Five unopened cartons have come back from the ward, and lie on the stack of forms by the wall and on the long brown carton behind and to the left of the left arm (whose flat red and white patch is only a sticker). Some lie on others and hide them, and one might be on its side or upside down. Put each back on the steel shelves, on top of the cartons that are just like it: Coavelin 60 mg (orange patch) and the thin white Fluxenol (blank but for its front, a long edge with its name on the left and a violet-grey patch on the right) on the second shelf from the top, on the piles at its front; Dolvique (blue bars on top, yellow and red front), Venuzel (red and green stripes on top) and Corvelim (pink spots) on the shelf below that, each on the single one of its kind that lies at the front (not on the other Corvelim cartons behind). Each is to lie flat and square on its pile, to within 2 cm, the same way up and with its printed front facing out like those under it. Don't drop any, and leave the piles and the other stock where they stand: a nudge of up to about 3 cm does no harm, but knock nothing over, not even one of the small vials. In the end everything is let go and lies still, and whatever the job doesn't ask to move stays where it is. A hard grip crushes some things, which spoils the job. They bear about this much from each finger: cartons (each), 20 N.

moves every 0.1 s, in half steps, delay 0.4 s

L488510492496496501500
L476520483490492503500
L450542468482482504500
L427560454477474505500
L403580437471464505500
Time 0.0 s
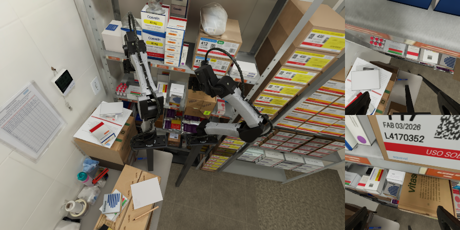C554 R547647420490554584599503510093 L466648431495587548599500511093

L390590426469460504500
L386594414468458506500
L386596408468458506500
L390600401469460504500
L389600398471462505500
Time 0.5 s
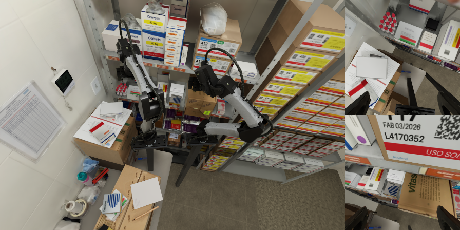C554 R547647420490554584599503510093 L454659424487593534596503527093

L393598393473464505500
L394596391476466509500
L402594392482468511500
L406594391485472512500
L423586410494478511500
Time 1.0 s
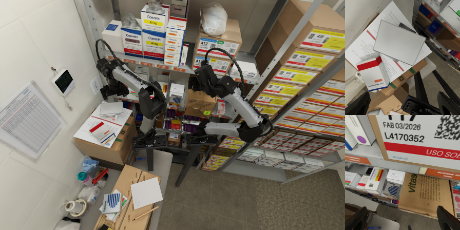C554 R547647420490554584599503510093 L432680403481598509583511555093

L434580427501486511500
L460566450499490502500
L478558465498492495500
L491542482497496490500
L502534488497498490500
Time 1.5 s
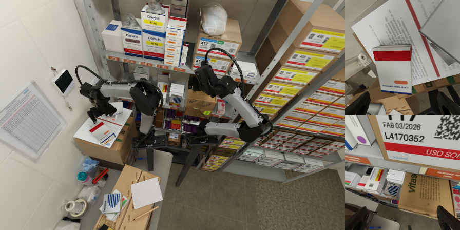C554 R547647420490554584599503510093 L416700381479598494568519571093

L505520491499500491500
L507512492498500493500
L509508493498500493500
L508506494
L508506494
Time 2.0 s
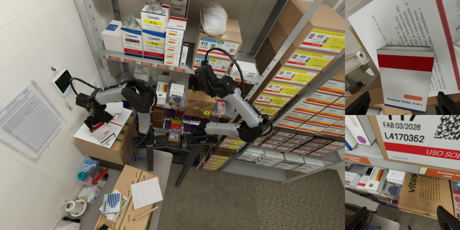C554 R547647420490554584599503510093 L412709376481598492565519574093

L508506494
L508504494
L508502496
L505500498
hold
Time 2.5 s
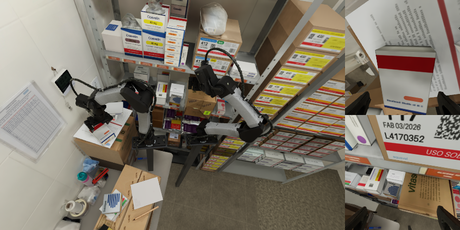C554 R547647420490554584599503510093 L412710376482598491565518574093

hold
hold
hold
hold
hold
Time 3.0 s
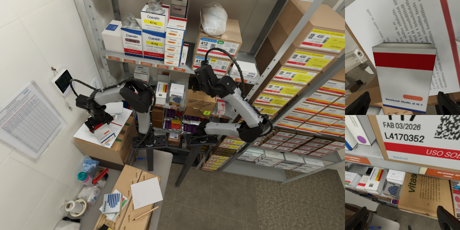C554 R547647420490554584599503510093 L413711375484598491565517574093

L496498501
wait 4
L502508501
L503514499499500496500
L503520499498500493500
L503524499499500491500
L500520500498500493500
L496514501
L494512500499498497500
L492512497499498497500
L491512495499496496500
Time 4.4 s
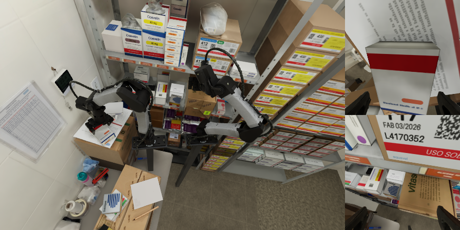C554 R547647420490554584599503510093 L414714375489599490566515574093

L491512495
L495512496499498496500
L497512497
L498516506504502495500
L499518510509504493500
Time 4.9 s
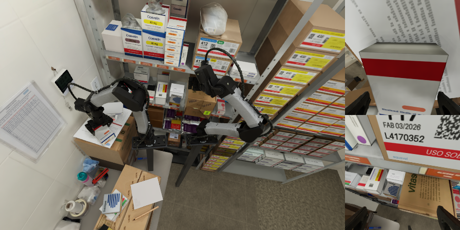C554 R547647420490554584599503510093 L413717374492599489566514574093

L497520514518504491500
L500520513525504490500
L500514506520500492500
L501510503513498494500
L501506504507498498500
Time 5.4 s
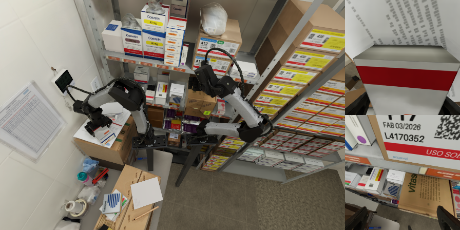C554 R547647420490554584599503510093 L412720374496599490566510574093

L502502505
L502502505504500499495
L502502505504500499495
L502502505
L502502505
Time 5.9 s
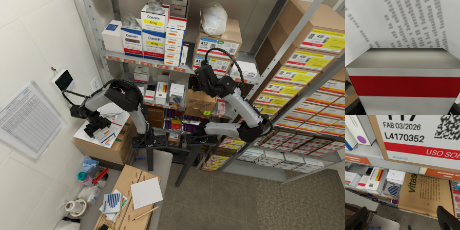C554 R547647420490554584599503510093 L412722373500600497565502576093

L503502503
L503502503
L504502501501500498495
L504502501501500498495
L504502499500500500495
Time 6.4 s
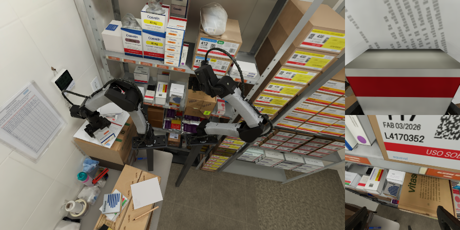C554 R547647420490554584599503510093 L412722374500600499565501576089

L504502499501500498495
L504502499501500498495
L504502499500500500508
L504502499
L504502499
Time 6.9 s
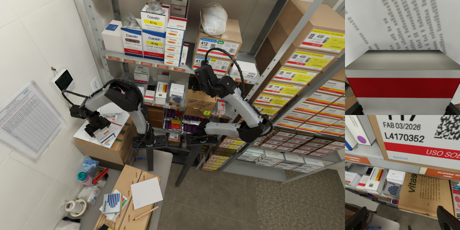C554 R547647420490554584599503510093 L412722374500600499565501576086

L504502499
hold
L504502499
L504502499
hold
R498500499 L513488500500500494500
R496500501499498502500 L522476499499498489500
R470502502498488506500 L525450508509486493500
R446504504497476509500 L521424518518474496500
R400518508493460514500 L519400536533456503500
R365534512488448517500 L518388553546440507500
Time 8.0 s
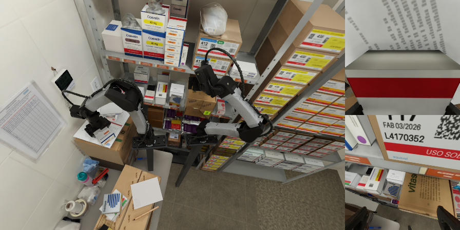C554 R547647420490554584599503510093 L412722374500600499565500576086

R335544511486436521489 L529394582559438501500
R322542508487430525489 L537402606569442496500
R317534502491426531484 L555414629578452483500
R315526497496422535489 L567418644583460474500
R315520489501418540485 L577412651586470464500
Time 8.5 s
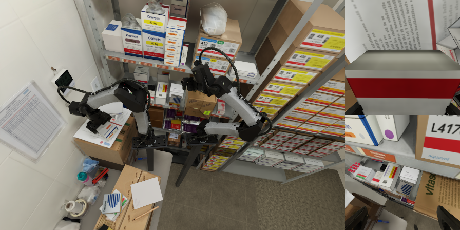C554 R534651421472556578596510527091 L416709379499599516550487586086

R317514483506414544490 L585406652587478456500
R330510477511416548495 L588400638585488449500
R341500470516416552500 L592398627584496447500
R370494472517428550500 L586404601575504450500
R394490476516438546500 L579412582564510456500
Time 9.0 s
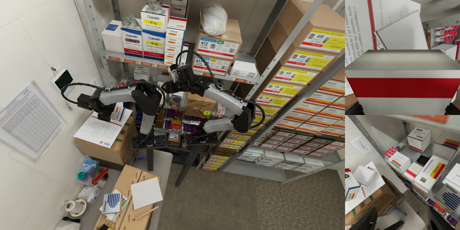C554 R502664422437558551574526562066 L428696400501582557522445580086

R424490487512458532500 L555430555544510471500
R442494495507474522500 L537452534529508483500
R461496497504484512500 L519466519518504491500
R471494498504490508500 L511474512511504498500
R482488498504492506500 L507476511510504501500
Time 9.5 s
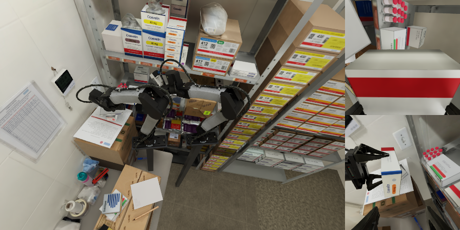C554 R477674418411542518536539585064 L445684420521549584498414551086

R484480497504494506500 L506478508509504503500
R487480495504494506500 L506478508508504503500
R487482495504494506500 L506478508508504503500
R489484494502494505500 L504482508507502505500
R489486494502494505500 L500484506505502504500
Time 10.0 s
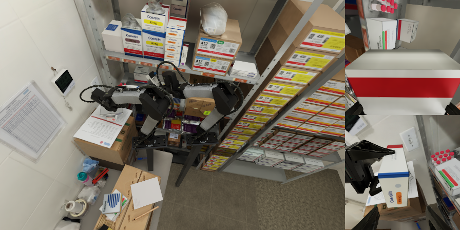C554 R472676419409539513529540587064 L448681422525542587493411545086

R491488495503494503500 L499488504
R492492497 L497496501
R496496499 L497498501
L497498501
hold
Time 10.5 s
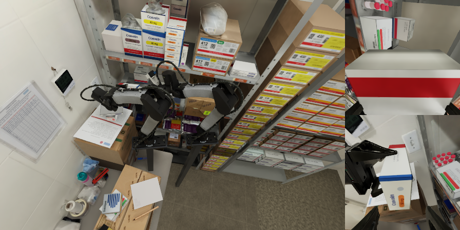C554 R471674419408537512528540588064 L449679423526540588495409542086

hold
hold
hold
hold
R490504499
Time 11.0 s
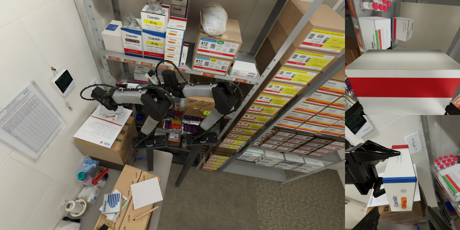C554 R470674418407536511526539589064 L448678423525539588495409542086

R479508499498498499500
R464508507
R456504518501502503500
R452502517503504503495
R451504515505506504495
R464508507502504501495
R476512502500502500495
R490506505498504499495
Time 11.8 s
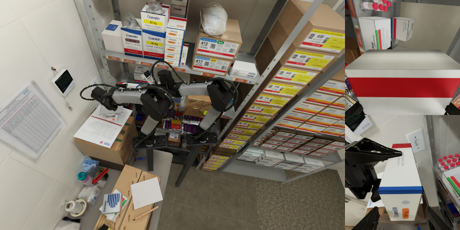C554 R465676419408537508524539589063 L448678423526539588495409542086

R495502507498504499495
R497498508499504502495
R499500508499504502495
R500502506498504499495
R501502504498504499495
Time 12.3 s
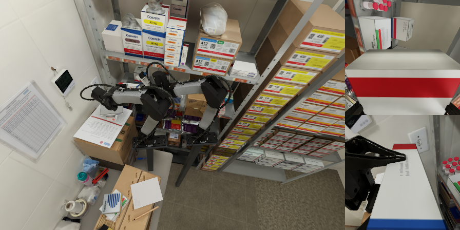C554 R459678418408538507522538590054 L448679423526539588495409542086

R501502504498504499495
R501500503497502501495
hold
hold
hold
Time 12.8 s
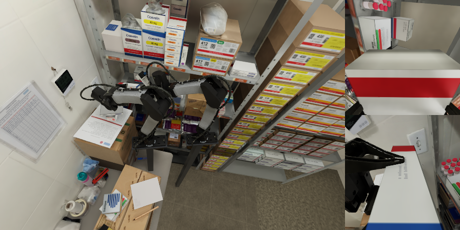C554 R458678419408537509523537590046 L448679423526539588495409542086

hold
hold
R501500498500498500495
R501500498500498500495
R499500497500498500495
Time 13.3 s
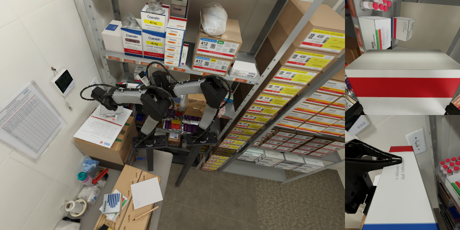C554 R458678419408538509525538589042 L448679423526539588495409542086

R499500497500498500495
R501500498500498500495
R499500497500498500508
hold
hold
hold
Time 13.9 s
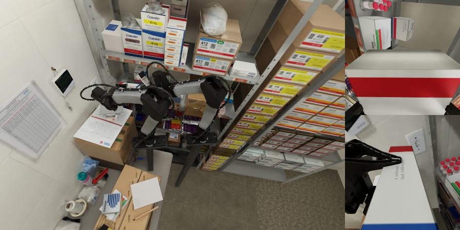C554 R458678419408538509525538589040 L448679423526539588495409542086

L500500500500500500514
L498500499500500500507
L500500500500500500505
R501500504
R502500507
R502500507
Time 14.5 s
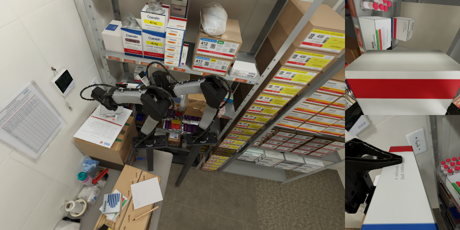C554 R458678419408537508523539589040 L448679423526539588495409542090

R502500507 L496494488501494503500
R502502507 L493490478504488508500
R505504510498510495500 L492480461507478511500
R507508515494516492500 L492474449511472512500
R513484524489530490500 L479482450511472504500
R517456529485542488500 L469490462513476494500
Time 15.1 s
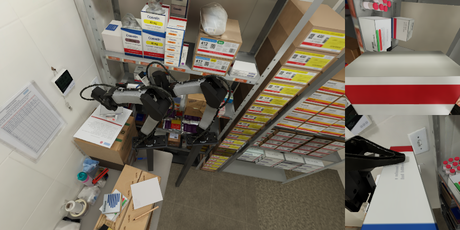C554 R458678419407537507523539589040 L448678423525539588496409542093

R519398524486550497500 L454514467511478487500
R524348517490556505500 L443528470508480488500
R536322506491558514500 L436542470506482489495
R546324503488560517500 L435546469505484493495
R560342504485564520500 L439548468504488499495
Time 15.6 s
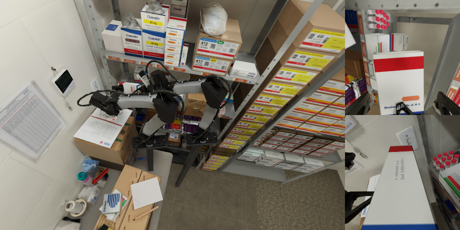C554 R459677422412543518537540584040 L442674414506536593495407536093

R568352505482566521500 L442546467507488505495
R578356508480568527500 L442544465507490509495
R587352511482570534500 L444542466506490513495
R601350514481572542500 L447544465508492513495
R607350514483572549500 L447542465509492518495
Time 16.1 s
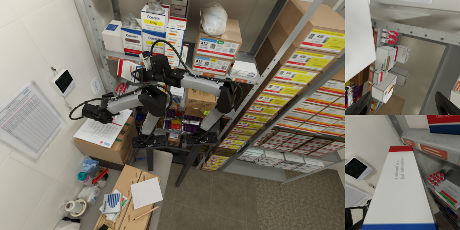C554 R462641421416532544554548569040 L429683407497536593482408535086

R618354513482572557500 L447542463508492520495
R623358513480572563500 L447540463509492522495
R631374512475574572500 L450542466510494525495
R635386513473576579500 L450544466510496525495
R626424514471574579500 L459538471513496524495
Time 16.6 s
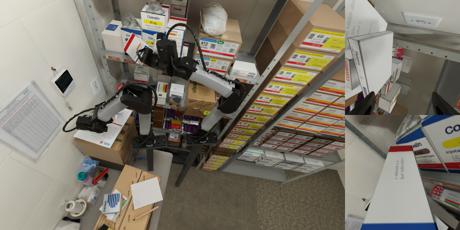C554 R473608421431517570560568542040 L419694400489534593482407532077

R614452514471572577500 L464532475513498524495
R593480511478562564500 L477524486512500519495
R580492508484554554500 L484518492512500515495
R553502506489536532500 L492514504511504506495
R531502502493520519500 L497512514509506499495
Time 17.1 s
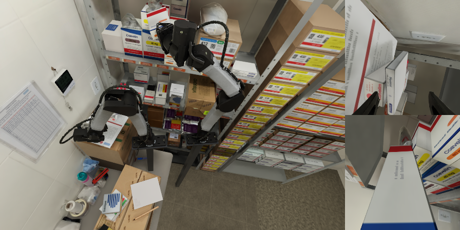C554 R495579421461500592528595512040 L410705394482530594489405528068

R513506498495510507500 L502508518508506496495
R504512499 L506504519505506498495
R501512498 L506498515505506498495
R498514499498502493500 L506498508506502496495
R498512499500500494500 L505498504506500496495
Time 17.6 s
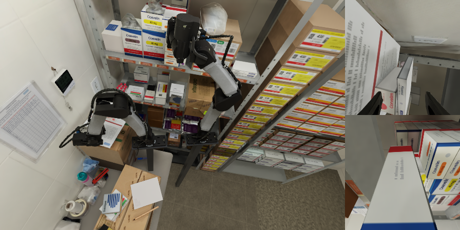C554 R507575422485499599499600501040 L407710393481526595494403525059

R498510499 L508500503506500496495
R498508499 L509500503506500494495
R505498498 L511500504506500494495
R509494499 L509502503506500494495
R507494498 L509502503504500495500
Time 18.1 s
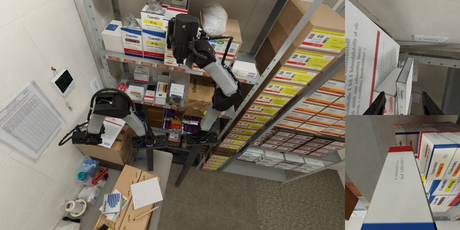C554 R507576422487500599499600500040 L406710395483526595496403526050

R504496499 L506502502
hold
R496502501
R496502501
hold
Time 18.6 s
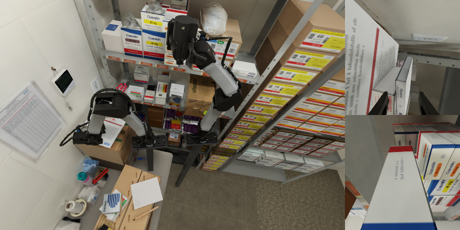C554 R507576422486500599499600500040 L407710395484524596494403524043

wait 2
R495498507499490504500
R491496514499480508500
R498492529504474514500
R512488544506472519500
R520488551507482522500
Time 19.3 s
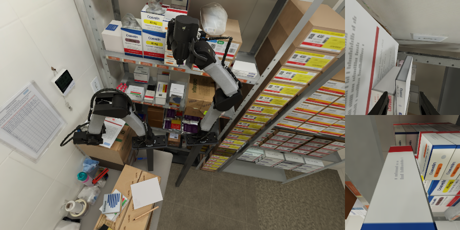C554 R507576422486500599500600500040 L407710395484524596493403523043

R518486551509492524500
R503500547506502515500
R494512549501508504500
R491512544500508500500
R492514542498510499500
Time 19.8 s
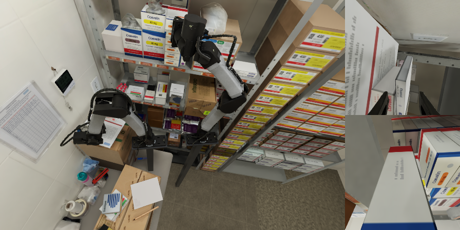C554 R510576430478497598495600502040 L407710395484524596493403523043

R493516532498506499500
R495520526497506497500
R495522520
R497524516497502497500
R497522514
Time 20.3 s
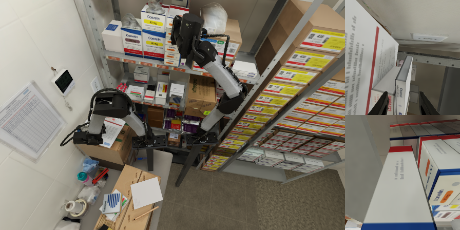C554 R511579438484497599495600502040 L407710395484524596493403523043

R502512507498502499500
R507502505
R509496503
R509496503
R509496503
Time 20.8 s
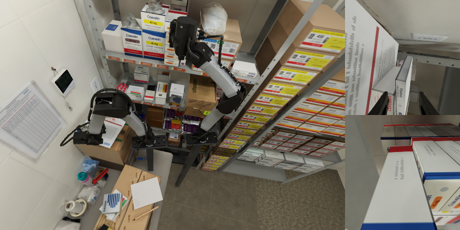C554 R509585441485500599501600500040 L407710395484524596493403523043

R509496503
R509496503
R509496503
R508496501
R504498499
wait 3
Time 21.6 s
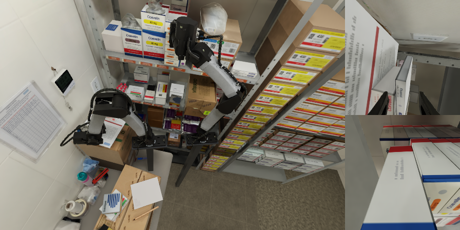C554 R510585441486500599500600500040 L407710395484524596493403523043

hold
hold
R498500499500500500521
R498498499499500502521
R498498499500500500513
hold
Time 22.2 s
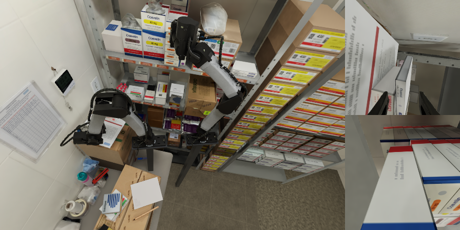C554 R511585441486500599499600500040 L407710395484524596493403523043

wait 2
R498500489500496500500
R495500477500490500500
R495500465502486501500
R493502453502482501500
R493504453500482500500
R489504458500484500500
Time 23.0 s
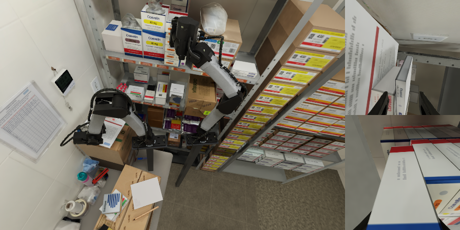C554 R511584441486500599498600500061 L407710395484524596493403523043

R490502469500486500500
R490502475500490500500
R496484486502494505500
R501468490503496510500
R506458496505498510500
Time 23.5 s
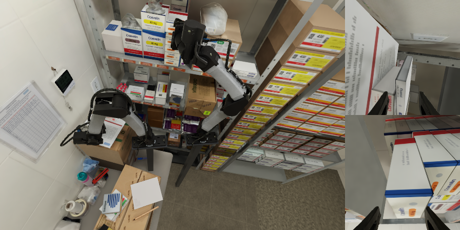C554 R511583433477498597495600501061 L407710395484524596493403523043

R504458499505500510500
R497480508501502504500
R492496516501504498500
R493504525499508496500
R497508533498510495500
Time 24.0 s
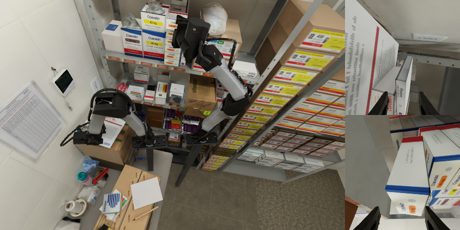C554 R512577430474495597489599503061 L407710395484524596493403523043

R496506535499512496500
R498504537499512496500
R498506535499512496500
R500502536499512497500
R498500529499508497500
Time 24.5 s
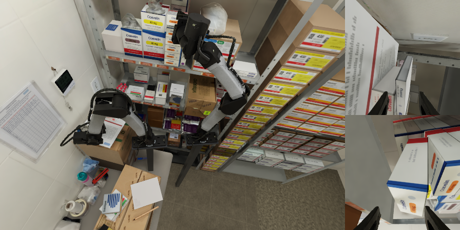C554 R512575434479494598488599504061 L407710395484524596493403523043

R498500523501506498500
R497504514
R495504507
R494506506
R494506506
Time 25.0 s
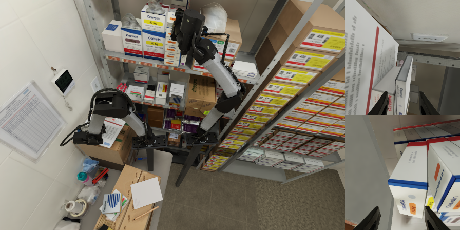C554 R513575440487494599489599504061 L407710395484524596493403523043

R492506506
R492506506
R492508504
R492506504
R495504502
hold
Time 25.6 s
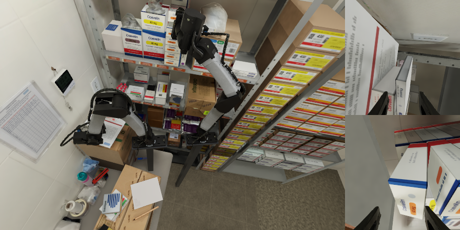C554 R513575441488494599489599505061 L407710395484524596493403523043

hold
hold
hold
hold
R503498499
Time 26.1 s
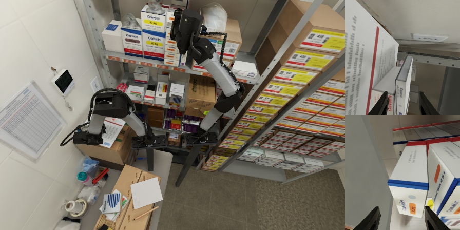C554 R512576442487495599490599504061 L407710395484524596493403523043

hold
R503498499
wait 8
R503506499498500499500
R501512498497500497500
R501522498496500494500
R499530497494500492500
R499536497494500492500
R499536497494500492500
R499532497496500492500
R499524496496500494500
R499516496
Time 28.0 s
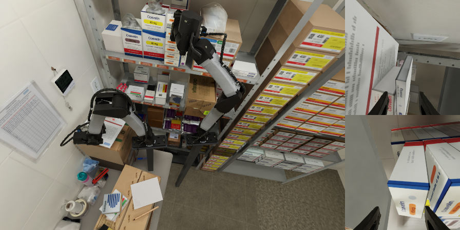C554 R512578442487496599493600503061 L407711395484524596493403523043

R499508496
R501508496
R501508496
R501508496
R501508496
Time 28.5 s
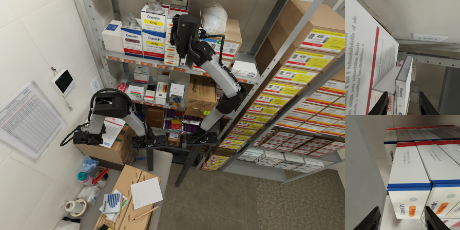C554 R511582442487499599497600501061 L407711395484524596493403523043

R501506498
R501506498
R498504499
R496504499
hold
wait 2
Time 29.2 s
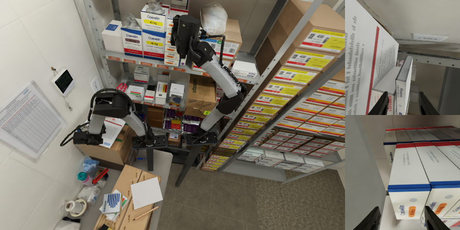C554 R512583442487499599497600501061 L407711395484524596493403523043

hold
R498502493500496500500 L501504509501504498500
R497500484502492501500 L502506520501508498500
R496500473502490501500 L500510532501512498500
R497496465501488503500 L496512537501516498500
R499492472503490503500 L491514537501516498495
R500494481501492503500 L491512537502514501495
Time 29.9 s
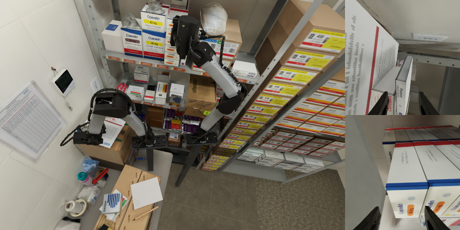C554 R511584441486500599498600500061 L408711396485524596494403523043

R501498492 L496510530502510501500
R497496497 L497510522501508498500
L491508514501502498495
L490506511503498499495
L491502507501498498495
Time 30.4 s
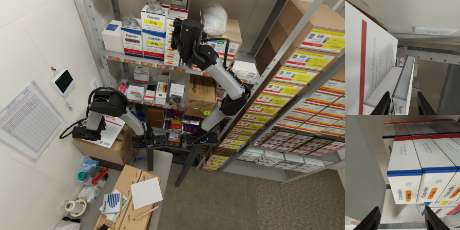C554 R511584436480499598497600500061 L408712403495524597496403524039

L494500504501498496495
L493490502501498498495
L493482502500498500495
L493476502502498501495
L494470504
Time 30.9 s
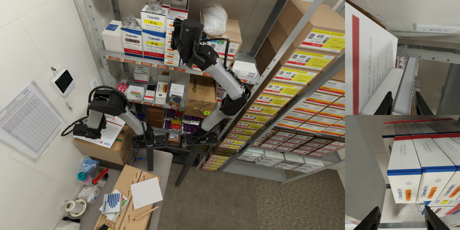C554 R511584436480499598497600500061 L408713406497524597496403524032

L495472502501500503495
L497476503502500501495
L497482501500500500495
L495484502
L495484502
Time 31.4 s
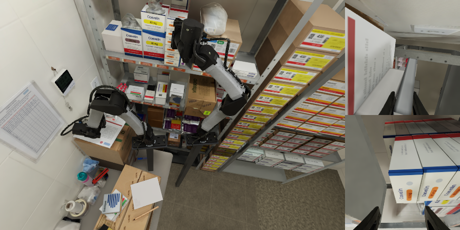C554 R511583436480499598496600500061 L408711406497524597495403524024

L493486502
L494486500
L494486500
L494488500501500503495
L494490500501500503495
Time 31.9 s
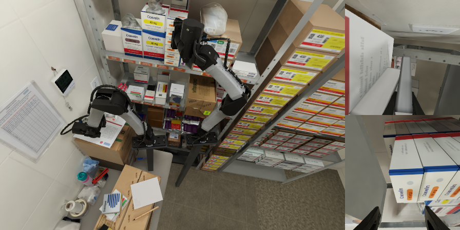C554 R511583435480499598496600500061 L408710407497524597495403524018

L496496501500500500495
L497498501500500500495
L500498500500500500495
L500498500500500500508
hold
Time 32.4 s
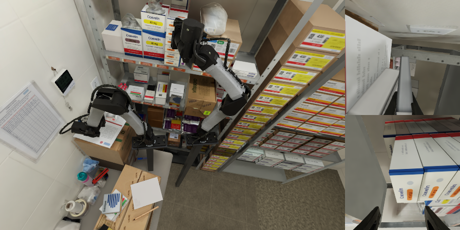C554 R511583435480499598496600500061 L407709407497524597496403524016

hold
hold
hold
L503488499501500496500
R502502501 L508476501500500494500
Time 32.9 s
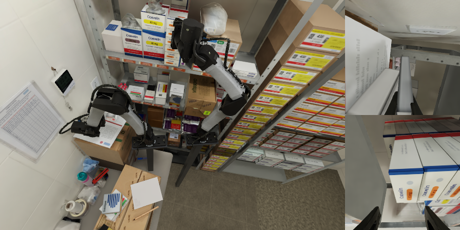C554 R511583435480499598496600500061 L407709407497524597495403524015

R496506492501496492500 L510464501496498492500
R490512486499492485500 L511460504491498490500
R472516452499474472500 L536462519484502486500
R460518421500460464500 L560470534479506482500
R457516386504444457500 L601470550476516479500
R465510369507436454500 L634476559472520476500
R472512366512434453500 L656482556473526474500
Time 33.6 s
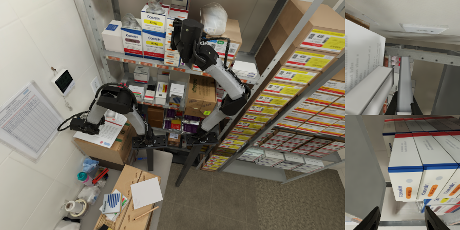C554 R509584434477500597499600500061 L408702407497526597494404526015

R474516368517434451500 L665484550472528476500
R472528372524436449505 L665486538474530478500
R473534376528436448505 L667488530475532481500
R477534378534436450507 L669488520476532483500
R480530379537438454500 L667488511477534486500
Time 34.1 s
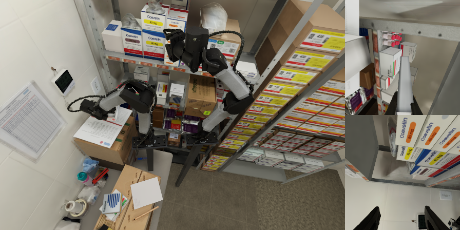C554 R499585410441507581521598507061 L430691420513538592496408539015

R484530374542436457506 L662484503481534489500
R483534371548436459500 L658482497482534492500
R482542367554438459506 L653476493486534497500
R481542364560438461505 L649470492491534501500
R483544361565438465507 L642464486494530498500
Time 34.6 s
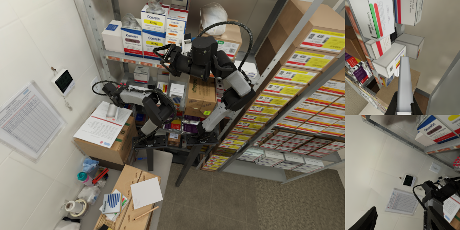C554 R493590383414516549537585536070 L465682428539546580507412547015

R485548359568440468505 L639458484495524496500
R486556358570442474507 L633446482496518492500
R486562356569444477505 L632434484496512488500
R482574356564450480507 L623422486496504482500
R478582355560454480505 L618416488495498477500
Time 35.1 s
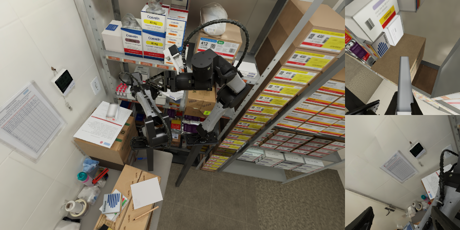C554 R489598354405528515529559576080 L501673425563548561524413544015

R472598361550460479506 L611414492496494475500
R469606369541466480500 L607412497498492474500
R468616385528476480500 L604412504503490473500
R465624393520482479500 L605416509505488474500
R459638399514488477500 L605420515512486479500
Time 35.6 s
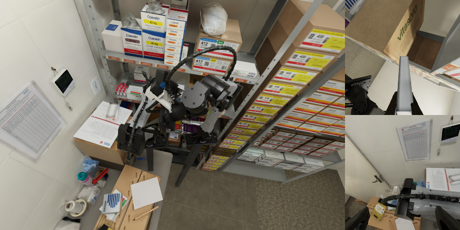C554 R486613323410542494503520598090 L532662413579545542527413541015

R455644404510490476500 L604414517520484479500
R457650411506494477500 L600410522532480481500
R457650417503496480500 L595404524540476482500
R454652425500498481500 L592402534544468483500
R453654429498500482500 L590402540546462484500
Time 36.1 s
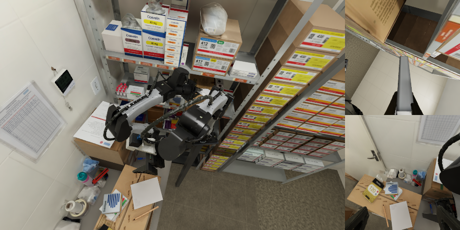C554 R479639301420559492490500600092 L555650405586538535522411541015

R448658437493500485500 L581404547546450482500
R446660443490502486500 L573408553548440483500
R439658456487504489500 L559412554544430482500
R433652460484506490500 L549416555541422480500
R438634470483508494500 L532426547532422479500
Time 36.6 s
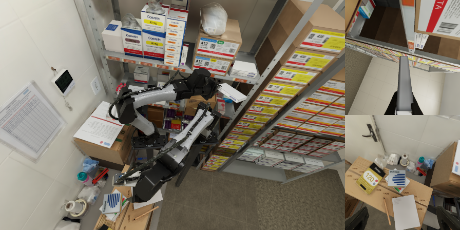C554 R471671285431572493485495599092 L576637403585526546517404524015

R443616476484508497500 L518438540524426479500
R454590493490508499500 L506458532517444482500
R459572503496510501500 L503476522509460486500
R468548508499508502500 L499488516505476491500
R474534508499508502500 L502494511503486492500
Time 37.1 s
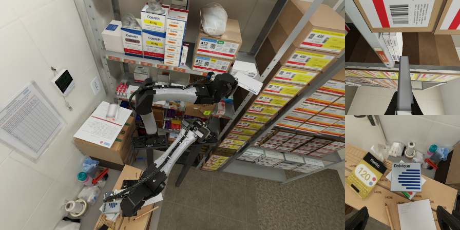C554 R462702278439579491486500599092 L592626406566508575506400504015

R480516504499506504500 L503498510503490497500
R482504502497506503500 L506500508503492497500
R482500502497506503500 L506502506503494499500
R484502503499506504500 L509502505503494499500
R485506506499506502500 L507504505
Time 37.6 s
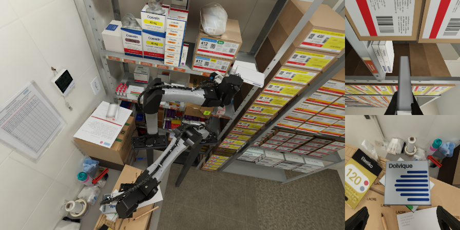C554 R458714278441580492488500599092 L592622408552500585500400500015

R489510509499506502500 L505502504
R489508509
R491502507
R496500505
hold
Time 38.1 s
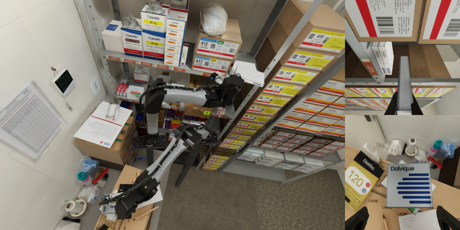C554 R457714277440580492488502599092 L593622409550499587500400499015

hold
R501504503
R504504501
R504506501
R504506501
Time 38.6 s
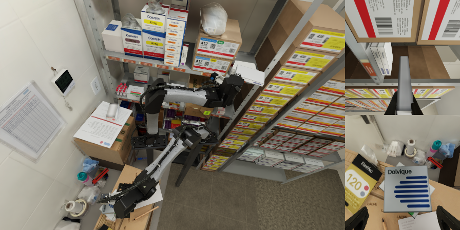C554 R455714278439579492490502599092 L593622409549499587499400499015

R504504501
hold
hold
hold
L501502511499494502500
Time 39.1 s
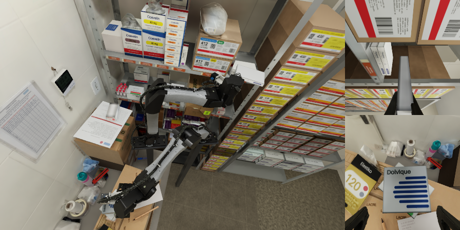C554 R455714278439579493491502600092 L593622409549499587499400499015

L503504522499490502500
L515504537499486502500
L522506546499486502500
L523500557499486497500
L519496555500488494500
L514496551501488490500
L511500548501490485500
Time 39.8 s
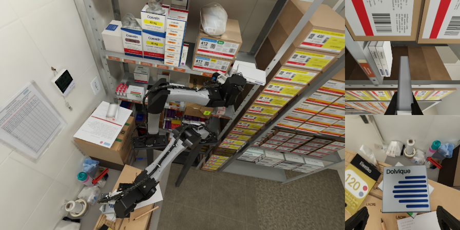C554 R455715278439579493491502600092 L596622411547499588499400499015

L508508543502490488500
L507512541501490492500
L505508540500492494500
L504504537499492496500
L500502536499492496500
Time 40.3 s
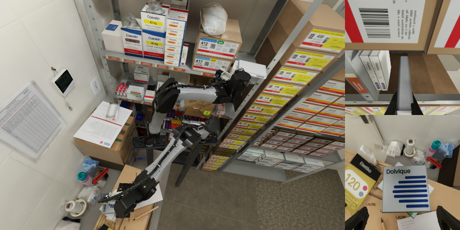C554 R455715278439579493491502600092 L600623421540497592497400498015

L499506534499492497500
L499514527498494499500
L500520525499494502500
L499524521
L499526516499496504500
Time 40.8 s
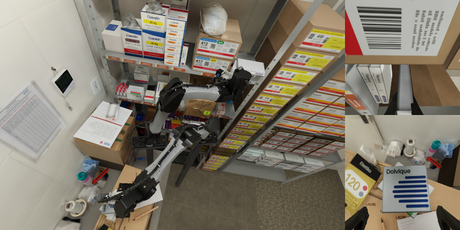C554 R455715278439579493491502600092 L602625428535497594496400498015

L497524514
L496524511
L497524509
L497524509
L497522509
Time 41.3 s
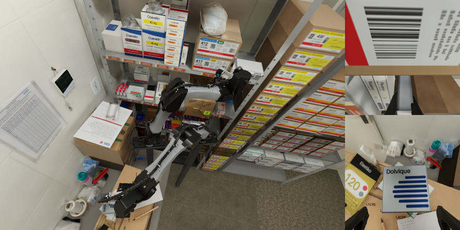C554 R455715278439579493491502600092 L602627431533498594497400498015

L497522509
L497522509
L497518508
L499510504
hold
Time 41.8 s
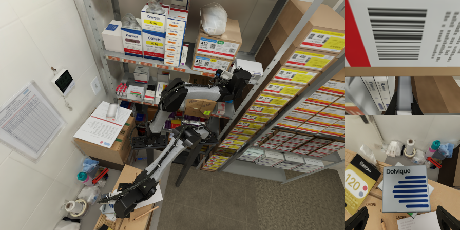C554 R455715278439579493491502600092 L602628431533498594497400498015

hold
hold
hold
L500498500499500502522
L500498500499500502522
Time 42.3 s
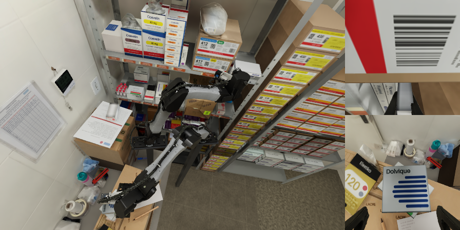C554 R455715278439579493491502600092 L602630432532498595499400499015

L500498500499500502513
hold
hold
hold
L498496487500502500500
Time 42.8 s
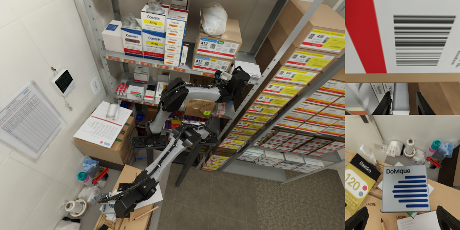C554 R455715278439579493491502600092 L602630432532498595499400499037

L496496473500506500500
L492496457499508502500
L485496446499508504500
L486480442499502504500
L486468449498496506500
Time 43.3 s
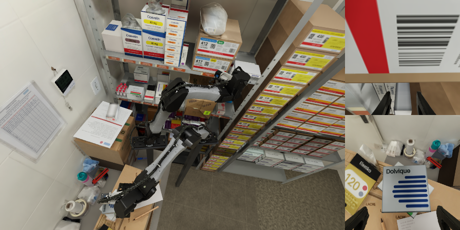C554 R455715278439579493491502600092 L602631432532499595500400499037

L498464463499484508500
L511456474501476511500
L529466483501476509500
L543494487500478513500
L549510492499486510500
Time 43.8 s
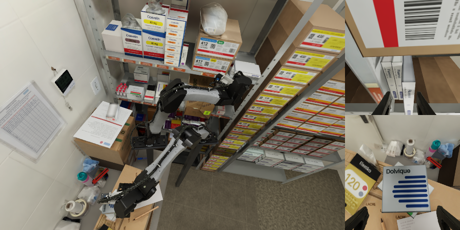C554 R455715278439579493491502600092 L602632424534502594505400500037

L553508493499494504500
L541504493500498500500
L528502493501500498500
L516504491
L510504489
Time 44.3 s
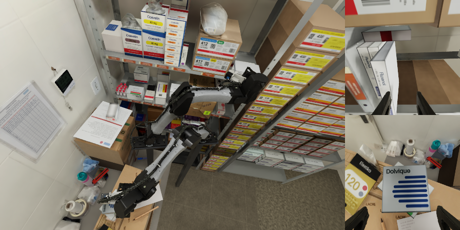C554 R455715278439579493491502600092 L610624423522501598505400500037

L508502488
L508502488
L508502488
L508504488
L508506490
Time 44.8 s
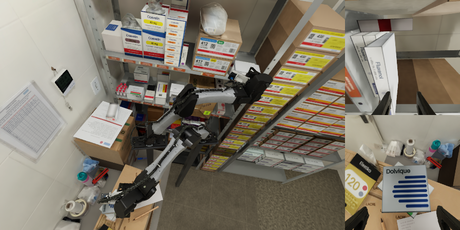C554 R455715278439579493491502600092 L614624423521501598503400500037

L504502495
L503500499
hold
hold
hold
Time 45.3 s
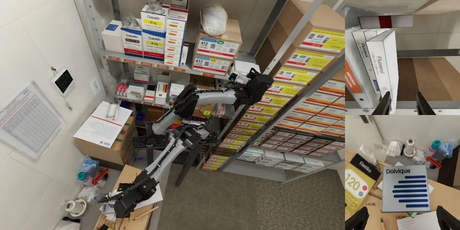C554 R455715278439579493491502600092 L614625422522501598503400500037

hold
L499504508
L499508515499498502500
L501508522500496500500
L504508525500494500500
L501506534501494498500
L497502539501492496500
L495498540500492494500
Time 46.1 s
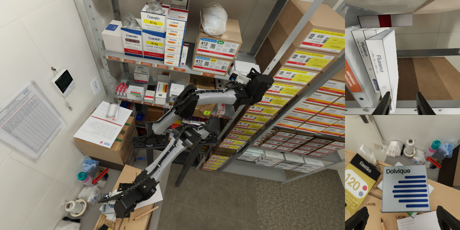C554 R455715278439579493491502600092 L615625422522501598504400500037

L499494540501492492500
L499496534501494492500
L497500528499494496500
L495502520
L495500515
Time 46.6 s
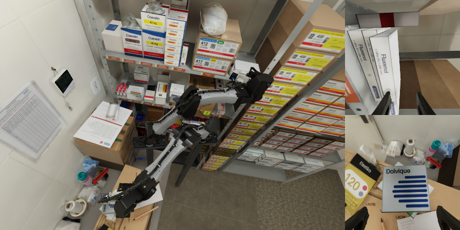C554 R455715278439579493491502600092 L616626427518500598503400500037

L494500511
L494502511
L494502511
L496502511
L497502508
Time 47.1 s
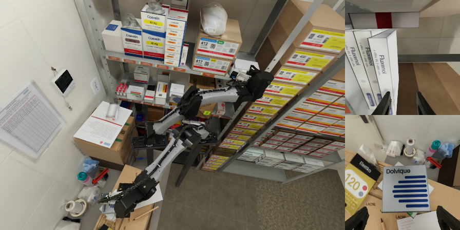C554 R455715278439579493491502600092 L617626429516500599501400500037

hold
hold
hold
hold
R499504502 L501500492502502501500
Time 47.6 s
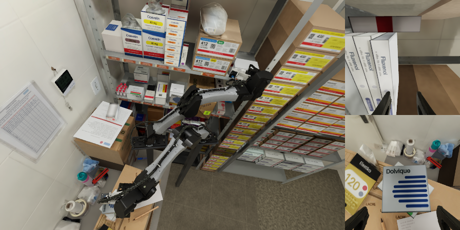C554 R455715278439579493491502600092 L616626431515500599500400500037

R501510504503500499500 L500500487501504503500
R500512506 L500500483
R498514506 L497492478501506503500
R496518505503502497500 L492482474
R494520504 L489476471500506500500
R492520504 L485466469501506498500
R488522504 L483458471501506496500
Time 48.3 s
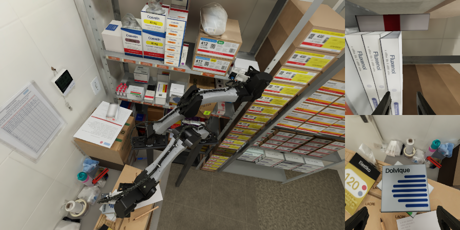C554 R456715279439579493491501600092 L616629431515501599502400500037

R484526503 L481458476502504494500
R480526502 L482462479501504496500
R478524497 L483466481501504496500
R474516491 L483466481
R473512486496498505500 L482464483502504494500
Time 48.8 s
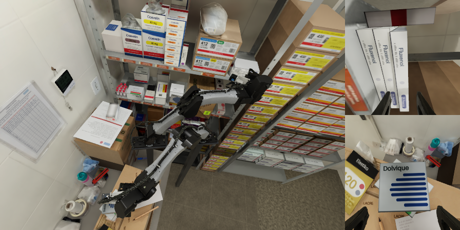C554 R456717279440580494491500600092 L617631429517502599505400501037

R475510487496496505500 L484462484502504494500
R480512491 L484462484502504494500
R479516495 L486462487502502494500
R477520494497498503500 L490476492
R475522493 L497494497
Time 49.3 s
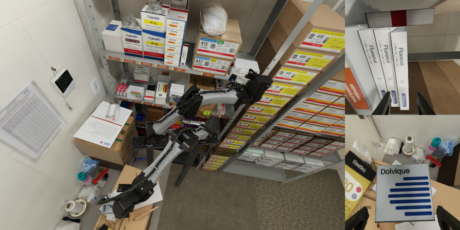C554 R454720278440580494491500600092 L617631428517502599506400501037

R473520493496496505500 L504508501
R473518493496496505500 L504510501
R478518497 L504510501
R482520502499500502500 L504510501
R485526507502502501500 L504510501
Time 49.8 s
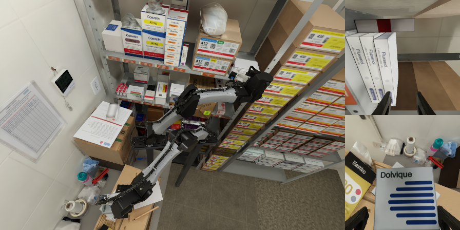C554 R452722278440580493490501599092 L614625426518500598502400500037

R489528507 L504508501
R489524507503502499495 L504506501
R490516505500502500495 L504506501
R490512503500502500495 L504506501
R490510503500502500495 L504508501
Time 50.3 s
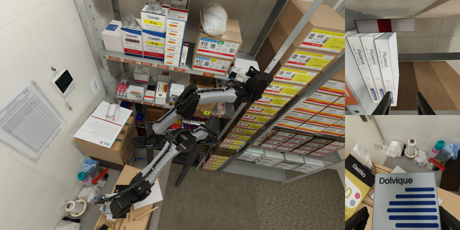C554 R450723278439579492489502599092 L614625426518500598503400500037

R490510503500502500495 L504506501
R491508501 L504506501
R492504499 L504506501
R494500498 L504506501
R497496497 L504504501
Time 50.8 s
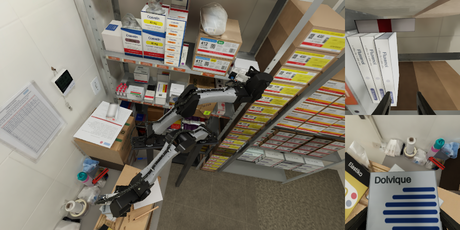C554 R450725279440579492490502599084 L614625426518500598503400500037

R499496497499500502495
R500498500499500502495
R500498500500500500495 L498496499
R500500500500500500495 L498494499
R500500500500500500495 L498494499
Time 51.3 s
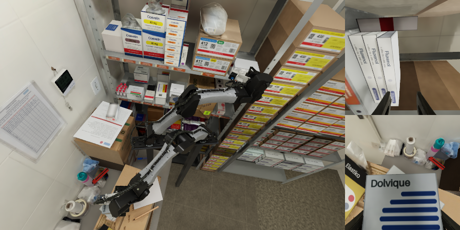C554 R449726279440579493490502600082 L615626426518501598504400500037

R500500500500500500508 L498494499
hold
hold
hold
R504490506503500499500
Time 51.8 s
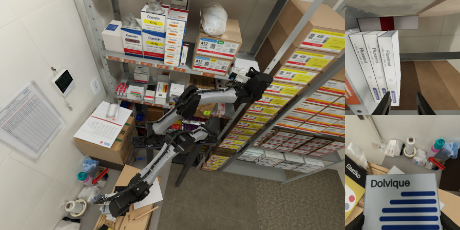C554 R449726279440579493490502599080 L615626426518501598504400500037

R509480510506500496500
R510464514505506498500 L501504498499506510500
R509446518503514499500 L503508497499510521500
R522442522499526502500 L488510492498518542500
R536438525497538503500 L469508485498526561500
R565432537492552499500 L433508475495538583500
R593424543489562496500 L402498464493548595500
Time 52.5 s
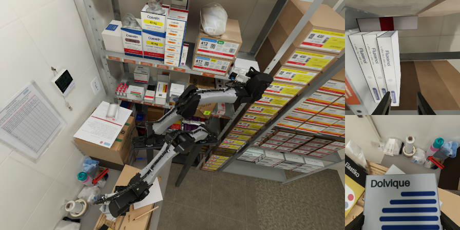C554 R450726279441580494491500600080 L615626426518501598505400500037

R629420555484568486500 L368508459489556604500
R648420568480572478500 L347530460488560608500
R659418591479576474500 L333562468484558607505
R661418604480578472500 L332582472483558604505
R659420610481578470500 L333590476480552595508
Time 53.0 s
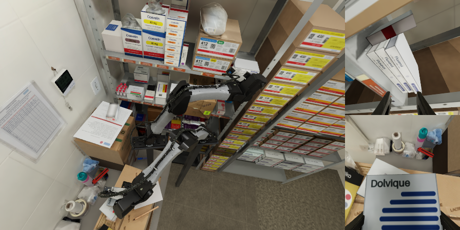C554 R458720285444583507516503599080 L607630422534516593547412498037

R659426614483578469500 L331592475479550586506
R657432616486574468500 L329590475478544575508
R654436619488572466500 L329588475476540568506
R645438624491566465500 L331586473477534562508
R638442632493564464500 L333586474476530557505
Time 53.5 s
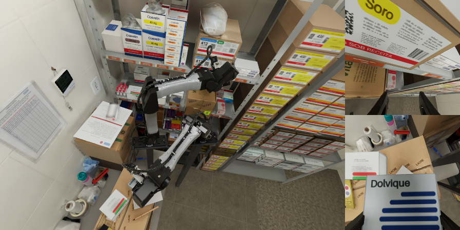C554 R483706300461591515557511581080 L574637418542547578586451484045

R626448643496554463500 L335590475475524553508
R618452649499544461500 L337588475475518548506
R605462650502536465500 L342588475474512546508
R594468651504530470500 L346586474474508546506
R575478655509526480500 L347586477474504546509
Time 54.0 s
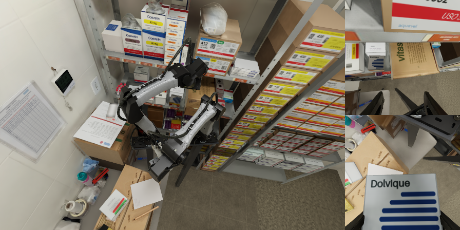C554 R505694320483597515586507551080 L539651417529571564595484474058

R558484657512520489500 L348584479474500544506
R543496659518516498500 L347578489476494540509
R530504658523512502500 L348572498479490537506
R523514660532510500500 L349572507478488528500
R514520661536508500500 L352572512476486521500
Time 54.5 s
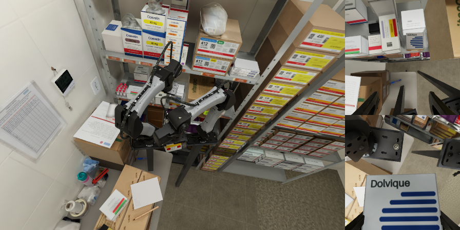C554 R516687348498599514597499525080 L505667416504586551598508480071

R510526660541506497500 L350572522482486511500
R506530659544506496500 L350570531488488504500
R502532653544508494500 L348566534501494498500
R500532652544510494500 L347564540509500493500
R498536652544514494500 L351562539523508489500
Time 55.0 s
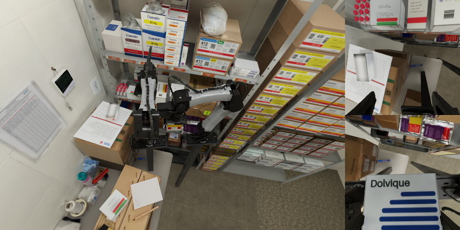C554 R518690379499597526600499505080 L471682415478593530597524496078

R501538651544516496500 L355560541532516488500
R504534637540516499500 L376548540542522489500
R506528625536514500500 L394540537548526491500
R509520585525510500500 L429530533539522490500
R511514553515508499500 L459526528527518490500
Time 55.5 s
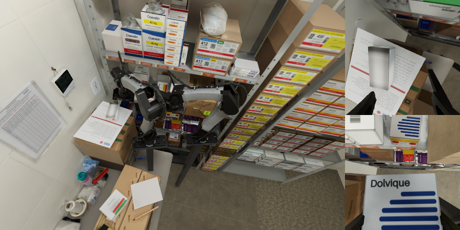C554 R519698409506588546599498490080 L438698417480596521598518509078

R514506522510504497500 L484516528518514491500
R516504508505502493500 L496510524511510493500
R518502502503500491500 L499502516510504497500
R520502498503500491500 L498496512509502499500
R520502498503500491500 L499494510509502499500
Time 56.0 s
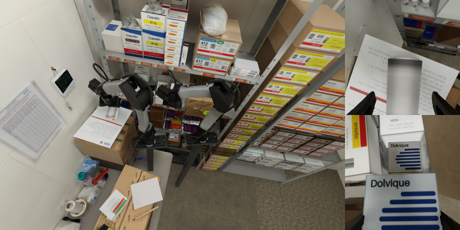C554 R519705427510581557598502479080 L421709418492593536600507505078

R520500498503500491500 L501496509507502498500
R518500498503500492500 L502496507507502498500
R511498499 L500496506507500498500
R507498498 L500496506505500498500
R504496499 L499498504
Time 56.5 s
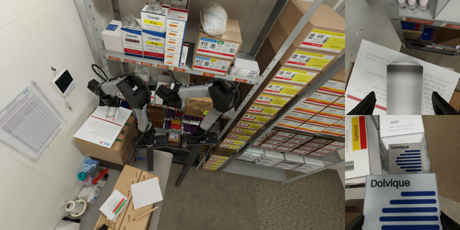C554 R519705428511581558598502478080 L421711420494593537600505503078

R503498499
hold
hold
hold
hold
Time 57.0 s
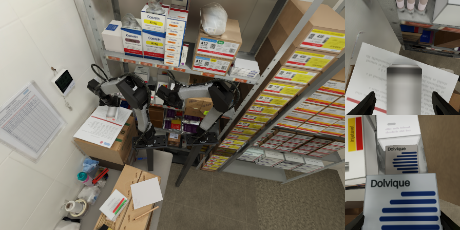C554 R521705428513580559598500478080 L421710421495592540600504502078

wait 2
R493498514501494503500
R485498531505490504500
R488500553504488506500
R487502568504486508500
R492504573506488508500
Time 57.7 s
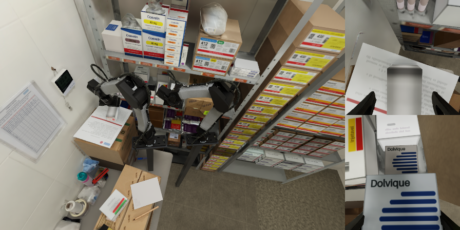C554 R521705428513580559598500478080 L421710421496592540600504502078

R490508571506486508500
R489512564507490509500
R491516558509496511500
R490520547505500510500
R491524537503504510500
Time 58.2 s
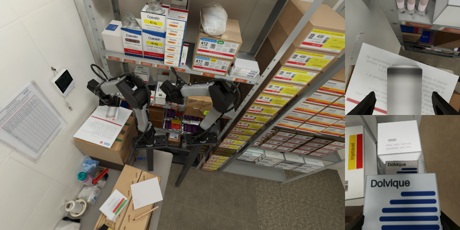C554 R524704439511578562598501481080 L421710421495592540600504502078

R490528528498502506500
R488532521495502502500
R488532517494500500500
R484530516494500500500
R481520517
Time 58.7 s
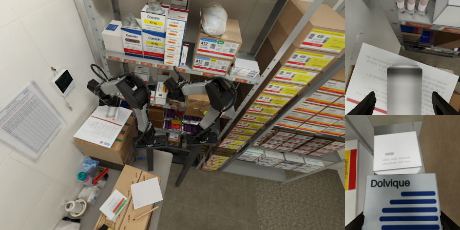C554 R526707447512576564598503479080 L421710421496592540600504502078

R479512518498500506500
R480504516500498506500
R480502514500498506500
R481504512500498506500
R481502512500498506500
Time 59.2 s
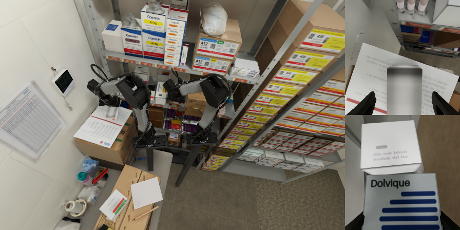C554 R528713448516578561597497477080 L421710421496592540600504502078

R481502512500498506500
R483502511500498506500
R489504507
R493502502
R496502501
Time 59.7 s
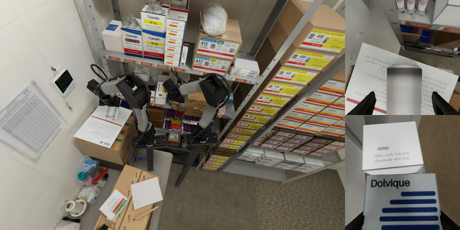C554 R527713449516578561597498477080 L421710421496592540600504502078

hold
hold
hold
hold
R501500498498500499514 L501508503499502497500
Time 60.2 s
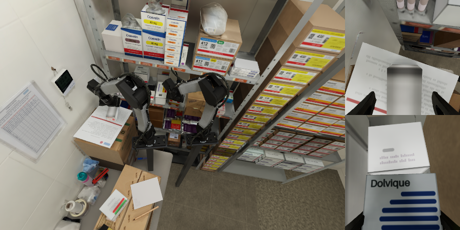C554 R525714450514578561598500478080 L421710421496592540600504502078

R501500498498500499513 L502518505498502495500
R501500498500500500508 L495528513
L490534522
R504488495504500501500 L488534528501500503495
R501476490507498505500 L490534530504500506495
R501458485511498510500 L500526523503500503495
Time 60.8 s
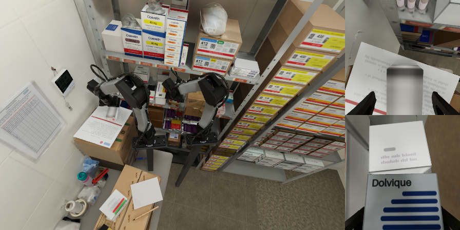C554 R525714450513578561598501478092 L420712421497592539600502502078

R501444479514496513500 L513526513500502500495
R501454479513496511500 L516520503499502497495
R500468481508496507500 L515516501
R501490485 L512512502499502497495
R504498489 L513512500499502497495
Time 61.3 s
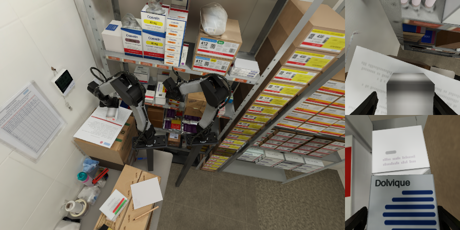C554 R525710450510577563598504479093 L418718424497592538600502502072

R504500489 L513512500499502497495
R502500488 L512510502501502498495
R502500488 L512510502501500498495
R502500488 L508506501501500498495
R503498492 L504502501
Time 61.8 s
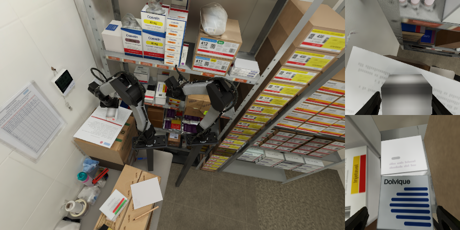C554 R524705448506574567598510480093 L419719424498592538600502502064

R503498497
hold
hold
hold
L502500501500500500495
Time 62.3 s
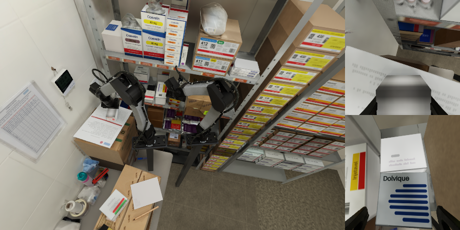C554 R525705447506574567598509481093 L420720424499593538600501501056

L502498501500500500495
L502498501500500500495
L502498501500500500508
hold
hold
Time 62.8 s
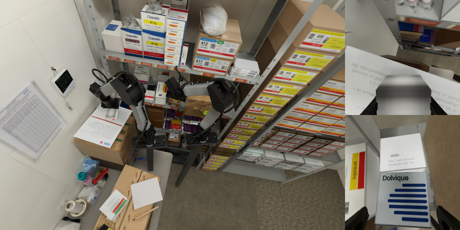C554 R525705447506575566598509481093 L420720424499593538600501501056

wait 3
R503496492501504498500 L508488496499500497500
R507492486499506497500 L514476490496500492500
R487484476495498502500 L516454495505492487500
R470476471491488507500 L515430505512486483500
R429460473491480533500 L519424507525470471500
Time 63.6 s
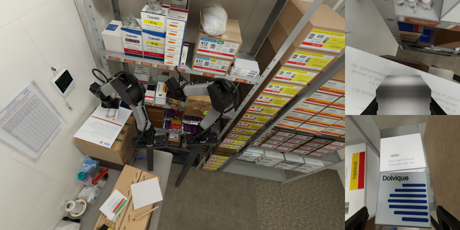C554 R525705447506574567598509481093 L420720424499593538600501501055

R395446479488476559500 L521424505535456459500
R369452468475474584500 L534438486540438440500
R353462453462472599500 L548450476541430425500
R346472436445468604495 L559460470539426412500
R349478422434466606495 L560460472539426406500
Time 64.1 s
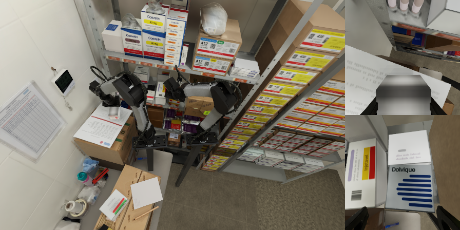C554 R520701443498576566598515486093 L424714424506591542599490509055

R361478412427460600495 L556460473538426403500
R376478404424456592495 L554458472536426402500
R392472403423448583495 L550458471535426400500
R405460402425442578495 L547460470533428399500
R424452406432440569495 L540462471531432403500
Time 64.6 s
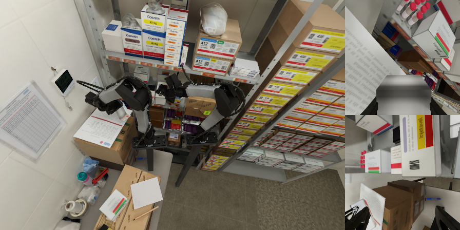C554 R497696433446573543577563490088 L433709417519573565571443543055

R440448410438440563500 L537466473529434404500
R458454424446446551500 L531470477526444418500
R471462437454450541500 L524474481522452429500
R477478456469462527500 L513480486516468455500
R478490467480470516500 L506486489509480474500
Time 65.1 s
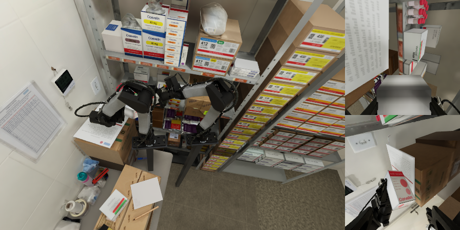C554 R480694417413550496549583473080 L442706409519548585501413549055

R478492478490478511500 L502486494506488487500
R477490486493482508500 L501488498506492494500
R482488490497486508500 L501488498506494496500
R488488492497488508500 L496488499505496498500
R492490493495490507500 L494488498505496498500
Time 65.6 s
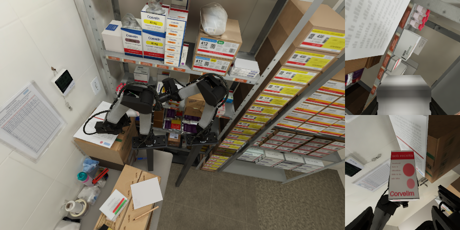C554 R474692409410531469542583462079 L446706405512536592461416538055

R494492494496490505500 L496488499505496498500
R494492494496490505500 L496488499
R494494494496492505500 L498490499
R496494494496492505500 L497494501
R498496495499494504500 L497496501
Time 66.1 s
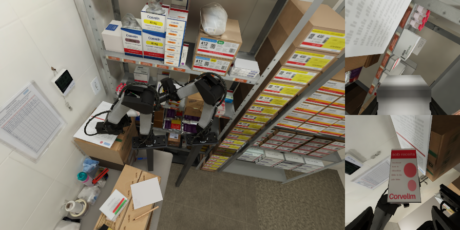C554 R473692408411530466542583463079 L447705405511535593458417537055

R499496497 L496498501
R498496499
hold
hold
hold
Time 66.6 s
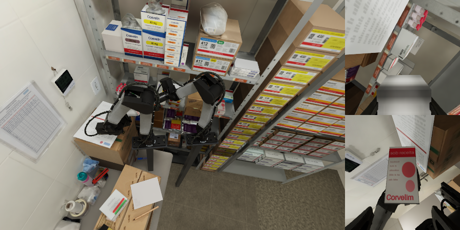C554 R472691407412527462542583463079 L447704405510533594457417534055

hold
R491506501
R483508500499498497500
R472512497499496497500
R466510495499494497500
R460512495
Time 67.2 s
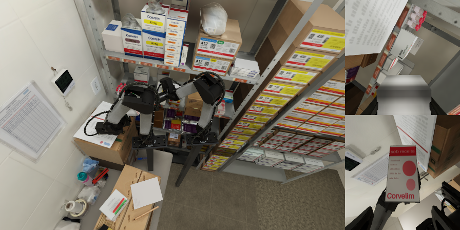C554 R472691407412526461541583463079 L446704405510533594457416534055

R456510498501502498500
R453510494501506498495
R452512492500508500495
R455512491500508500495
R456512491500508500495
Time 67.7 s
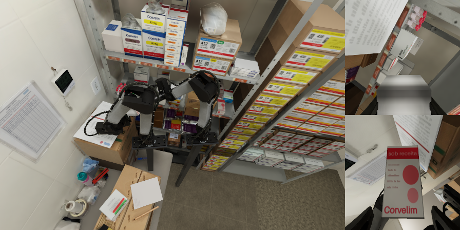C554 R466692405414526456543583465079 L446704405510533594457417534055

R470508494500506500495
R481506493501504498500
R491506501499504497495
R494504506499504497495
R497506509499506497495
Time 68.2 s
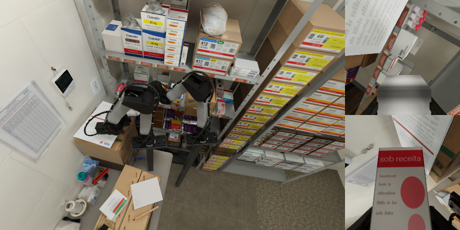C554 R457695400415526455544583466071 L446704405510533594457416534055

R497504508499506497495
R497504508499506497495
R499506508499506497495
R500506506501504498495
R501504504
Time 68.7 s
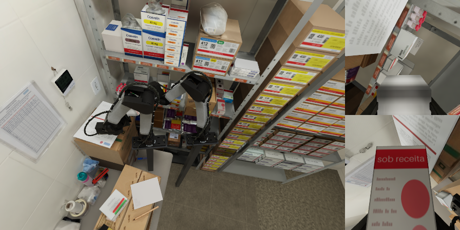C554 R456696399415526455544583466063 L446704405510534594457416534055

R501502504
R501502504
hold
hold
R501502503500502500495
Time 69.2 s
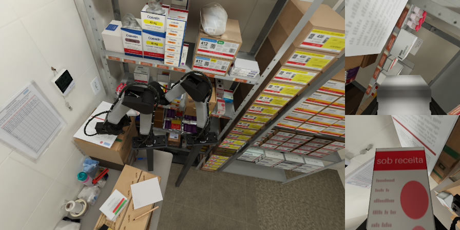C554 R456696400415526455544583465056 L446704405510533594457416534055

R501502503500502500495
R501502503500502500495
R501502503500502500508
hold
hold
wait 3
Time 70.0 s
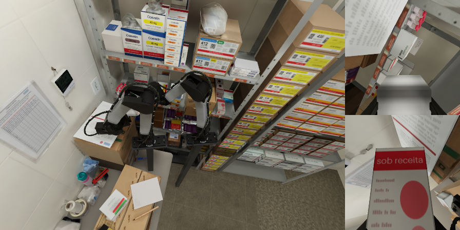C554 R456696400414526456544583465055 L446704405510533594458416534055

L503500499500500500523
L503500499500500500523
L502500501500500500514
R503498492
R503496492
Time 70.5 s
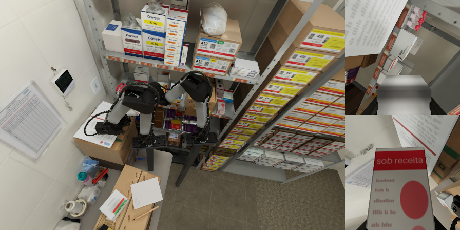C554 R455696400414527457543583465055 L446704405510533594458416534060

R503496492
R503496492 L505500491497504501500
R502498494 L512498483497506501500
R502500494500496500500 L514492467496506501500
R503502497503496499500 L510482453496508501500
R522504503520498498500 L504482440493504491500
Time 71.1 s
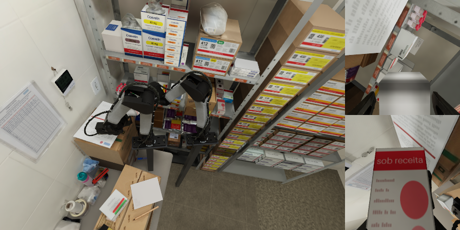C554 R455697401413527458543583465055 L446704405510533594457416534078

R540502512536500500500 L503482436489504482500
R580480519570498505500 L505492430480504472500
R612456532599496513500 L506500426473504467500
R632440539621490516500 L505510419469504468500
R641446538631488513500 L507516413466504469500
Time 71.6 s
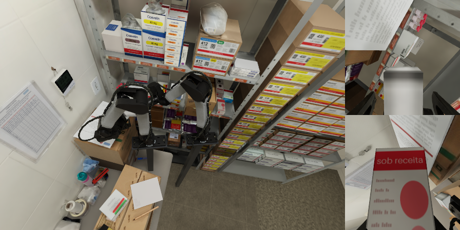C554 R457698399415529456545583467055 L445703397510536593456418536078

R648462538634486504500 L507522407464506471500
R650472537635486496500 L508524403464504471500
R654472543634488487500 L507526394463504472500
R656470543632492480500 L509526389463502472500
R663474544621498468500 L509526382462502476507
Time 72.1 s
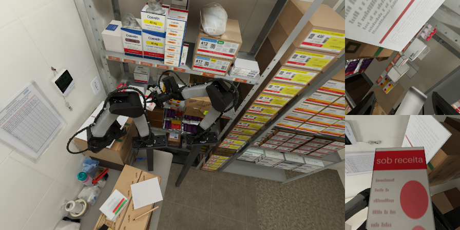C554 R479685405411539477534591522055 L441704381512550586446431548078

R666478540614504459500 L510526379461500478507
R669488537595516446500 L511526375461498478506
R670486535582524441500 L512526373461498478500
R671488525562532437500 L513526371462496481500
R673496520546540435500 L513524369463496483500
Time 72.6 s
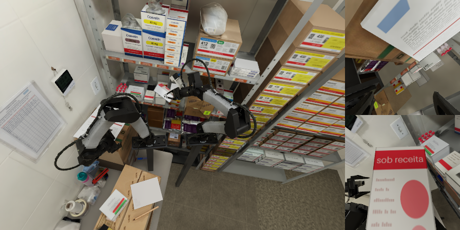C554 R509674416413546517539545580055 L438710360515568572440449561083

R671496506534546438500 L514524367463494485500
R668498497525550441500 L513524365462492487500
R669486489527554441500 L513524365463492489506
R672474487529554440500 L514524363463490491506
R668478473523556445500 L515522359463490491500
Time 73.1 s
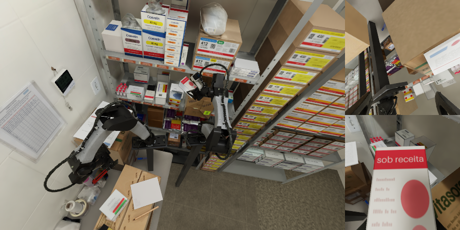C554 R545671426442553563568489572055 L437714335517582555434468568087

R660486464515556450500 L515522357462490493500
R637510458507552473500 L516520362464488494500
R620534459503550492500 L519520367466488495500
R597568464498546518500 L518518373468488495500
R584594470494542536500 L517518377470488496500
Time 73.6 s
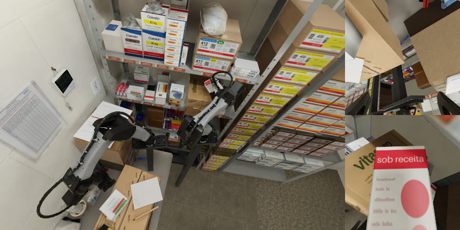C554 R583669425498552585584455530055 L437718310516591537428485568093

R562620475492538554500 L517518389475488498500
R546634478489538564500 L515518401481486500500
R523622483486534559500 L515518427487488500500
R512604485487530550500 L513516445492490499500
R501566490490518535500 L512522466497494497500
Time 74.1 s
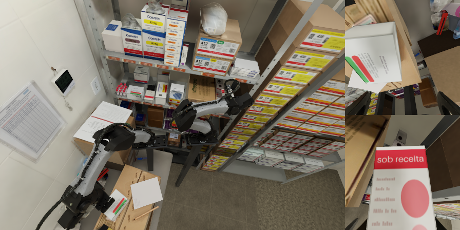C554 R606682417524556579592460501055 L439721287512597521422496562093

R494538494495510521500 L510528476499496496500
R493516495496504511500 L512530485502496494500
R493508495497504508500 L510526489502498494500
R493506495498502506500 L509516486
R495504496498502506500 L507510486
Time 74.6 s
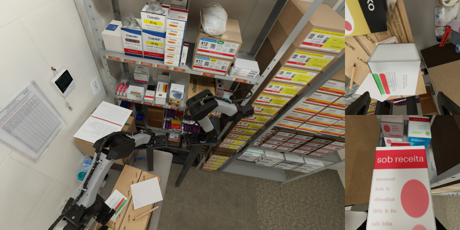C554 R609705414512570571599496487055 L441724276510598517418498558093

R493504495498502506500 L506506483
R493504495 L506506483
R495504496 L507506486
R495504496 L509506486
R497502497 L508506490
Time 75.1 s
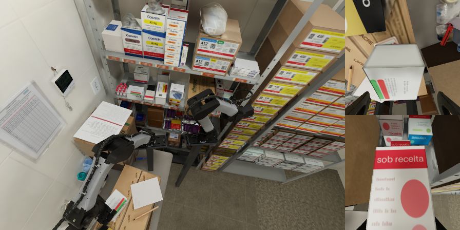C554 R609706414511570570599498487055 L441727276511597520418498557093

R497502497 L505504491
L502502494
hold
hold
hold
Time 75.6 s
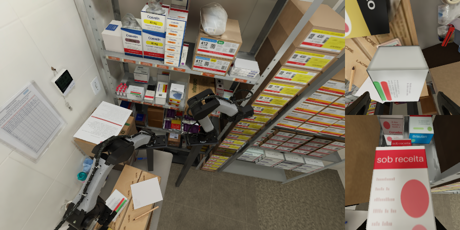C554 R608706414510571570599500486055 L442727275512597519418499557093

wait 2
R512498508498508495500
R523498514496516492500
R528494535501520485500
R532492553506522483500
R530490572515520480500
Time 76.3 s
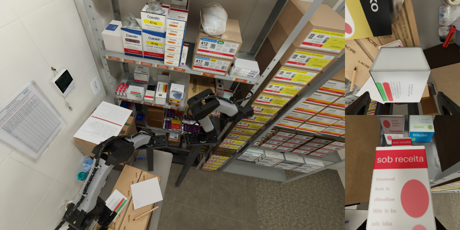C554 R608707414510571569599500485055 L442728274512598518418500557093

R533486581520518477500
R528490577520506479500
R523490574516496484500
R523494563509492493500
R516498556503490497500
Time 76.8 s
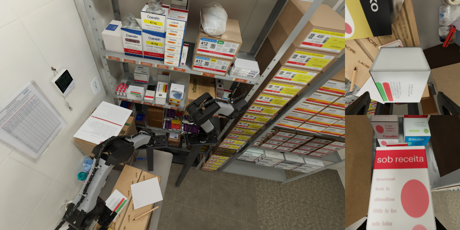C554 R608708422518571568598496478055 L442728274512598518418500557093

R520492553501490498500
R524486553501492496500
R521490543501494496500
R517498536501494498500
R514504528500496500500
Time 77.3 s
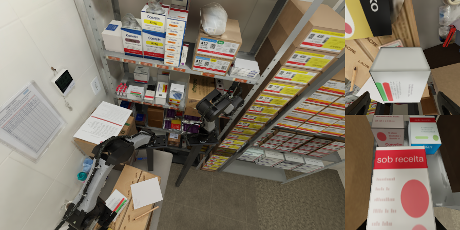C554 R608713431515570569598498482055 L442728274512598518418500557093

R512506525500496500500
R511500523
R510498520501496496500
R505498516
R503496516
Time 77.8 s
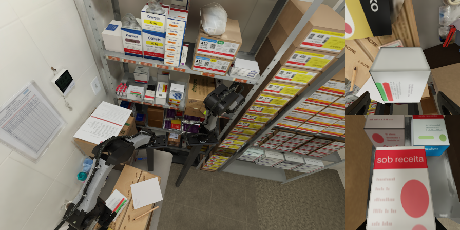C554 R610716435510574567599501484055 L442728274512598518418500557093

R502496513
R502496513
R502496513
R502496513
R503496510
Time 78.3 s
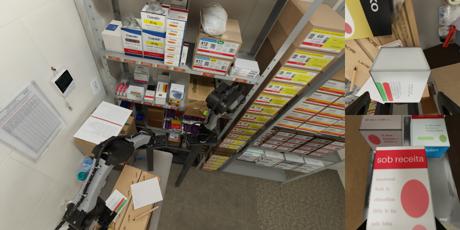C554 R611716437509574567599502484055 L442728274512598518418500557093

R502496505
R503498503
R503496503
R503496503
R504496501
R504498501
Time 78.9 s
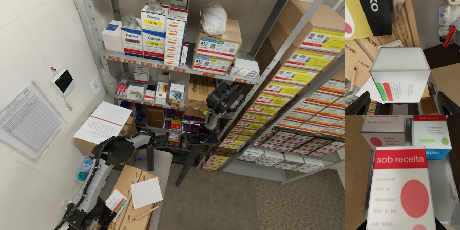C554 R611716438509574567599501486055 L442728274512598518418500557093

hold
R502498501503500499522 L504504501503498499500
R502498501502500501522 L509508503
R502498501502500501513 L511516504505496498500
L513518506508496496500
R490494492499496504500 L511526506508498496500
R480488485495494507500 L507528505505498498500
R478470478495494507500 L503528497500500500500
R480452472498494506500 L501532492495502502500
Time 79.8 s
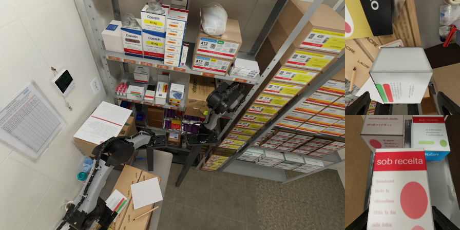C554 R611716438510573567599500486077 L443729275513597519417500556093

R487446470499498504500 L504542499
R487452470 L507550509
R489466477499500504500 L509542516503502499500
R495476484499502502500 L511528518
R493488489 L509514511
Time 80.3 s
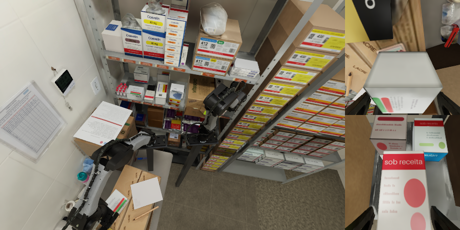C554 R611711436508574567599500487077 L443734274513597521417500555093

R494494492 L506506508
R496496494 L502498501500502500495
R496494494 L502496501500502500495
R498494495 L502496501500502500495
R498494495 L502496501500502500495
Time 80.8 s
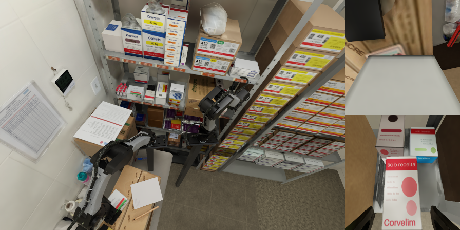C554 R611705434510573567599500486077 L445741278514596522417499555093

R499496496 L502496501500502500495
R499496497 L502496501
L502496501
L502496501
L502496501
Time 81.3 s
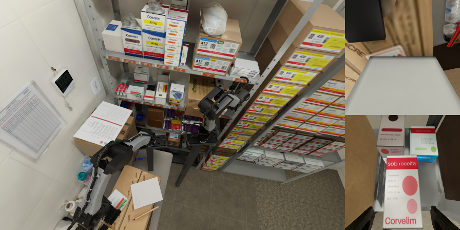C554 R611704434510573567599500486077 L445741277514597522417500556084

L502496501500500500495
L502496501500500500495
L502496501500500500495
L502496501500500500508
L502496501
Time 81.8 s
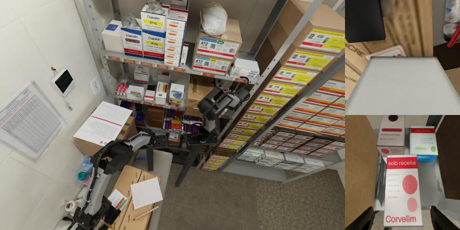C554 R610704433509574567599500486077 L445741277514597522417500556083

L501496503
L501496503
hold
hold
L499496497
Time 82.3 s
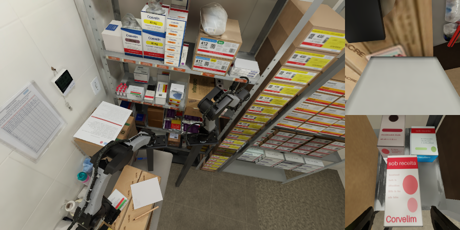C554 R610704434509573567599501486077 L445741277514597522417499556082

L499496497
L499496497
L498496499
L496496499
L498496499
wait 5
R491496490499496502500 L502486507504500499500
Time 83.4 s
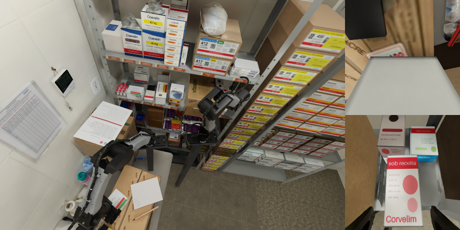C554 R610704434509573567599501486077 L446740278514597522417499556082

R482492479498492506500 L506472513508500496500
R483482469502498511500 L505456510504498495500
R485478463506506519500 L504444501496496492500
R492470457518520527500 L495444513493496489500
R494462456531528534500 L488450528493496485500
R490444461544526532500 L477458562497498484500
R481436468553520529500 L470464593502500482500
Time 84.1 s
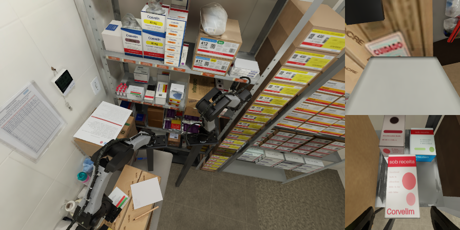C554 R611701431509572569599501486077 L447737280516596525417499556082

R457430489556498515500 L468466616508498484500
R441424505555478500500 L467462620509498486500
R405426529551454486500 L470460625508496488500
R383430540548438476500 L471460634510496489500
R353448546543422468506 L473462639510498491500
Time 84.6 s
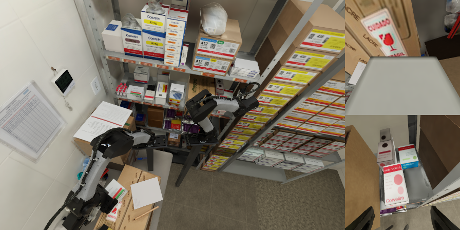C554 R614688422518555582594514470077 L443727289522595522418507557082

R335460549538410462506 L476464638511498491500
R324478539534406463506 L480468633511498493500
R323488528531406464500 L483470629508498494500
R330504515526412469500 L485476630507498498500
R338512510523418470500 L485478630508500501500
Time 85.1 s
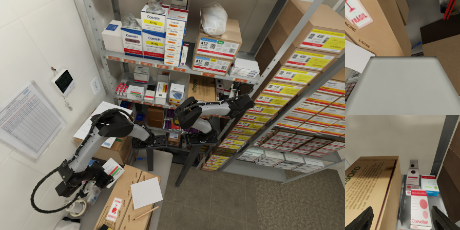C554 R596672427496526597600502504081 L436718314529593523422510562082

R340518498523422470505 L487482629509500505500
R342520492525424471505 L487484629510500508500
R346520485529430472506 L493488631510502508500
R353520483531436471500 L491492630511504510500
R355524484534444474500 L496496634513506511500
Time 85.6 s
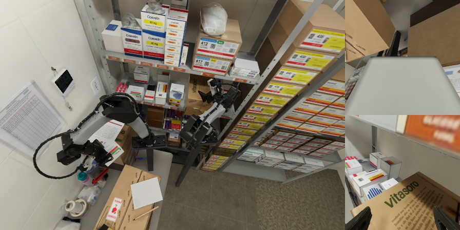C554 R560669431441515579575474561086 L431712339530593523426507567082

R355524486538448475500 L502498636517508512500
R353530485534454480500 L510498641521512514500
R352532487529460484500 L516498645524514517500
R352542493513470487500 L521496647528518518500
R352544500501476492500 L526494646530520519500
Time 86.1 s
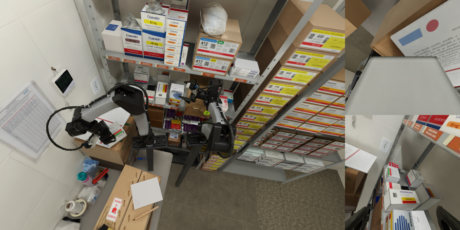C554 R526670424409515537525449582092 L432708365526593525434499575082

R360558502487480494500 L528490641532522517500
R368566501477482494500 L528488632534522518500
R389562502473484497500 L525488612532520517500
R405558499471486498500 L524490597531518515500
R430546499480492497500 L515494567522514510500
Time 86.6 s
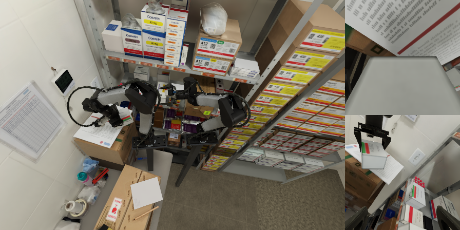C554 R494681417403525503489446583092 L439706393521592532452482586082

R444540496484492497500 L508500543513510506500
R461526491491494497500 L500504525508504503500
R472522490492496497500 L498504518
R485518488494498498500 L495504513
R491516490495500496500 L495504515
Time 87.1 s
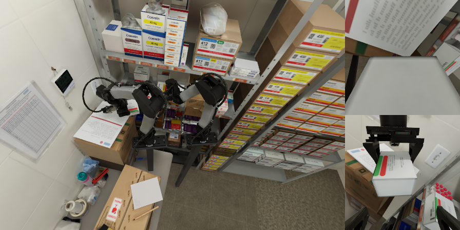C554 R475695417405529487476460588092 L447703409519589541469465588082

R494516494493500495500 L495504515
R494516494493500495500 L495504515
R496518492493500495500 L496504511
R497520490493500495500 L497504509
R499518491493502495500 L498504506
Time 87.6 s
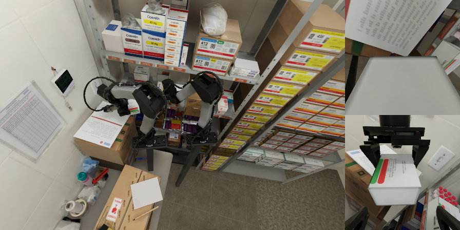C554 R471696417405528484474460588092 L447703410519589542470465589082

R499514496495502496500 L501504503
R503508499
R504508501
R502508501
R502506501
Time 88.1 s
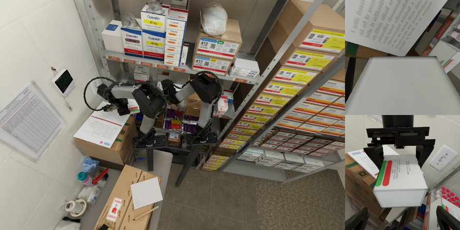C554 R470697416406529483473463589092 L447704412518588544470463588082

hold
hold
hold
hold
R494498498502498501500
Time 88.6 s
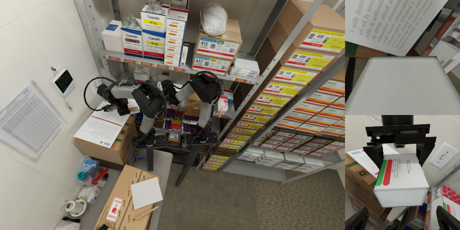C554 R470698416406530484473464589092 L447704412519588544470463588082

R487498495502496501500
R479498493502494501500
R472496495501494503500
R468492500503494503500
R467492503503494503500
R461490508503500503500
R458490511502504505500
R453496507502506505500
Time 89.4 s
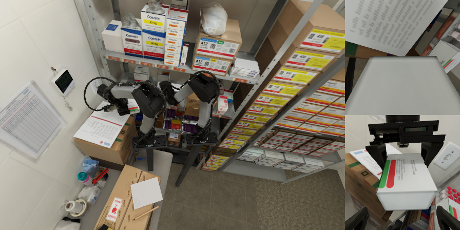C554 R468699414407530481471465589092 L447704412519588544470463588082

R450498504501506504500
R458498498501502503500
R468496495501498503500
R482492498503498503495
R487492502501498503495
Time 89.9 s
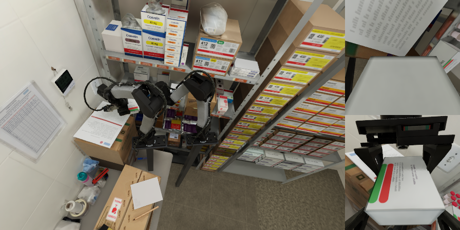C554 R461701413407530481470465589092 L447704412519588544470463588082

R491490501501498503495
R492490499501496503495
R492492499501496503495
R492492497
R493492495
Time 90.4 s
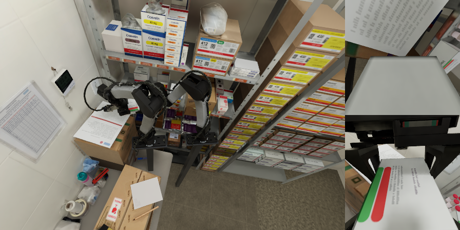C554 R458702413407530481471465589088 L447704412519588544470463588082

R495494496
R498494495
R498492495499496502495
R498494495499498502495
R498494495499498502495
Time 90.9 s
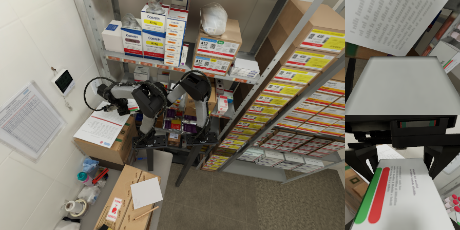C554 R457702413407530482471464589083 L447704412518588544470463588082

R498494495499498502508
R498494495
R498494495
R498494495
R498494495
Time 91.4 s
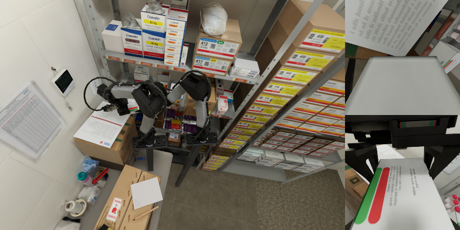C554 R457702413407531481471464589082 L446704412518588544470463588082

R498494495
R499494496
R499494496
R499494497
R499494497
R499494497
R499494497
R499494497
R499494497
R499494497
R499494497 L500500500500502500514
R499494497 L500500500500502500511
L497500501500502500507
R507506517505506498500 L493500502
R508510520503508497500 L490500503
R508510520503508497500 L490498503
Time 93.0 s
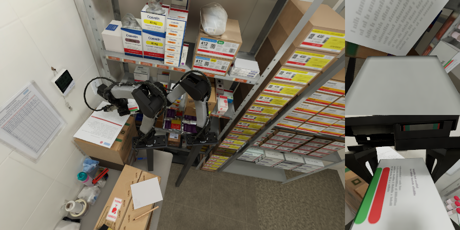C554 R456701412407529479469465588082 L447704412519588543469463588089

R507510517503508497500 L488488498503498510500
R507510515503508497500 L487480494506496513500
R507512517502510494500 L484460484511490523500
R507514517498512493500 L483444475517486531500
R507520528489520490500 L485448469517484531500
R508528537479528486500 L489460471512486525500
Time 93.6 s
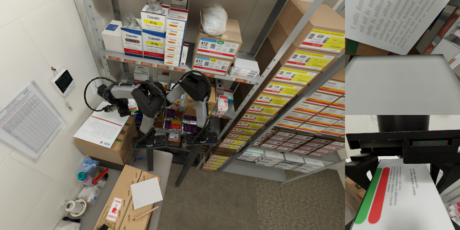C554 R456700410407528477467465588082 L448704412520588543470463588093

R507518560470540490500 L494484481506490513500
R505506576464548494500 L498498489502494505500
R506490587457554502500 L501506492
R505476590454556510500 L501506492
R502468579459550513500 L498504493
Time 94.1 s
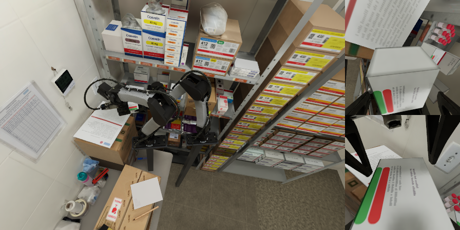C554 R456701415406530485475468591082 L445693408501584553472449581093

R501464566465542515500 L498504493
R498472542476526513500 L498502495
R497480527486514510500 L497502497
R497482516493508508500 L496500499
R495484513496506505500
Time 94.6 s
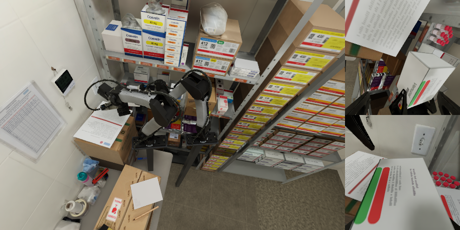C554 R458700428405530506503491600082 L445693408500584554471448581093

R494484511498504506500
R494486511500504506500
R494486511501504504500
R494486511502504505500
R495490509
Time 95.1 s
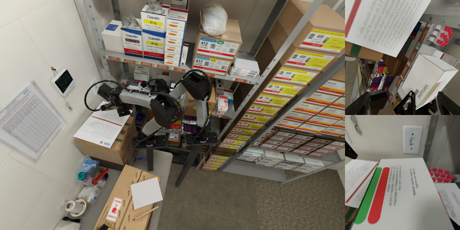C554 R458699431405528510511500599082 L445693407500584554471448580093

R498494506
hold
hold
hold
hold
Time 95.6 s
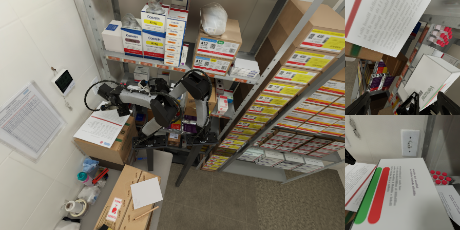C554 R458697432404526512513500599082 L445693407499584554471448580093

hold
hold
hold
hold
hold
R501504498
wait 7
R502510507498494495500
R504516514495490490500
R503516541495486490500
R501516558495484490500
R499512570501488498500
R499506571507492505500
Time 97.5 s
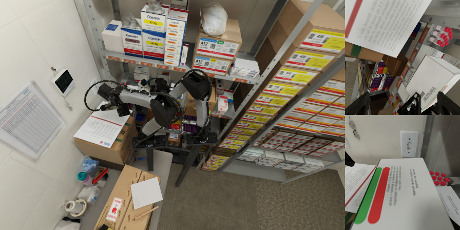C554 R458696434404526512513500599082 L445694407499584554471448580093

R502518556503496503500
R501526547500500500500
R500524536498500499500
R498520531500500500500
R498522525498500499500
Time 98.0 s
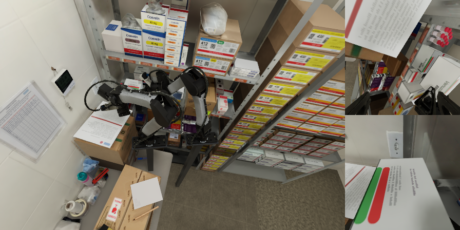C554 R458696450404526512512498599082 L445694407499584554471448580093

R498524518
R499526510496498499500
R498526506
R497522501
R496516499498496499500
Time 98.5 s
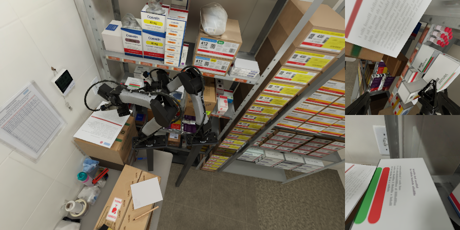C554 R458701458405527515515499599082 L445694407499584554471448580093

R496508499
R496502499
R497502497
R499504496
R499506496
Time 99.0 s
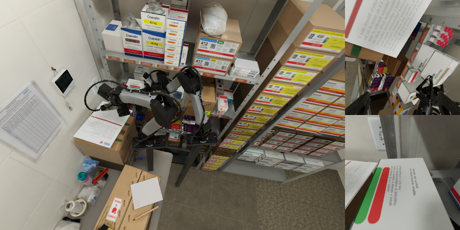C554 R459706459405528515516501599082 L445694407499584554471448580093

R499506496
R499504497
hold
hold
hold
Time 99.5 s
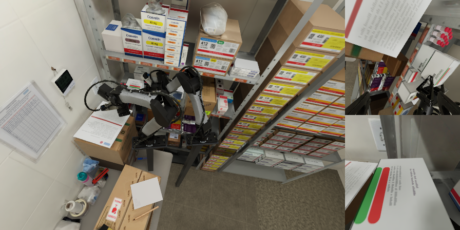C554 R458706459405528514515501599082 L445694407499584554471448580093

hold
hold
R500504500498500499514
R500502500498500499511
R500502500498500499507
R503506499
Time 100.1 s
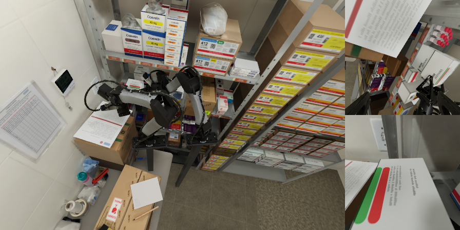C554 R458706459405528513514500599082 L445694407499584554471448580093

R503506499
R503506499
R514504496497502497500
R527500495497504497500
R550494490497506497500
R569480484499508496500
R572454481505508498500
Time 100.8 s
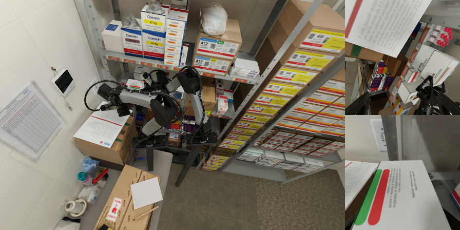C554 R458705459405527513513500599092 L445694407499584554471448580093

R565434478510506501500
R543436473507510505500
R528448467501516504500
R505464455497514503500
R488468449496514505500
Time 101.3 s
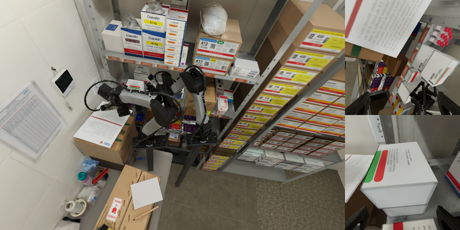C554 R469707458407533517519504598092 L445694407499584554471448580093

R465466441504502506500
R456464443510492508500
R466464463510494508500
R478466478508496507500
R489468490506500506500
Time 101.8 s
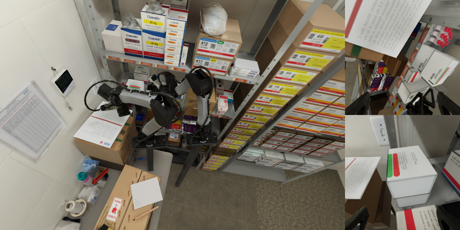C554 R473703450408533521524506597092 L445694407499584554471448580093

R492470493506502506500
R494470494506502506500
R494470494506502506500
R494470494507502505500
R494470494505500504500
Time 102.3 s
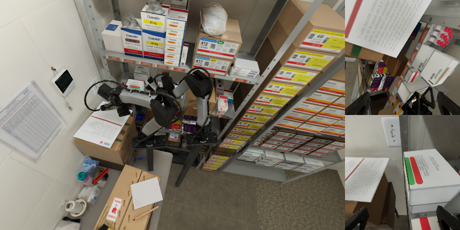C554 R468702444407533517520505598092 L445694407499584554471448580093

R496474494505500504500
R499484497
hold
R501504498
R501504498
hold
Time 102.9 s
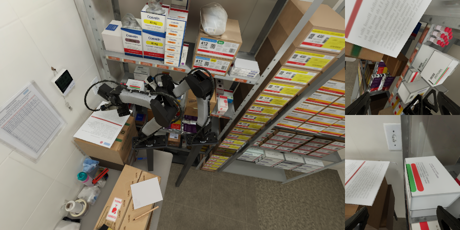C554 R468698444406530518520502598092 L445694407499584554471448580093

hold
hold
hold
hold
hold
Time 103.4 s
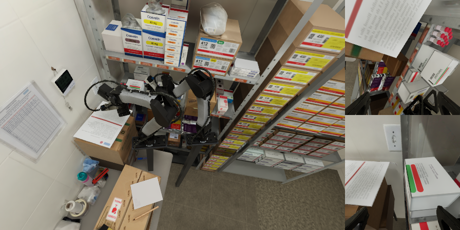C554 R468698443406530519520502598092 L445694407499584554471448580093

hold
hold
hold
hold
hold
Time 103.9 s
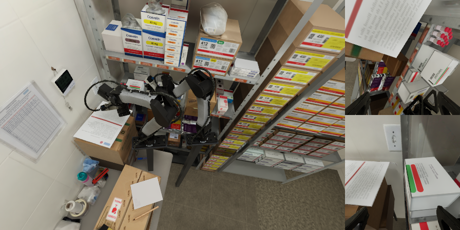C554 R468698443406530519520502598092 L445694407499584554471448580093

hold
hold
hold
hold
hold
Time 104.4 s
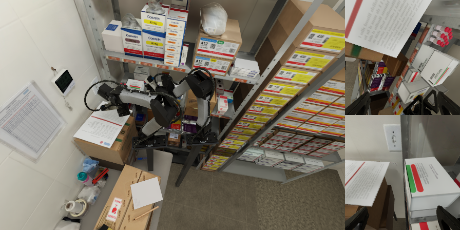C554 R468698443406530519520502598092 L445694407499584554471448580093

done
